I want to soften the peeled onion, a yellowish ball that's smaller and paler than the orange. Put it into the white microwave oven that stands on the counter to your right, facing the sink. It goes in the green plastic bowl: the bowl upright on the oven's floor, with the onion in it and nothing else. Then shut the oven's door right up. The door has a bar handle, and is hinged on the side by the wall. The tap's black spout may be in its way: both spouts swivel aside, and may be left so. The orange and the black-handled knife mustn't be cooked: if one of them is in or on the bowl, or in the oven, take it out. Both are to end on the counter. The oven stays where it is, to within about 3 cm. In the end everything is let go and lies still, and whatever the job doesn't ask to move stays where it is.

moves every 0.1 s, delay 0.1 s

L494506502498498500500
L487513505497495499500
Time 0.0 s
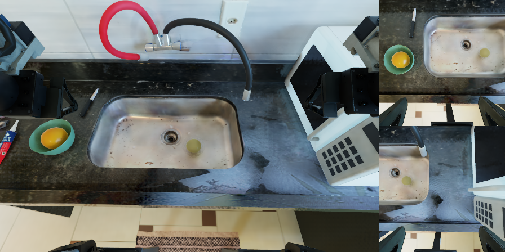C556 R571566306499587549600501500092 L436568308500589546600500499092

L470529511493490498500
L457541517491485498500
L445554522487481496500
L439561523485478496500
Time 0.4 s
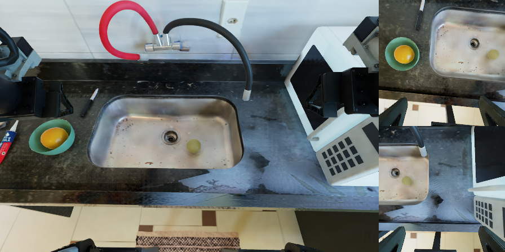C556 R571566306499587549600501500092 L424581313497593536599498514092

L434564523485476496500
L434564522485475496500
L438558520486476496495
L440548523489478498495
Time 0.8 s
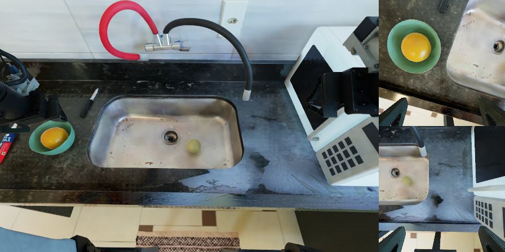C556 R571566306499587549600501500092 L406602319497599517593497536091

L452527522495483501500
L464514518499487502500
L478500513502492503500
L486494510503495503500
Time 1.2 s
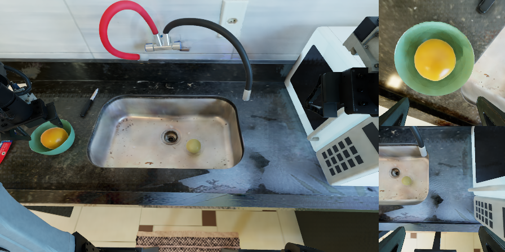C556 R571566306499587549600501500092 L393616323498600505585499552088

L490492508503497503500
L491493507503498502500
L492494507503499502500
L492494507502499502500
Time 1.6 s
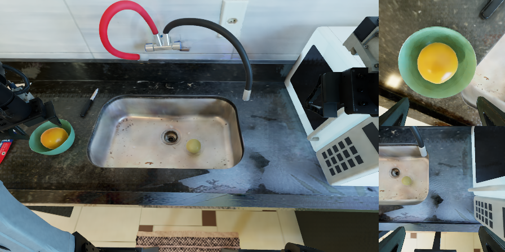C556 R571566306500587549600501500092 L392616324497600505585499553088

L494495505
L496497503
hold
hold
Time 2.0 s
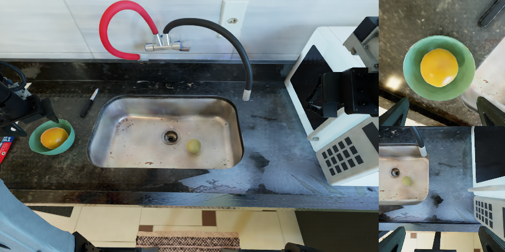C556 R571566306500587549600501500092 L390614325496600507584500554088

hold
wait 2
L499505501
L497509502
L494521503
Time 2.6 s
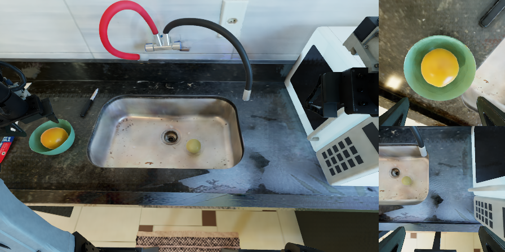C556 R571566306500587549600501500092 L390615326496600507584500554088

L492530505
L496539500
L501545495497500498500
L504542493497501497500
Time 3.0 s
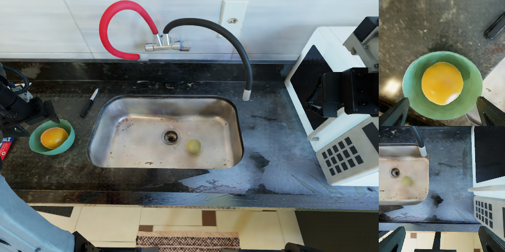C556 R571566306500587549600501500092 L386623329493599510583500555088

L505537493497501497500
L505529493497501498500
L506523494497501498500
L506516494497501498500
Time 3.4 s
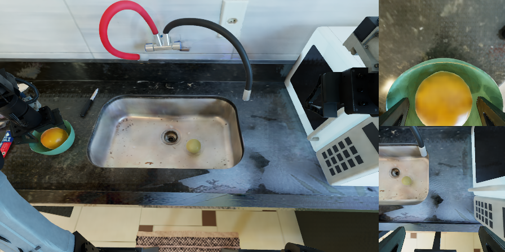C556 R571566306500587549600501500092 L386631329494599509583500555088

L506512494498501498500
L505511494
L506510494
L506510494
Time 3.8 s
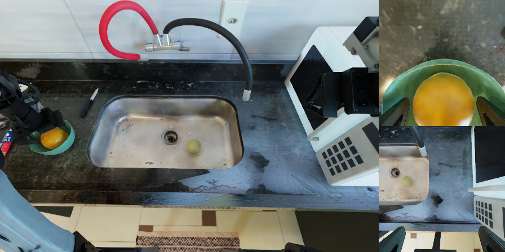C556 R571566306500587549600501500092 L386632329494599509583500555088

L506510494
L505507496
L503503499
L501501500
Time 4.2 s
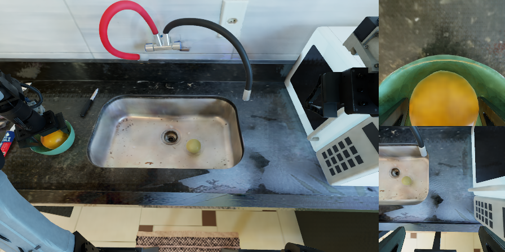C556 R571566306500587549600501500092 L387634327495600507583500555088

hold
hold
hold
L500500500500501500471
L500500500500501500471
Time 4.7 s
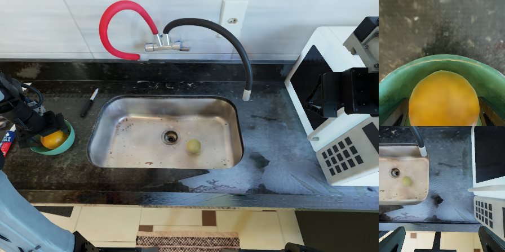C556 R571566306500587549600501500092 L387634327495600507584500555080

L500500500500501500486
L500500500500500500490
L500499500500500500491
L500500500500500500492
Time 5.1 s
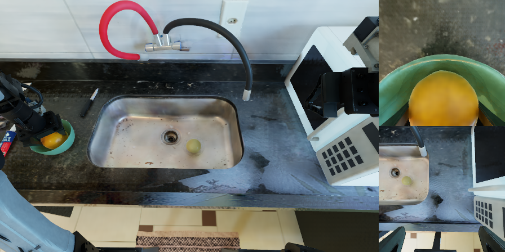C556 R571566306500587549600501500092 L387634327496600507584500554068

L500500500500500500492
L500495500
L500491500
L500480500
L499468502
L495454506503500502490
L490443513506499505490
L483440522511499508490
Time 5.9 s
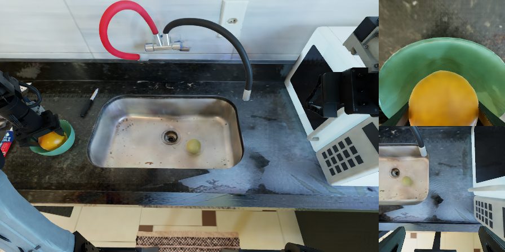C556 R571566306500587549600501500092 L388627325499600502584500554067

L478442525513498509490
L469454533515496510490
L462465538515495510490
L457489541513495509490
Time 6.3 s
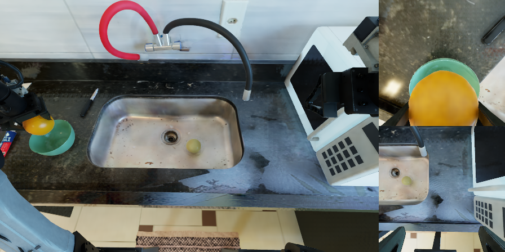C556 R571566306500587549600501500092 L381614334490598514583500555067

L455506543511495507490
L459518539508496505490
L462522536507496504490
L469523529506497504490
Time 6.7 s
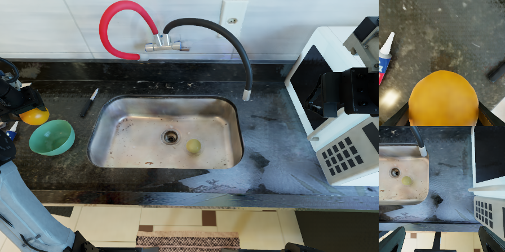C556 R571566306500587549600501500092 L369625346486597520582500557067

L475522524506497504490
L483515516505498503490
L487509512505498503490
L490502509505498503490
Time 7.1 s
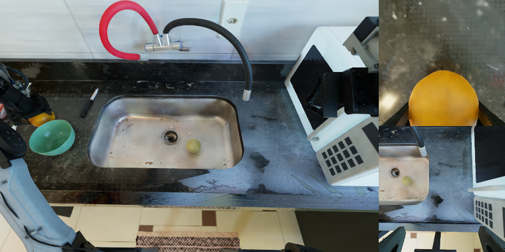C556 R571566306500587549600501500092 L364634350485596521582500558067

L493505505503498502490
L498505499
L498504499
L498504499500498499525
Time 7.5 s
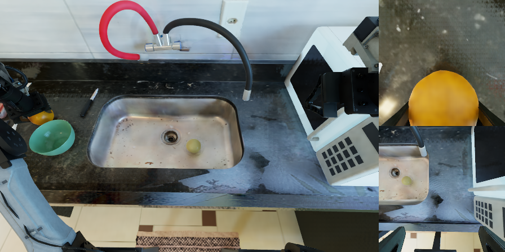C556 R571566306500587549600501500092 L363635352482595525581500558067

L498504499500498499525
L498504498500498499516
L498504499
L500504498
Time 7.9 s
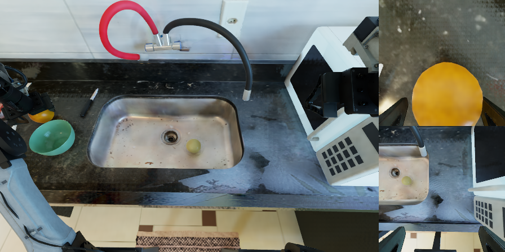C556 R571566306500587549600501500092 L362635352482595525581500558091

L500502499
hold
hold
hold
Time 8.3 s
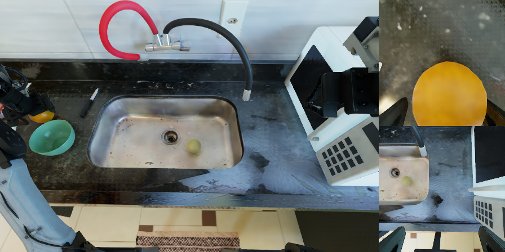C556 R571566306500587549600501500092 L362636352482595524581500559091

hold
L500494500
L501489499
L502476497
L502463496503500501500
L504450488509500503488
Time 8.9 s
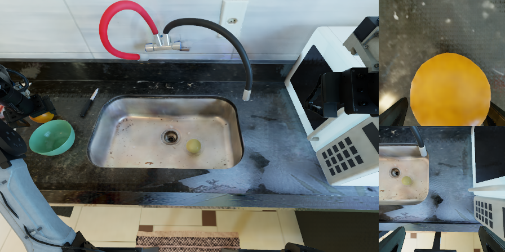C556 R571566306500587549600501500092 L364636350485597520580500559091

L507439478514500505488
L516437458520500505472
L522442447524501505478
L527458442523503503473
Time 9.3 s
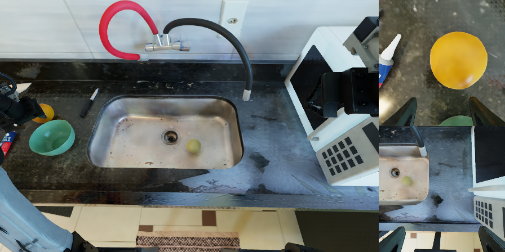C556 R571566306500587549600501500092 L366627339481593531578495562064

L528471446520505502483
L525480463516506501486
L521483477512506501494
L513482493509506502500
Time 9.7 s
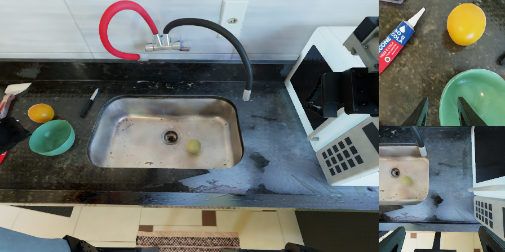C556 R571566306500587549600501500092 L373622320480585548577484562037

L509482500507506503500
L505481504506505504500
L504482503505504504500
L503482503504504504500
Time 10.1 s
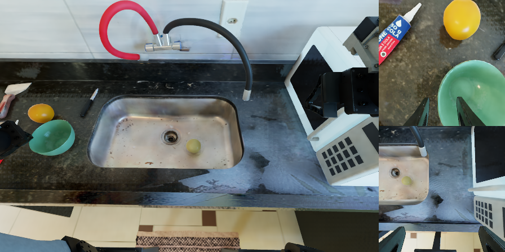C556 R571566306500587549600501500092 L374622319481585550578482560037

L502481503504504504500
L502484503504503504500
L501491502502502502500
L501497501
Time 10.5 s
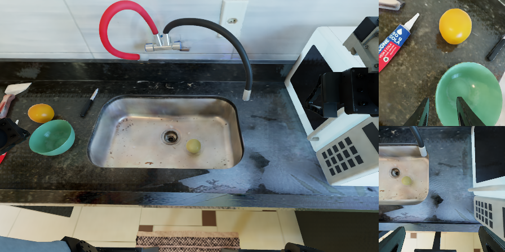C556 R571566306500587549600501500092 L374617320480582554580482557037

hold
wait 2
L500507500
L500512501
L499525503
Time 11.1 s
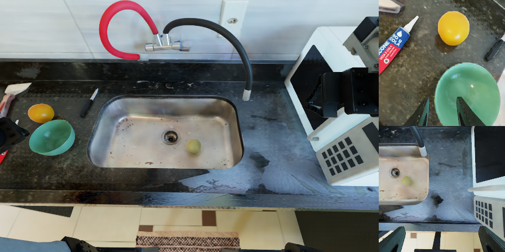C556 R571566306500587549600501500092 L374617320479581555581483557037

L500538503
L501545503497500497500
L503548501496499496500
L501537501497499497500
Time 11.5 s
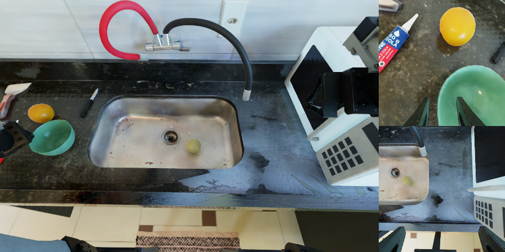C556 R571566306500587549600501500092 L373626321478580556581483556037

L502529501497499497500
L502521501497499497500
L502517500498499498500
L502514500498499498500
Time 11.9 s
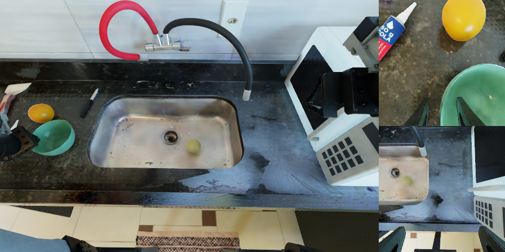C556 R571566306500587549600501500092 L373630322479581555581483556037

L503513500498499498500
L503513499498499497500
L503514499498499497500
L503512499498499498500
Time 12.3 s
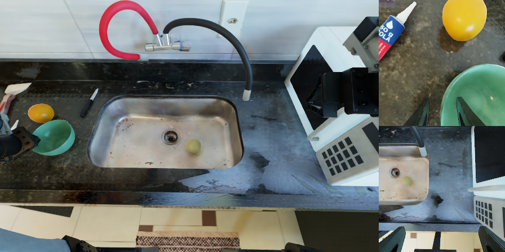C556 R571566306500587549600501500092 L373631322479581555581483556037

L502508500
L501502501
hold
hold
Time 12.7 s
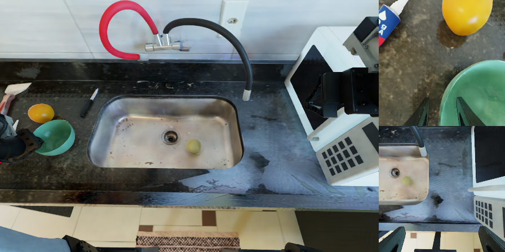C556 R571566306500587549600501500092 L374633321480582554580482557037

hold
hold
hold
L499500500500500500463
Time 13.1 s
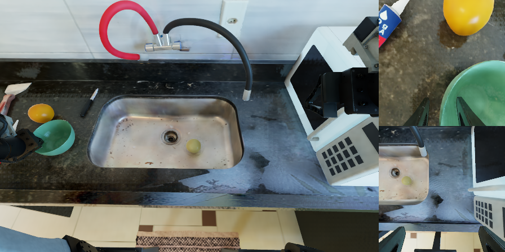C556 R571566306500587549600501500092 L373633321480582553580482557037

L499500500500500500463
L499500500500500500487
L499499500500500500491
L499499500500500500491
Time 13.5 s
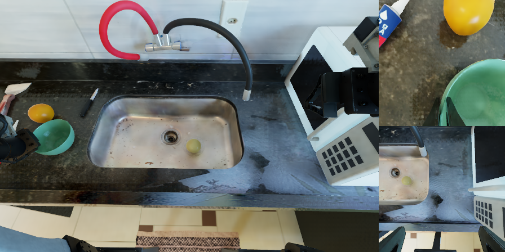C556 R571566306500587549600501500092 L373634321480582553580483557009

L499499501500500500491
L500494501
L499489500
L499477501
L498464502
L496460504503500503491
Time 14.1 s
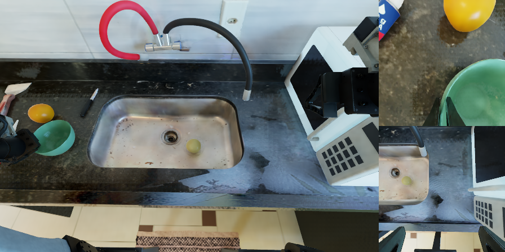C556 R571566306500587549600501500092 L375634320484585549579481558009

L493455507505500506491
L491459508506500506491
L492466508506500506491
L494472507505500505491
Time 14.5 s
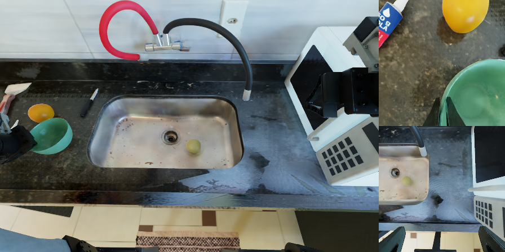C556 R571566306500587549600501500092 L375629320483585550579482558009

L495474506505500505491
L494474506505500505491
L495474506505501505491
L495477506504501504491
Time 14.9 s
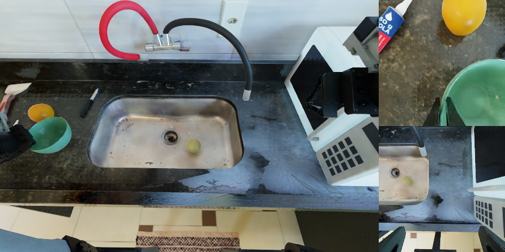C556 R571566306500587549600501500092 L374626321481584551579482558009

L497485504503500503491
L499494502
hold
hold
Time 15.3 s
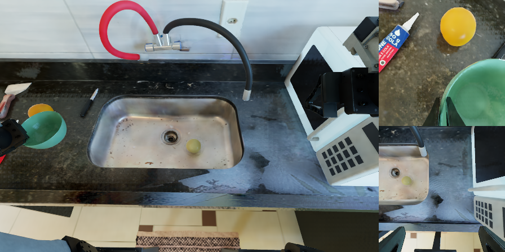C556 R571566306500587549600501500092 L373622322479582553580483558009

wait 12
L501502499
L501502499
L508503502500502499491
L515504504499503499491
L534506510499507500491
L549509513499509500491
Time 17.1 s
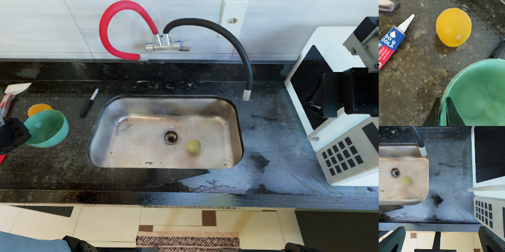C556 R571566306500587549600501500092 L377622324481582555582483555009

L563513517499511501491
L568515519498512501491
L567523518497512501491
L564527517497511501491
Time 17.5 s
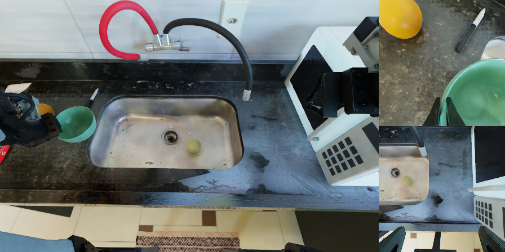C556 R571566306500587549600501500092 L400626333489581558591484539009

L558535515497510501491
L554543515496509501491
L550555513494509500491
L548566510492509500491
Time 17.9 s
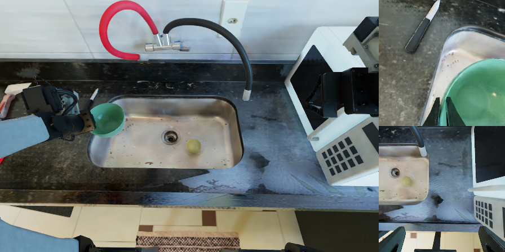C556 R571566306500587549600501500092 L418631342495578563596486525009

L545570508492509501491
L543569508492509501491
L538568506492508502491
L534565506493507502491
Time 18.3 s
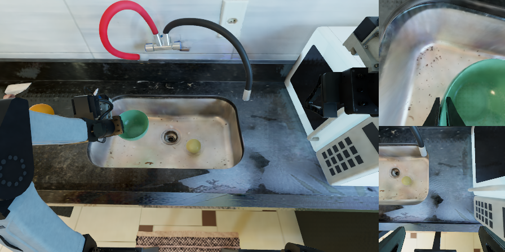C556 R571566306500587549600501500092 L435649349503579561598487512009

L523555507495505502491
L515546508497503502491
L505535507
L500530503
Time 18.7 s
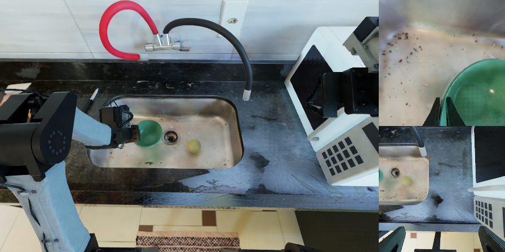C556 R571566306500587549600501500092 L445665351508581558599488504009

L497523500
L496518500
L497513500
L497511501
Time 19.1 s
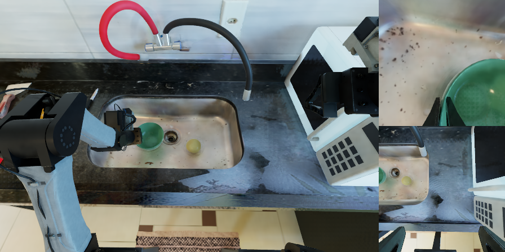C556 R571566306500587549600501500092 L445670351507581558599489504009

L497510500
L497510500
L497511499
L497510499
L498509498
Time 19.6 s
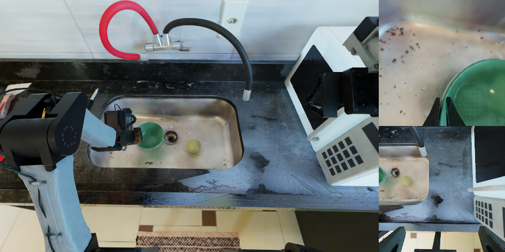C556 R571566306500587549600501500092 L445671352507582557599489504009

L498505499
L498502501
L499502500
L499502499
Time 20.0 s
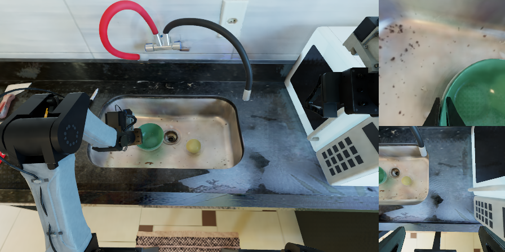C556 R571566306500587549600501500092 L445672352506582557599489505009

L499502498
L499502498
L499502498
L499502498
L499502498
L499502498
L499502498
L499501498
L500501498
L500501498
L500501498
L499501498
L499501498
hold
L500501499500501500530
L500501498500501500530
L501501499500501500520
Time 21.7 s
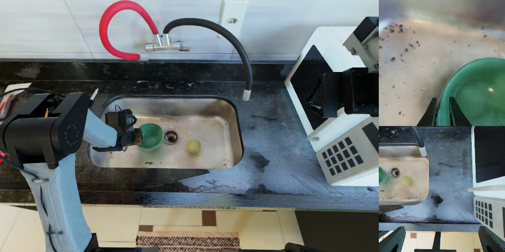C556 R571566306500587549600501500092 L444673351506582557599489505038

L502498500
L501498500
L501498500
R496504505503501500494 L501494499
R493509511506502499494 L501491498
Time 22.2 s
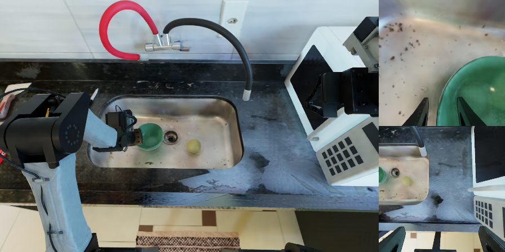C556 R571567307500587550600501500090 L444673351506582557599489505038

R483520522512506498481 L499479497
R476527530517510498483 L498466496
R470537537522514498471 L490447494502499501500
R471544541524518498478 L482435494504498501500
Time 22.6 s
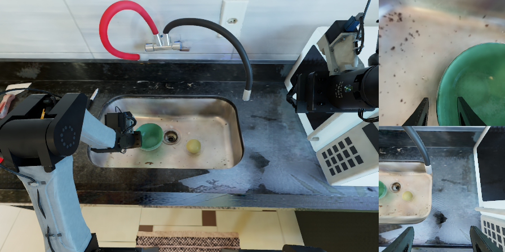C556 R564573319502576565600498500065 L444670347506585553599490505038

R472549543524521498469 L468428487503496502510
R477550543524523497479 L459427480502495502510
R487548543520522497479 L455426475501495502511
R496551541514520496488 L455425474501496503507
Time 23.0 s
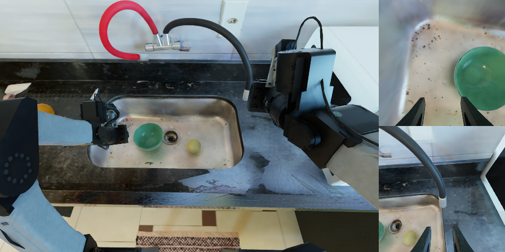C556 R549585338511548587599501488026 L434651340501587550599492512049

R508542538507516496492 L455425475502497503510
R512533537503511497500 L454421480503497504507
R516523535501506498500 L451415485505497504510
R518513538501503499500 L451413484506498505507
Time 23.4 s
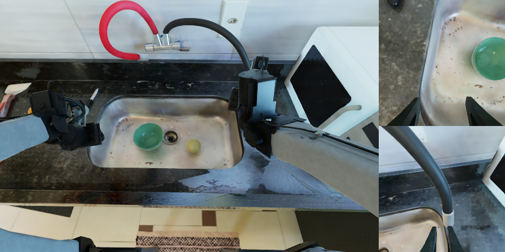C556 R549603353524541588597499475015 L417629325496591541598495521063

R517501540503499499500 L454419485506498505508
R512497541503495500500 L458425485506499506506
R510499542502492500500 L470440491506501505505
R509501544502490500500 L479452495506501504500
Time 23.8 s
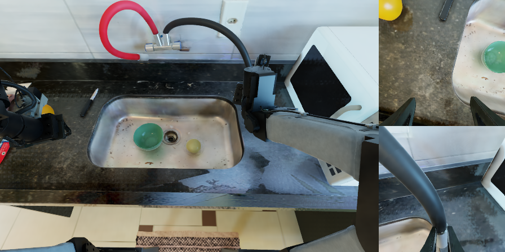C556 R555605362525540588596499473015 L403612318492592539596498526072

R507502547502488500500 L490466500505502503500
R504503548502487500500 L495474503505502502500
R501504549502486500500 L498479504506502502500
R499505550502486500500 L499481504505501502500
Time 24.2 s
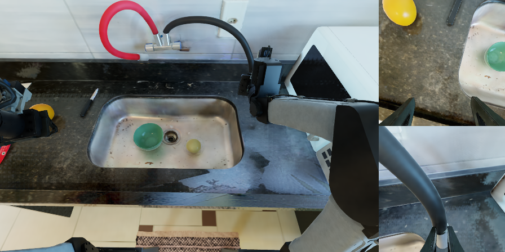C556 R560609378517540590598499482015 L400606316490591539597499525073

R498504547502487500500 L499481504505500501500
R498503543501488500500 L499481504505500501500
R497501532501490500500 L499483503505500501500
R495500524502492500500 L500488501504500501500
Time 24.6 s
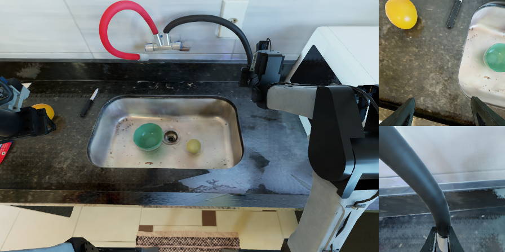C556 R561612391508540591600500491015 L399603317490590542597499524073

R495498515502494500500 L500493500
R495497510501495500500 L500498501
R495496507501496500500
R495496507501496500500
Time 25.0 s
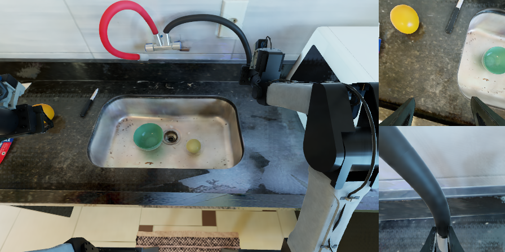C556 R561613393506540591600499493015 L400601317490589544597499524073

R495496507502496500500
R495496507502496500500
R495496505501497501500
R496496504
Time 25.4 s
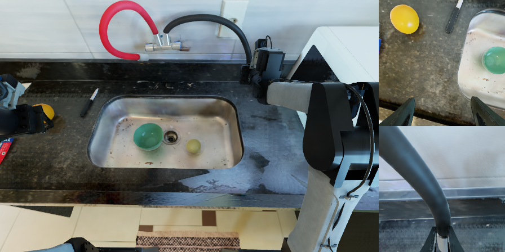C556 R561613394505540592600499495015 L400601317490589544597499524073

R497496503
R498498501
hold
hold
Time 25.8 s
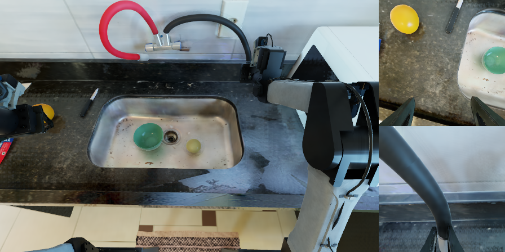C556 R561611395504539592600500496015 L400601317490589544597499524073

hold
R499498494
R499495487
R501489470500503500500
R503483452500505499500
R513472435503514499504
R521462427507523498500
R534469419507535497508
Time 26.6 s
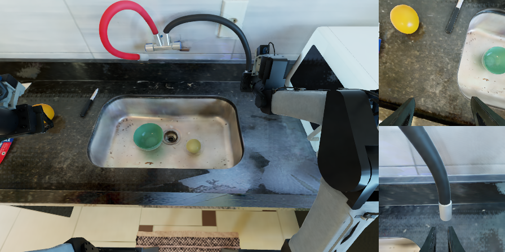C556 R561609378508540591600499491018 L400601317490589544597499524073

R543480415506543497506
R551489412506548496509
R555490409507551496506
R557488405508552495508
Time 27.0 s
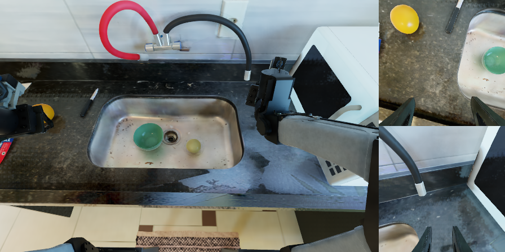C556 R568605357537537585592497462028 L400601317490589544597499524073

R556487402509553495506
R553487407510550495507
R548486413512547494505
R538486431513537494500
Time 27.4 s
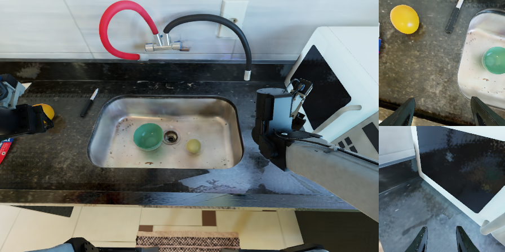C556 R582604328574534558564492423039 L400601317490589544597499524073

R528486446513529495500
R518488464511519495500
R512489476510513496500
R508490482508509496500
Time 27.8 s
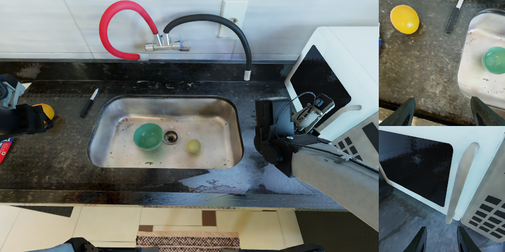C556 R587603319584530545548496412039 L400601317489589544597499524073

R507492484506507496500
R506492484504506496500
R506493485503506495500
R506495487502505496500
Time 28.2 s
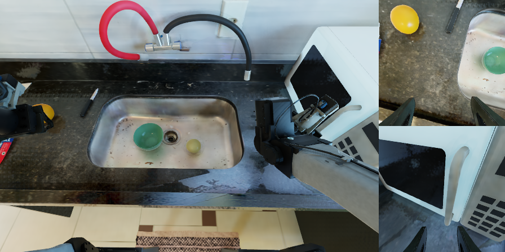C556 R588601318586528544546499411039 L400601317489589544597499524073

R505499490500504497500
R503499494
R501500497
hold
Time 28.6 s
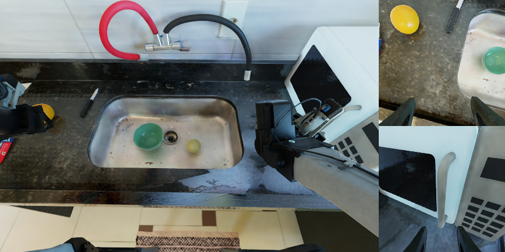C556 R589600315588524540542499409039 L400601317489589544597499524073

hold
hold
hold
R504500503
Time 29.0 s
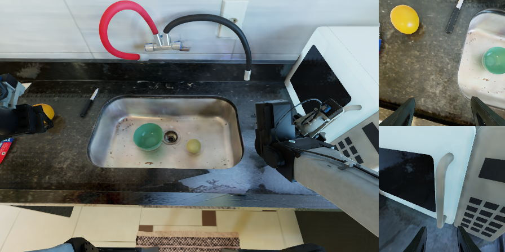C556 R589600315588524540541499409039 L400601317489589544597499524073

R509499506
R519499512
R528500516497498500500
R530503517493497499493
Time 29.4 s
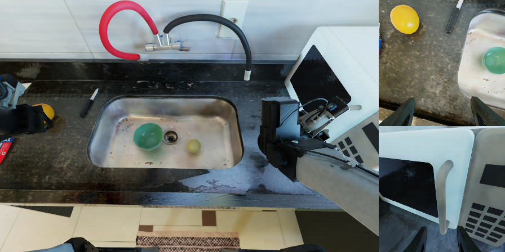C556 R594597318589521540539508408039 L400601317489589544597499524073

R527509517489496499493
R519512515489495499495
R512510514491495500500
R506507511494495501500
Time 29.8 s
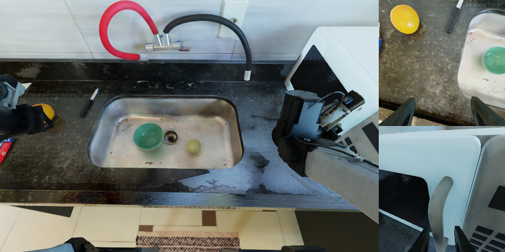C556 R601598320590522539539503408032 L400601317489589544597499524073

R504506510495496501500
R503504509497497501500
R502504508498497501500
R502504508498498501500
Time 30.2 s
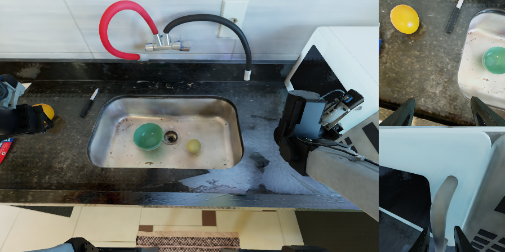C556 R601599321589523540541500409032 L400601317489589544597499524073

R502503508498498501500
R502502507
R501498506
R501496505
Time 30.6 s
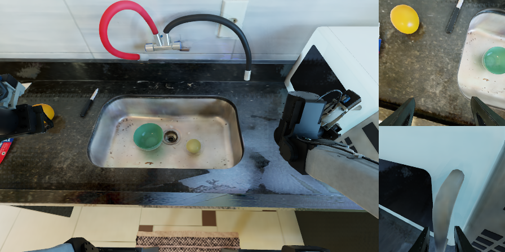C556 R602601321588525540542498409032 L399601317489589544597499524073

R500495504
R500496502
hold
hold
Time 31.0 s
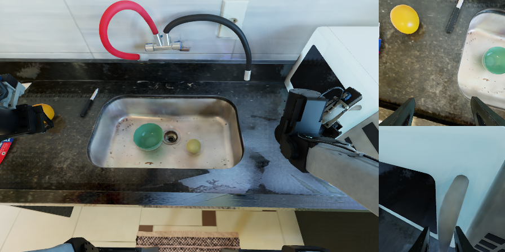C556 R602600323588525541543499410032 L399601317489589544597499524073

hold
hold
R500500499500500500477
R500500499500500500477
R500500499500500500490
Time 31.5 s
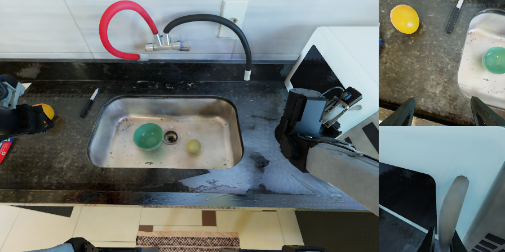C556 R602599322588525541542499409017 L399601317489589544597499524073

R499501501499499500495
R499501501499499500495
R499501501499499500495
R496501502499499500504
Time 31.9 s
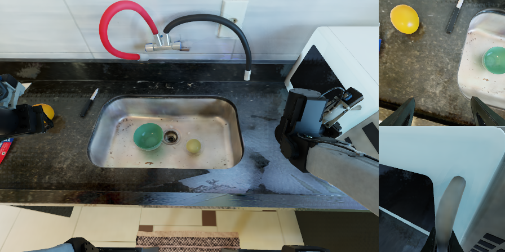C556 R602599322588525540542499409014 L399601317489589544597499524073

R493500503
R485500505499498500500
R477500507
R467500510499497499500
R463500512499497498500
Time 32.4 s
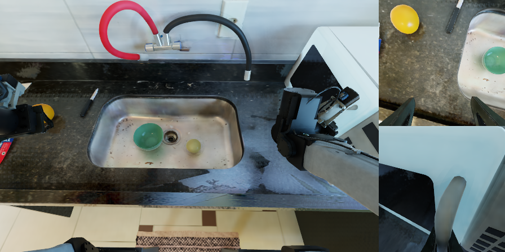C556 R598599323588525540541501409014 L399601317489589544597499524073

R461500514499497498500
R462500515498497499500
R461500518499496499500
R460499520499495500500
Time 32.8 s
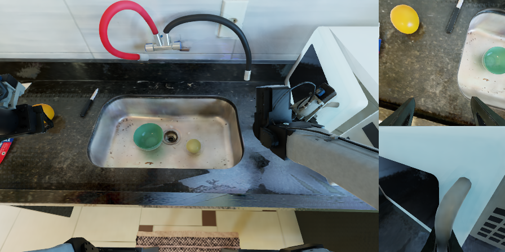C556 R589599326589524540541500409014 L399601317489589544597499524073

R460499522499494500500
R460499524499494500500
R460500527499494500500
R460500530499494500500
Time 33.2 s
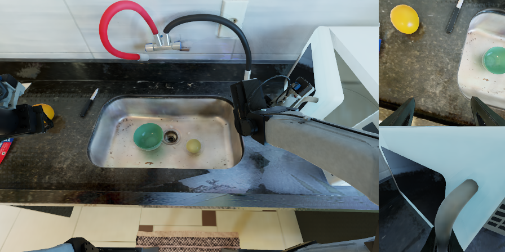C556 R576599333587523543545500411014 L399601317489589544597499524073

R460500533499495501500
R462501534498496500500
R465500535499497500500
R468500535499497499500
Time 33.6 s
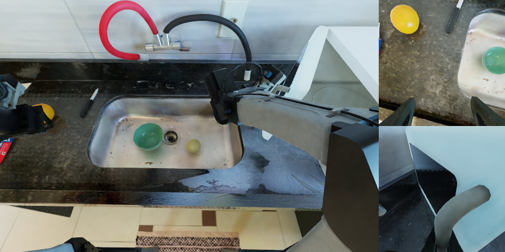C556 R562599345584525549550501413013 L399601317489589544597499524073

R470501536499497499500
R471501538499497498500
R474501539499497498500
R476502540498497497500
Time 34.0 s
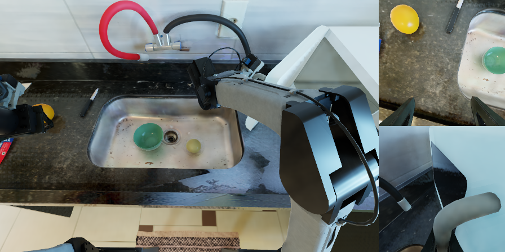C556 R552599358582525552553502415014 L399601317489589544597499524073

R479502538497497497500
R482503535497498498500
R487503526497498498500
R491503518498498498500
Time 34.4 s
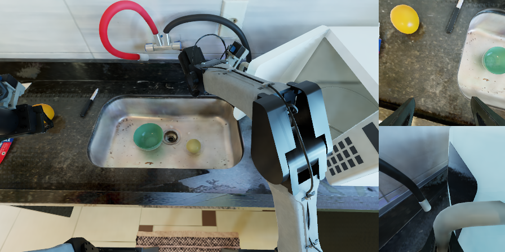C556 R546599370581524553555501416014 L399601317489589544597499524073

R495503509498499498500
R496503505
R497503502498499499514
R498503501498499499510
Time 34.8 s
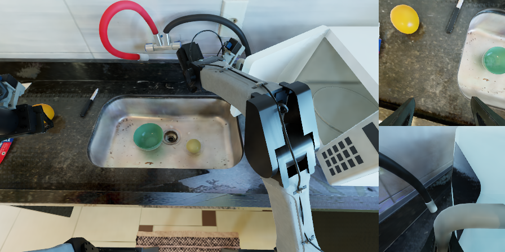C556 R545599372581524554555500417016 L399601317489589544597499524073

R499503500499500499505
R499502500
hold
R500502499
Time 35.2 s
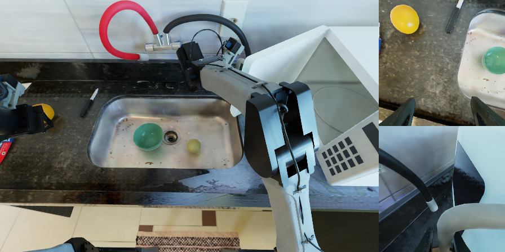C556 R545599373580525554556499417024 L399601317489589544597499524073

R501503498
R501501499
hold
hold
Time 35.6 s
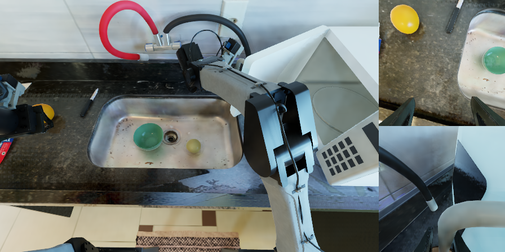C556 R545600373580525554556498417024 L399601317489589544597499524073

R501498499
R501498499
hold
hold
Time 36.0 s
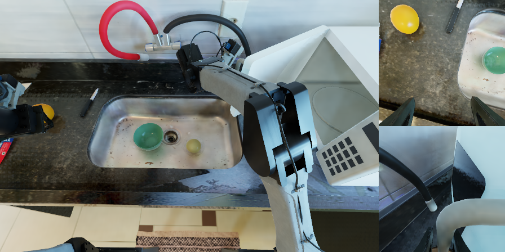C556 R545600373581524553555498417024 L399601317489589544597499524073

hold
R496499497
R493499495
R483500489500498501500
R471502485500497501500
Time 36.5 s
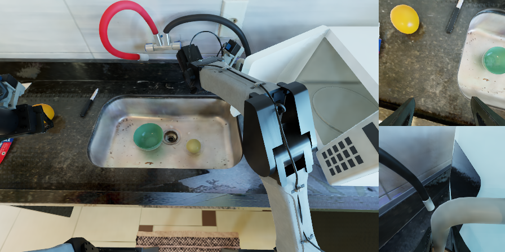C556 R545601371582525552555496416024 L399601317489589544597499524073

R461515477495488503508
R456527475492481506508
R460549465476468506519
R462554462466457507515
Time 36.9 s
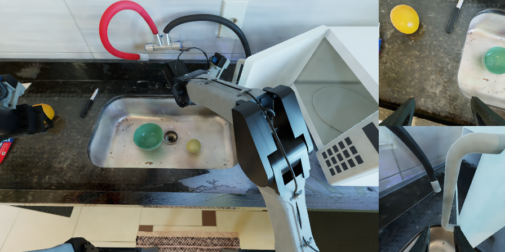C556 R534609365574529561565495424035 L399601317489589544597499524073

R462559461459448507522
R459567461456441507515
R455576460454436507522
R453581458454433509516
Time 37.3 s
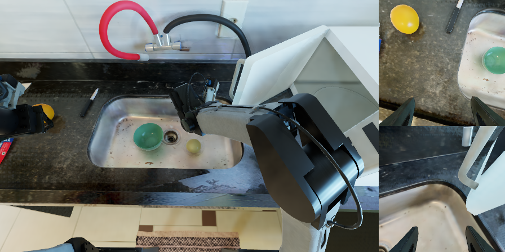C556 R523633351534563570594480471069 L399601317489589544597499524073

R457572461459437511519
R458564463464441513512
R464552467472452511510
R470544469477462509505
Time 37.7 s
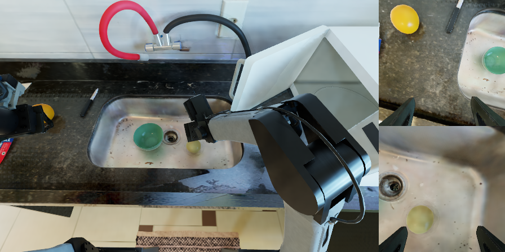C556 R515653343496587548595488528089 L399601317489589544597499524073

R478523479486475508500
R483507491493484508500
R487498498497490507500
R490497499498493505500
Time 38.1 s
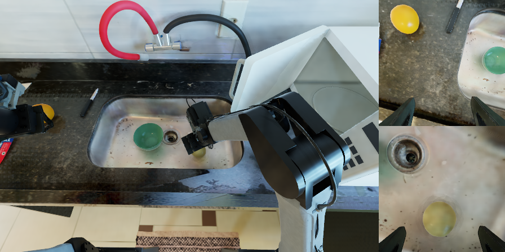C556 R511659338486592537589496545091 L399601317489589544597499524073

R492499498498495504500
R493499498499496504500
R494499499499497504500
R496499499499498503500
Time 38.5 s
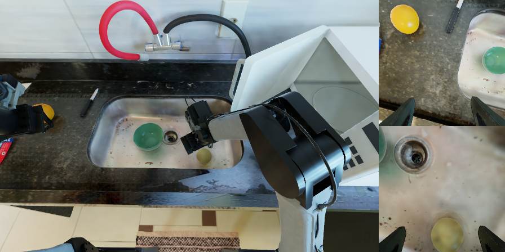C556 R510659337483592535588498548091 L399601317489589544597499524073

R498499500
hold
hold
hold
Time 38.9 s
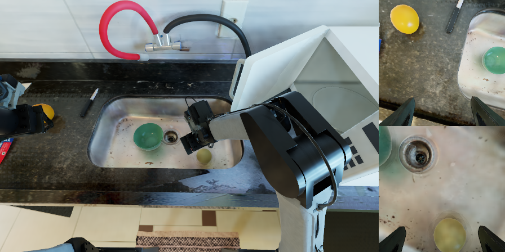C556 R509659337481592534587500549091 L399601317489589544597499524073

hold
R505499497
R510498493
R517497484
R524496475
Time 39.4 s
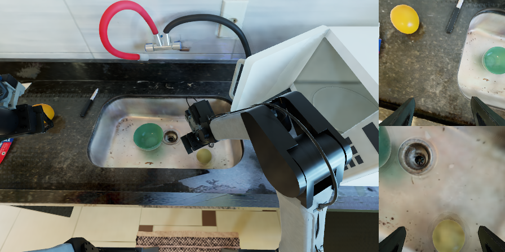C556 R511660336481592534588500548091 L399601317489589544597499524073

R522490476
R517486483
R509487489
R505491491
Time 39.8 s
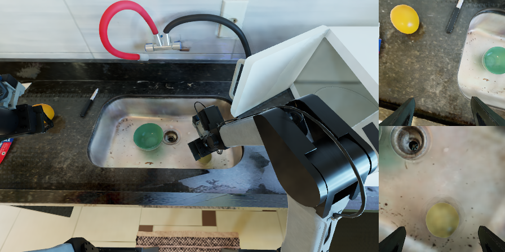C556 R517659331481592534588500548091 L399601317489589544597499524073

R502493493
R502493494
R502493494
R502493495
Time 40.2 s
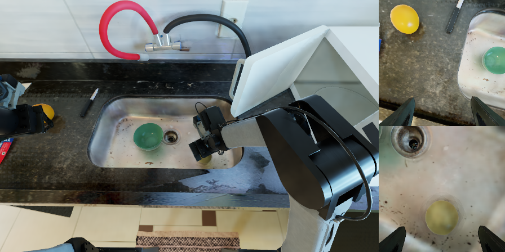C556 R518659330481592534588500548091 L399601317489589544597499524073

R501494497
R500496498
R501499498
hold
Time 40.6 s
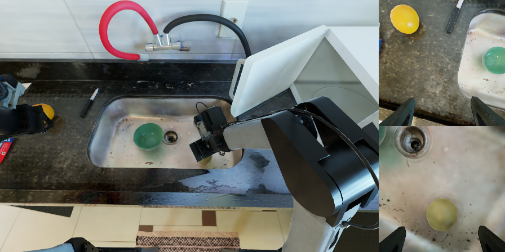C556 R518657330481592535588500548091 L399601317489589544597499524073

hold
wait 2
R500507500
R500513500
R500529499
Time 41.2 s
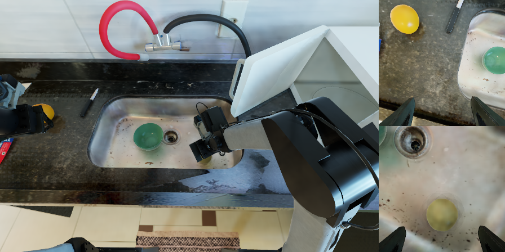C556 R517657331480591537587500548091 L399602317489589544597499524073

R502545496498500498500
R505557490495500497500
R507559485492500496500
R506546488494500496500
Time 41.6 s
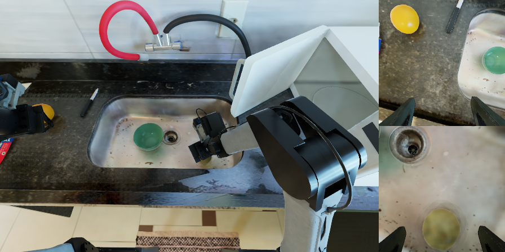C556 R517666332479589539587500548091 L399602317489589544597499524073

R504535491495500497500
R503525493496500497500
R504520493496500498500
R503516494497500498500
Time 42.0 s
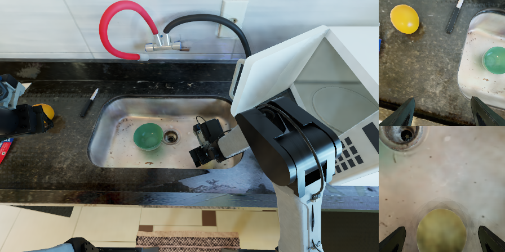C556 R517673331480591537587500549091 L399602317489589544597499524073

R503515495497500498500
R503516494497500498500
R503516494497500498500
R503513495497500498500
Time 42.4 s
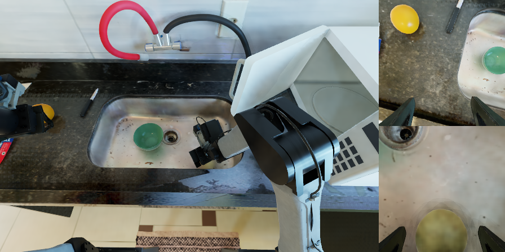C556 R517674330480591537587500549091 L399602317489589544597499524073

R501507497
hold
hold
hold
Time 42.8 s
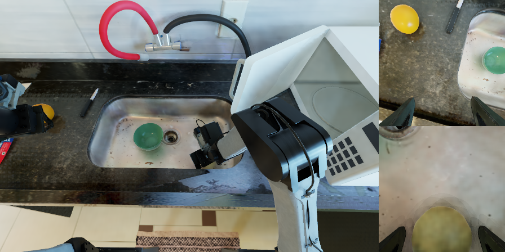C556 R518676329481592535587500549091 L399602317489589544597499524073

R500500502500500499460
R500499502500500500460
R499499503501500500473
R499499503501500500481
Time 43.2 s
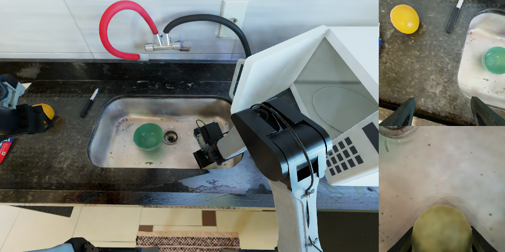C556 R518677329481592534587500549063 L399602317489589544597499524073

R499499503501500500481
R499498503501500500481
R498494503
R497489503
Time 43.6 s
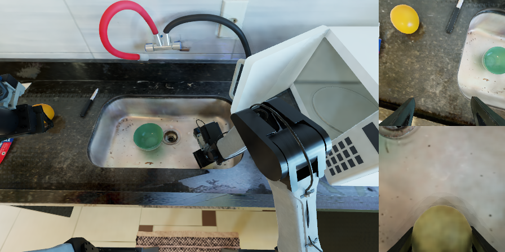C556 R518677329481592534587500549063 L399602317489589544597499524073

R492476505
R487464508
R472450515505500502490
R456438526509501504490
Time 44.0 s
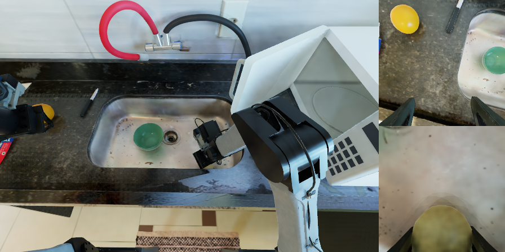C556 R517674327484595527587500550063 L399602317489589544597499524073

R439435533511502506490
R432440533510503506490
R428448531510504506490
R427457529509504506490
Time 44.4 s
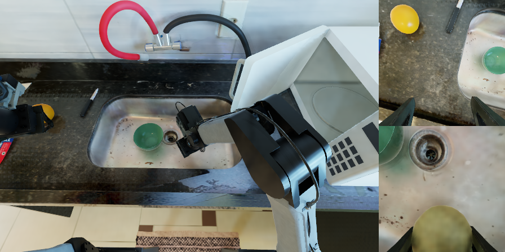C556 R499660335481592533585499552063 L399602317489589544597499524073

R428477525506505504490
R431494520503505503490
R439505517503505502490
R445507516504505503490
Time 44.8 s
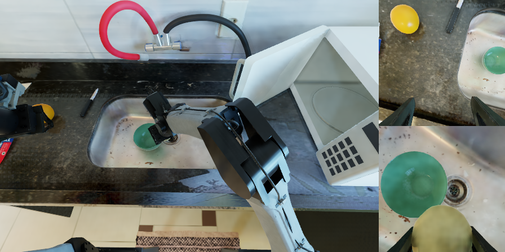C556 R472654344477589539585499552063 L399602317489589544597499524073

R461504514504505502490
R473501511503505502490
R487497507502504502490
R493495505502504502490
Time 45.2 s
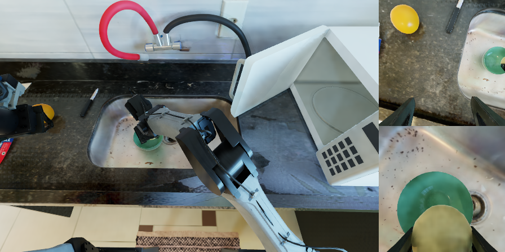C556 R462657347477588541586499551063 L399602317489589544597499524073

R496494503502503501490
R496494502502502501490
R496495501
R496495501
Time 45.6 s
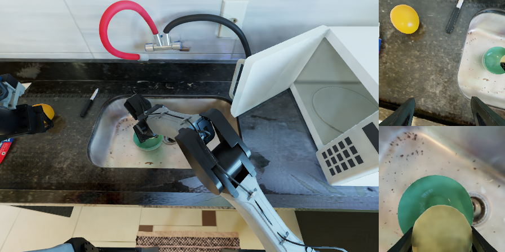C556 R461657348477588542587499550063 L399602317489589544597499524073

R496495501
R497496501
hold
hold
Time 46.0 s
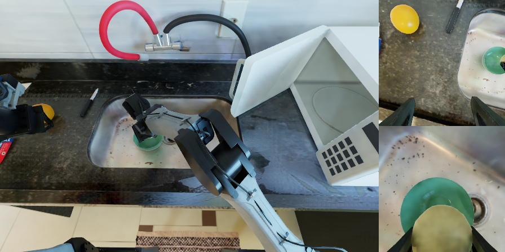C556 R460656348477587543587499549063 L399602317489589544597499524073

hold
R498505501
R495511503
R491524506
R489535507
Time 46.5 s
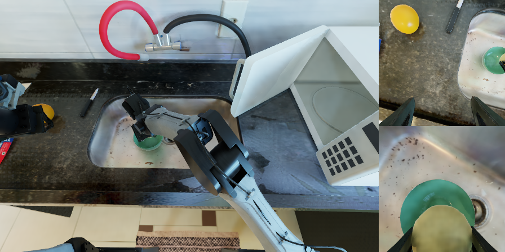C556 R459658350477587544587499549063 L399602317489589544597499524073

R490538506
R493535505
R494523505
R495512506
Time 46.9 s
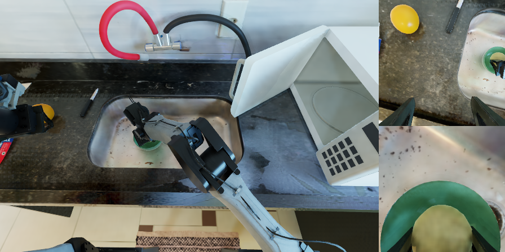C556 R457671351478588542587498549063 L399602317489589544597499524073

R496503505
R497499504
R498499503
R499501502
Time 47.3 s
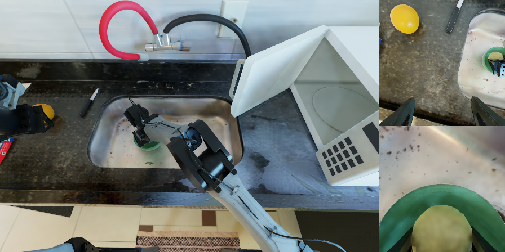C556 R456671352477588543587499549063 L399602317489589544597499524073

R500501501500500500514
R501502500500500500510
R501502500500500500507
R502503499
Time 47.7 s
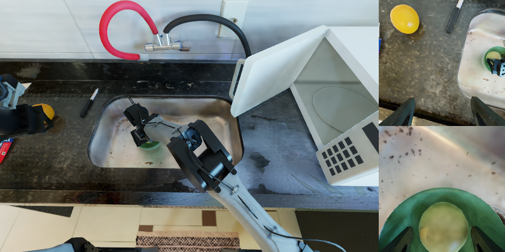C556 R455671353476587544587499549073 L399602317489589544597499524073

R503504498
R503504498
R503504498
R503504498
R503504498
R502503498
R503504498
R502503498
R502503498
R501502499
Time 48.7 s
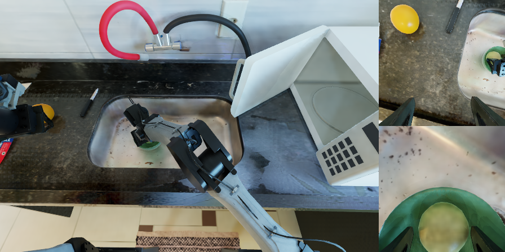C556 R455671352477587544587499549073 L399602317489589544597499524073

R501501499
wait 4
R500498501
R500495501
R499486503
R497476505
R493459508
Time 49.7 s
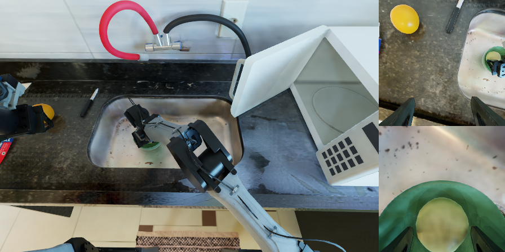C556 R457673350480589540587498549073 L399602317489589544597499524073

R489442512504500504500
R481435508510500505489
R474429504516499506489
R464436495524498506477
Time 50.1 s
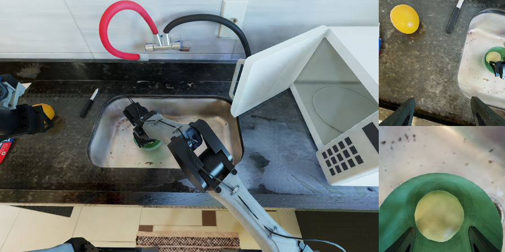C556 R457667350482589542587495548062 L399602317489589544597499524073

R458451483529497504482
R466470480525498501483
R479483482519500497491
R492480496513502498500
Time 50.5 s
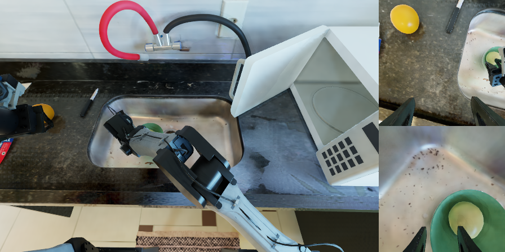C556 R444662342476576560585486551036 L399602317489589544597499524073

R498475508509503500500
R501477511506502500500
R499477509505501501500
R498478508504501502500
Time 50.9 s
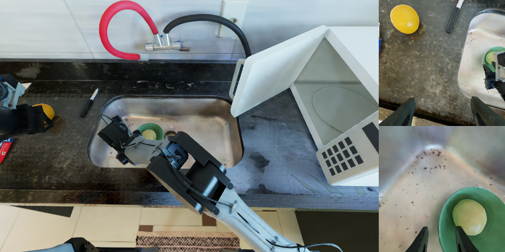C556 R444661342479573565585482549036 L399602317489589544597499524073

R497478507504500502500
R497479507503500502500
R496480506503500503500
R496481506502500503500
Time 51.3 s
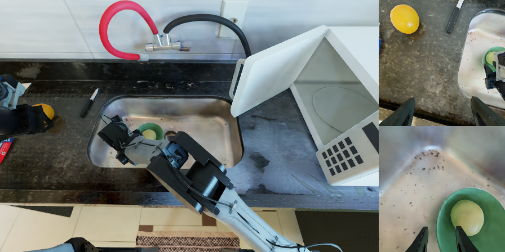C556 R444660342479572566585481549036 L399602317489589544597499524073

R497485505502500503500
R498492503
R499498501
R500503499
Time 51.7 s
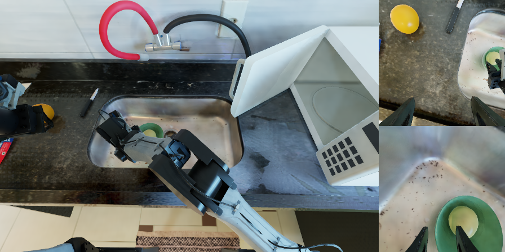C556 R443655344477570567586482548036 L399602317489589544597499524073

R500503499
R500503499
R500503499
R500503499
R500503499
R500503499
R500503499
R500503499
R500503499
R500503499
R500503499
R500503499
R500508500
R500514502
R500527504
R500540507
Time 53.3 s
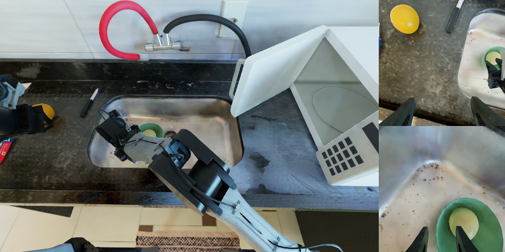C556 R442654345476569569586483548036 L399602317489589544597499524073

R501550507497500497500
R502553506497500496500
R500541505498500498500
R498529504
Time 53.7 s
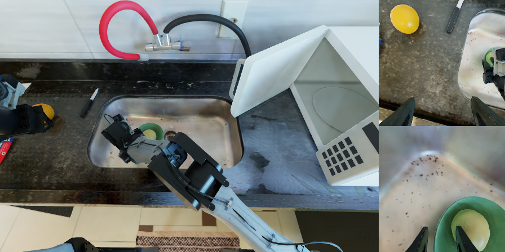C556 R443666347478570568586482547036 L399602317489589544597499524073

R497518503
R498514502
R499514501
R500515501
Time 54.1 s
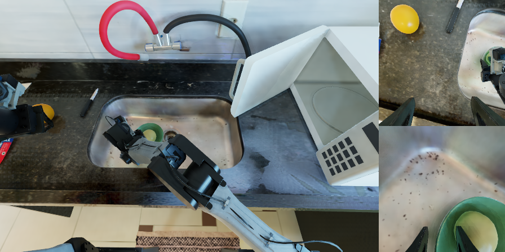C556 R442668348477570568586482547036 L399602317489589544597499524073

R500515501
R500515500
R502515499
R502510499
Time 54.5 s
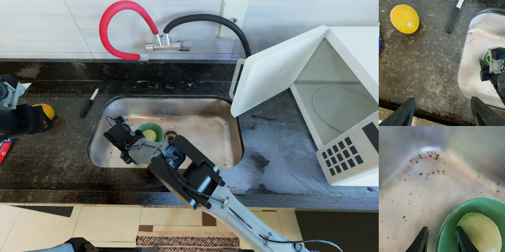C556 R442670348477570568586482547036 L399602317489589544597499524073

R500504500
R499498501
R498497501
hold
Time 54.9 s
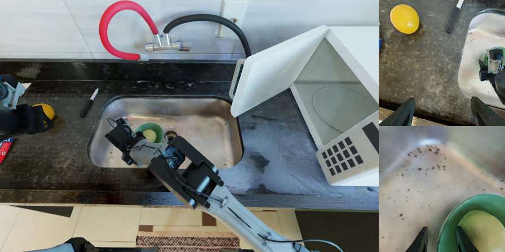C556 R443672348478571567586482548036 L399602317489589544597499524073

hold
hold
R501500499500500499464
R501501499500500499464
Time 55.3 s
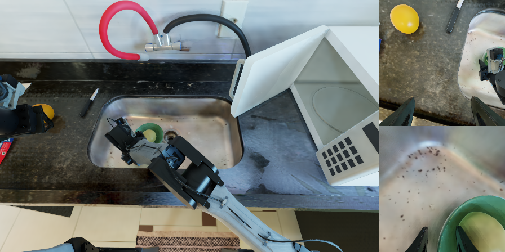C556 R442671348477570567586482548012 L399602317489589544597499524073

R501500500500500499488
R501500500500500499490
R501500500500500499490
R501500500500500500490
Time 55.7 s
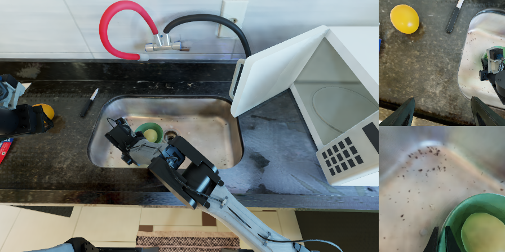C556 R442671348477571567586482548010 L399602317489589544597499524073

R500495500
R501490500
R500477500
R500465500
R499460501
R496455504502500503490
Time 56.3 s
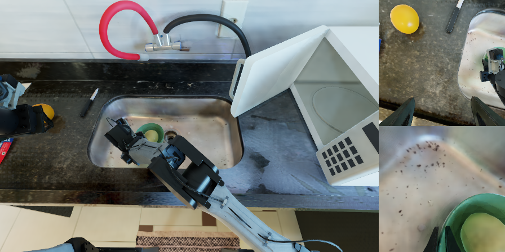C556 R444672347480573565585480549010 L399602317489589544597499524073

R493455505503500504490
R492455507504500505490
R491455508505501506490
R490454509506501507490
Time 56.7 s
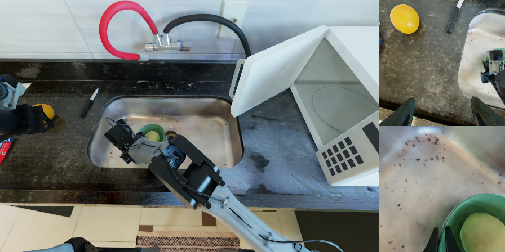C556 R445672345482575563584479549010 L399602317489589544597499524073

R490455509506501507490
R491455509505501506490
R492458508505501506490
R494468506504501504490
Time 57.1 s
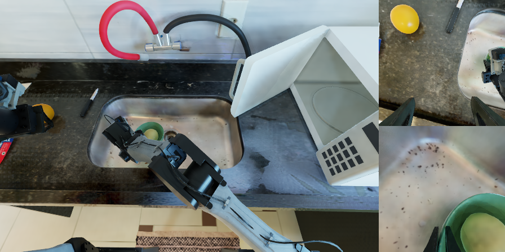C556 R443665347479573565585481549010 L399602317489589544597499524073

R498483503502500502490
R501498501
R504507499
R503507499
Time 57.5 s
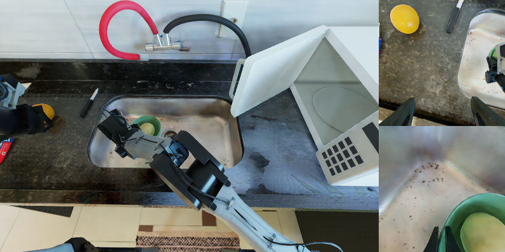C556 R442659348477571567586482548010 L399602317489589544597499524073

R502505500
R501503501
R501503501
R501503500
R500503500
R500503500
R500503500
R500503500
R500503500
R500503500
R500502500
R500502500
R500502500
R504498500499502500490
R507494499499504501490
R522484497498508502490
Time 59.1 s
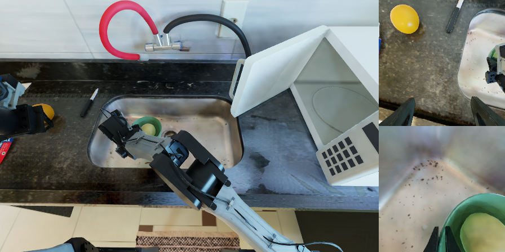C556 R442660348477571567586482548010 L399602317489589544597499524073

R537474495497512502490
R554457495499516504490
R562440498503518506490
R568434498506519506490
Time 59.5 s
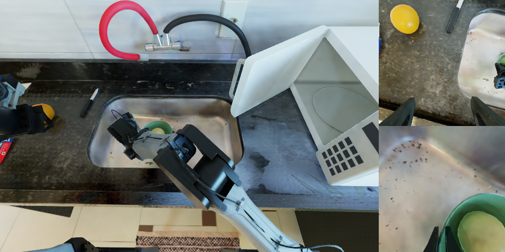C556 R459657344488575565590481539010 L399602317489589544597499524073

R571439496506519504490
R574449491505519502490
R576457489504518502490
R578461488504518501490
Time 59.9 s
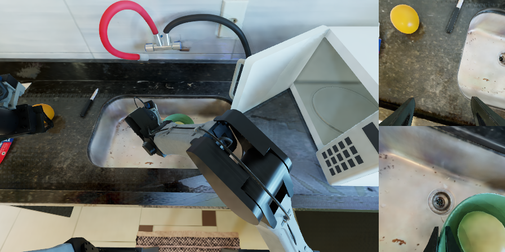C556 R480642342498572569595481524010 L399602317489589544597499524073

R578461488504518501490
R578462487504517501490
R579465484504517501490
R579469483503516500490
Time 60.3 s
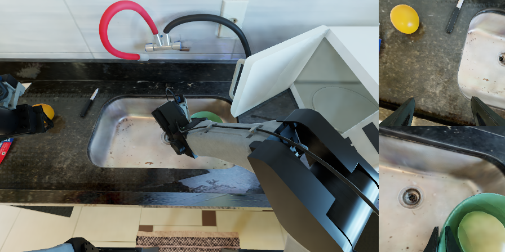C556 R508630338511570571598480504010 L399602317489589544597499524073

R579473483502516499490
R577476485502515498490
R576478487502514498490
R574481491501513497490
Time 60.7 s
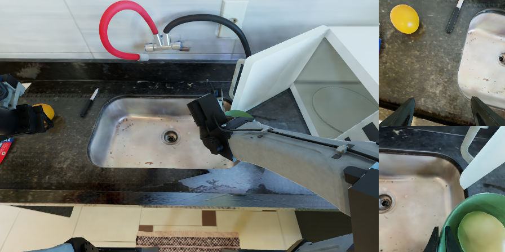C556 R534621335524567570597481485010 L399602317489589544597499524073

R573484495500513497490
R570488503499512497490
R567491509498511497490
R564494517497510498490
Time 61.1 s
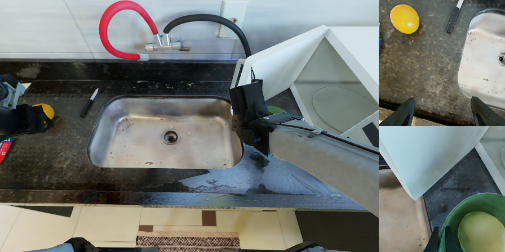C556 R561615336540565564591477467010 L399602317489589544597499524073

R560492527499509499490
R559494536500509499490
R559501538499510499490
R558506536498510499490
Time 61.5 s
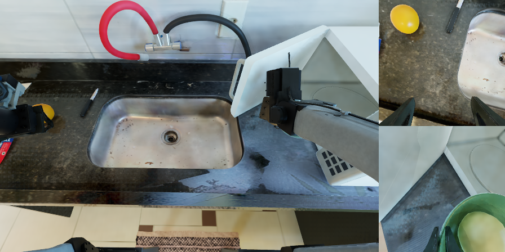C556 R581613344550564558585475454010 L399602317489589544597499524073

R558508535499511499490
R556509531500510500490
R554509528501510500490
R550507523501509500490
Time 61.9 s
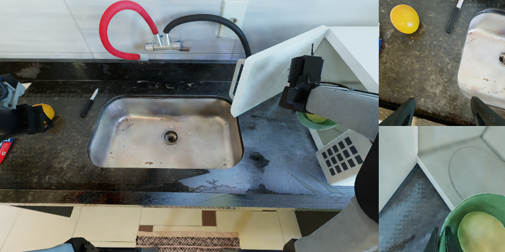C556 R605616354561564547575473440010 L399602317489589544597499524073

R547505521501508500490
R544503518501508500490
R542503516500508500490
R536505513499507500490
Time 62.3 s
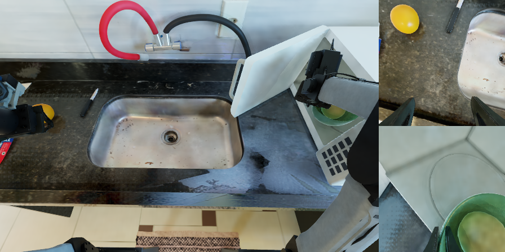C556 R621618359566563541568473432010 L399602317489589544597499524073

R531505511500506500490
R522504508501505500490
R516504506501504500490
R508505504
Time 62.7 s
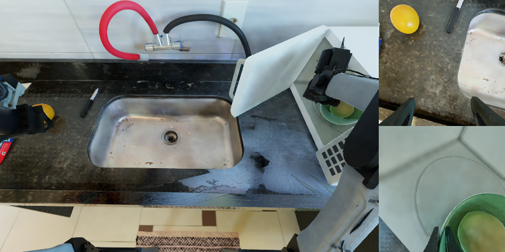C556 R629620362568563537565472429010 L399602317489589544597499524073

R503507504
R501506503
R501504503
R502503503
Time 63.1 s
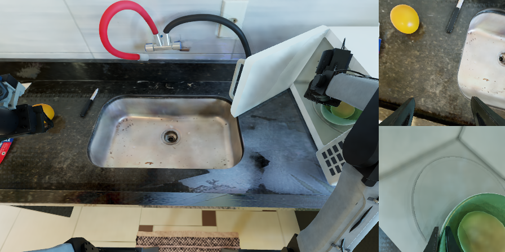C556 R630620362568563537565472429010 L399602317489589544597499524073

R501503503
R501503503
R501503503
R501503503
R501501502
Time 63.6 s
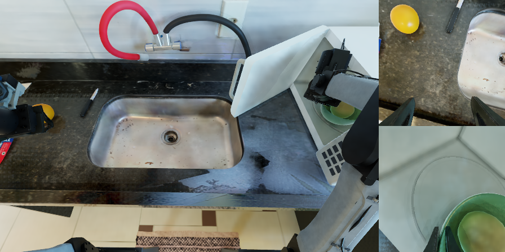C556 R630621362568563537564472429010 L399602317489589544597499524073

hold
hold
hold
hold
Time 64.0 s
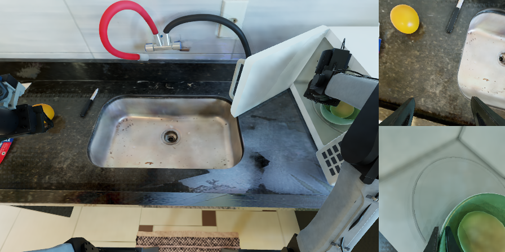C556 R630621363568563536564472428010 L399602317489589544597499524073

hold
R499503500
R500504500
R500504499
R499504500
R499503500500500499538
R499503500500500499538
R499504499500500500525
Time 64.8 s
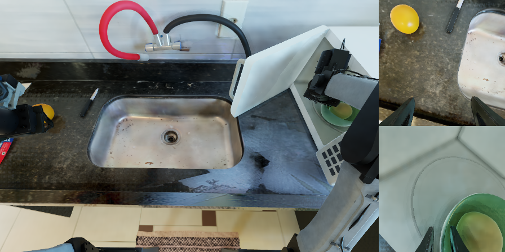C556 R631621363570562536563472427047 L399602317489589544597499525073

R497506499
R496507499
R496506499
R496505497497499501500
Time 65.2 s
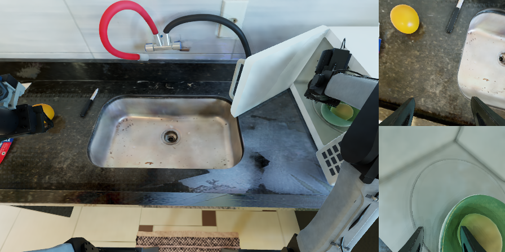C556 R631620363570561536562472427047 L399602317489589544597499525073

R496503495495499501500
R495498490490499499500
R494490488486499496500
R490479486486499490500
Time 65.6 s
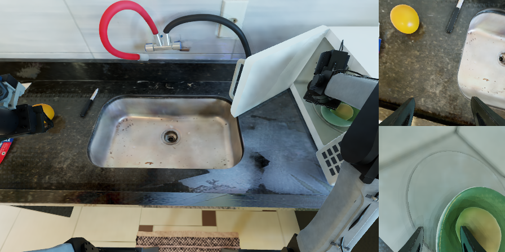C556 R630623359569566531563467430047 L399602317489589544597499525073

R486471485486499486500
R475469480489498483500
R467465474493497482500
R454464470502497485500
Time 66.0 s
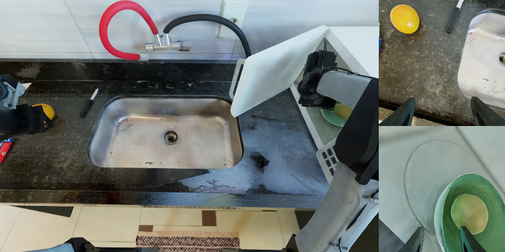C556 R624621354575562522560450438047 L399602317489589544597499525073

R443467470508496488500
R431471470515496494491
R423473470521497498491
R419474473525498501489
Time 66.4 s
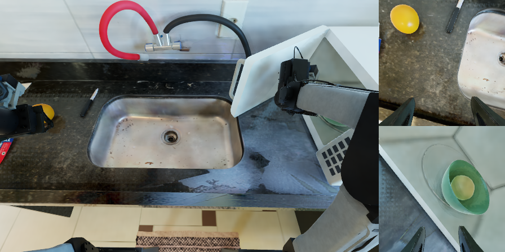C556 R604615346579553532560447440041 L399602317489589544597499525073

R418475475528500502494
R420478479527502503492
R422481481526503503494
R425481490527505504491
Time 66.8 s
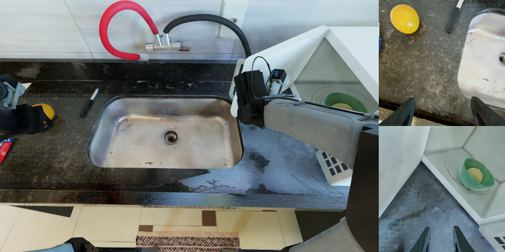C556 R570611340575545549566462435027 L399602317489589544597499525073

R426478501529507504493
R428477522529508505490
R431480535529509506493
R446480552528509506491
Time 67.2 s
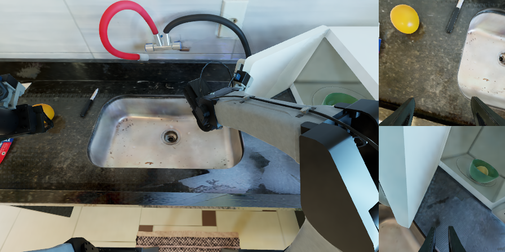C556 R547607342575538554565471430016 L399602317489589544597499525073

R458480563527508506494
R479481564521507504495
R494483561515506502500
R507486546509505499495
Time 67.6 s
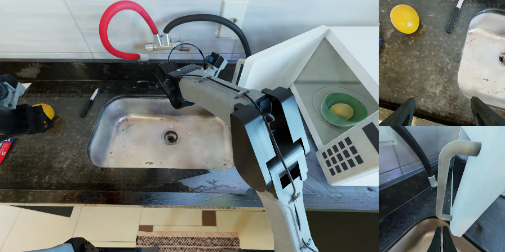C556 R531603365576530558561497421002 L399602317489589544597499525073

R513490532504504497500
R508494516500502496500
R503495507499500496500
R502497502499500496500
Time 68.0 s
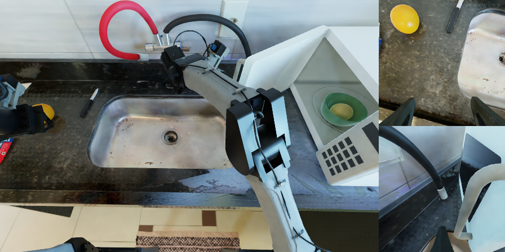C556 R534601373578528557559501419000 L399602317489589544597499525073

R503497501499500496500
R503498499498501496500
R504499498498501496500
R503499500
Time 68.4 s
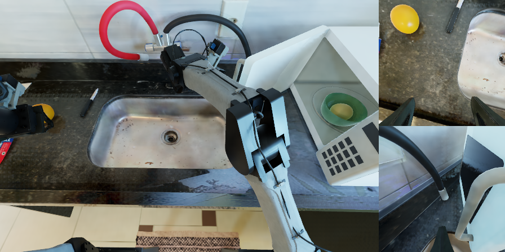C556 R534601373578527556559498419000 L399602317489589544597499525073

R502499501
hold
hold
hold
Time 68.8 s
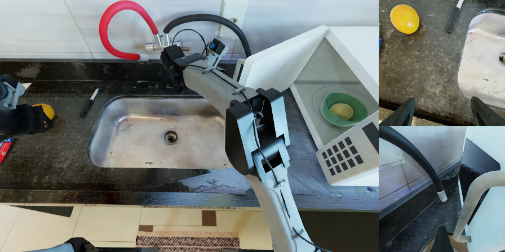C556 R534600373579525556559498419000 L399602317489589544597499525073

hold
hold
hold
hold
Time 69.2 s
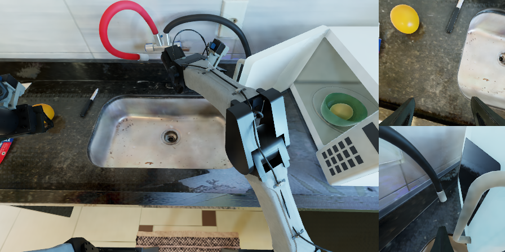C556 R534601373579525556558498419000 L399602317489589544597499525073

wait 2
R504500502
R508500504
R521502499
R531502493496501499500
R539493477495503499500
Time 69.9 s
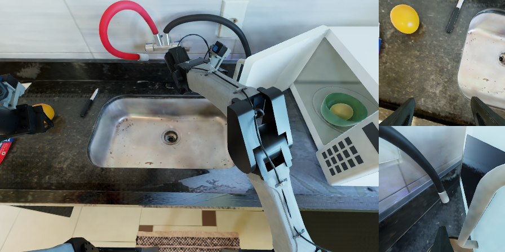C556 R539607375580524555557498418000 L399602317489589544597499525073

R541478468499504502500
R539471456503505503500
R541473450504507503500
R544478447505509503500
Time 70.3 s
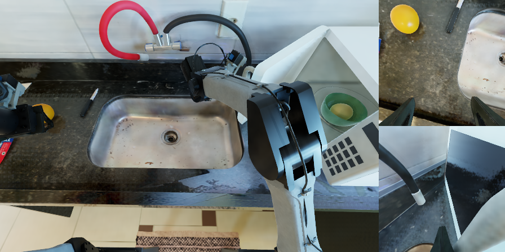C556 R552605363583526549553492415000 L399602317489589544597499525073

R546482447506510503500
R550484449507511503500
R553484451507511502500
R556484454507511502500
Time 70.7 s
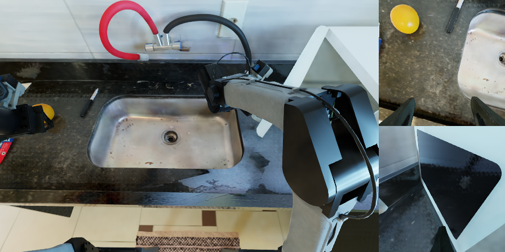C556 R565605350587527541545493411000 L399602317489589544597499525073

R557484456505510501500
R559486460503509500500
R558489463500508500500
R552492467496505500500
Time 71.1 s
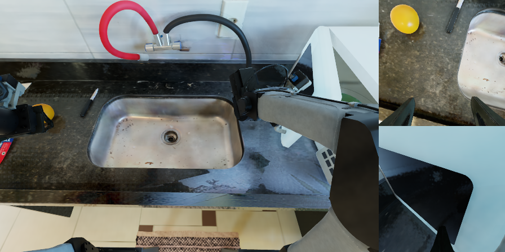C556 R588602336592524530530503405000 L399602317489589544597499525073

R546495472494503500500
R536496479494501501500
R529497484493500501500
R521498488495499501500
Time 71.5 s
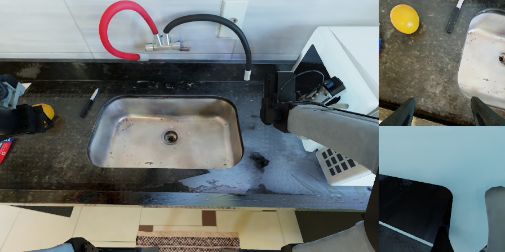C556 R603601330594524523523501403000 L399602317489589544597499525073

R516498490497498502500
R511497492498497502500
R507496493499497502500
R502496494499497502500
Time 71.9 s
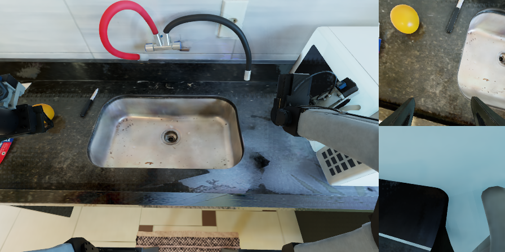C556 R608601329595525521522498403000 L399602317489589544597499525073

R500496494500497502500
R500496495501498502500
R500496495501498502500
R500496495502498502500
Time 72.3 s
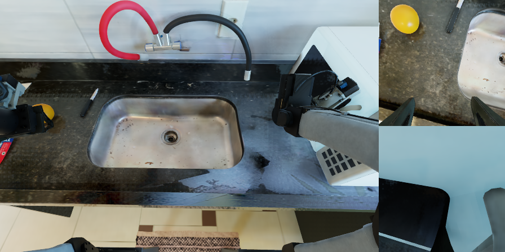C556 R608601329594525521523497403000 L399602317489589544597499525073

R500496495502498502500
R500496495
R501496494
R502496494
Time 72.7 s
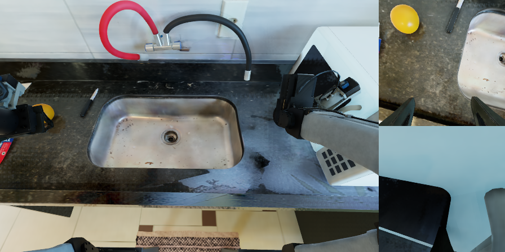C556 R607601329593528526527498404000 L399602317489589544597499525073

R503496494500503498500
R503496494500503498500
R503496494500503498500
R498495493500502498500
R492493491500500499500
R477489487500496500514
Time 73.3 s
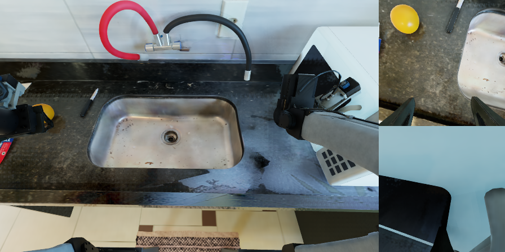C556 R606601328592529527529498404000 L399602317489589544597499525073

R464486485500492501507
R451482480500485503519
R444480478501479506514
R442481477499474508533
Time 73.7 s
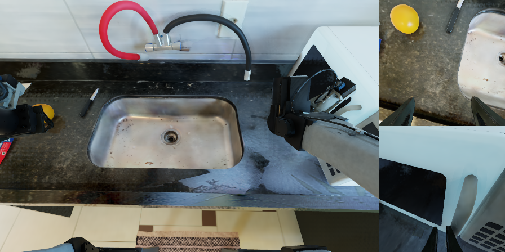C556 R595596322587532537540495409017 L399602317489589544597499525073

R441484483498470510525
R450494491497474510520
R459501497495478508509
R472508503495485506505
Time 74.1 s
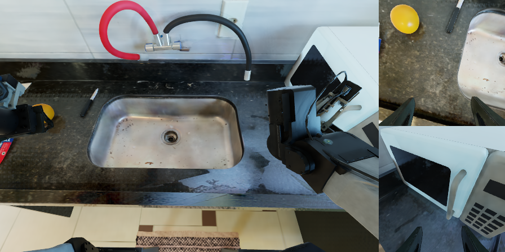C556 R580588314572538558562500422054 L399602317489589544597499525073

R480509505495490504500
R485509506496493502500
R487508506496494502500
R487507506497494502500
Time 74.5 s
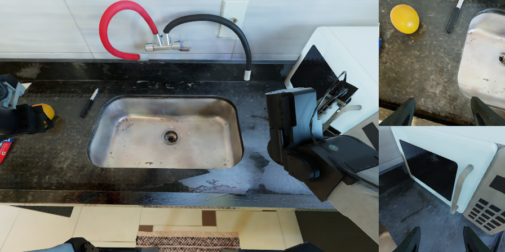C556 R578589313569540560565500424055 L399602317489589544597499525073

R488507506497494502500
R490506505497495501500
R494505504498497500500
R496503503
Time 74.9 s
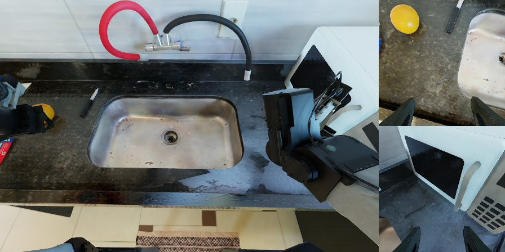C556 R575590314566542562569499428055 L399602317489589544597499525073

R499501501
hold
hold
hold
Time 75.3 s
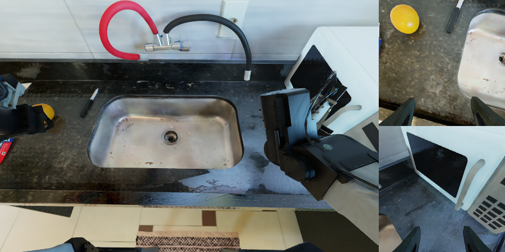C556 R575590315565543562569498428055 L399602317489589544597499525073

hold
hold
hold
hold
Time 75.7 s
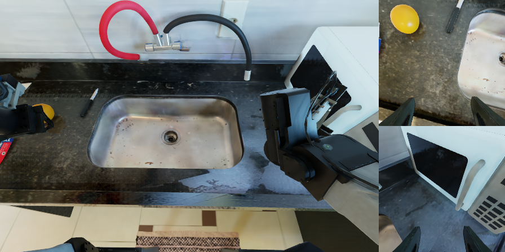C556 R575590315565543562570499428055 L399602317489589544597499525073

hold
hold
hold
hold
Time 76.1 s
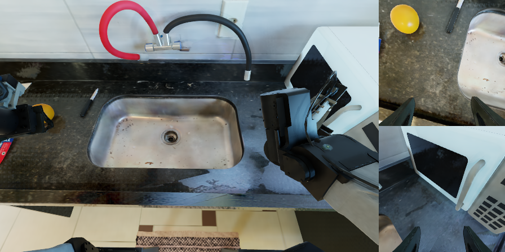C556 R575590315565543563570499428055 L399602317489589544597499525073

hold
hold
hold
hold
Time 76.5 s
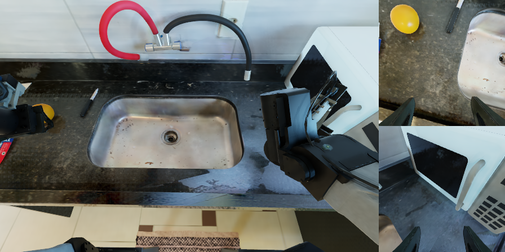C556 R575590315565543563570499428055 L399602317489589544597499525073

done
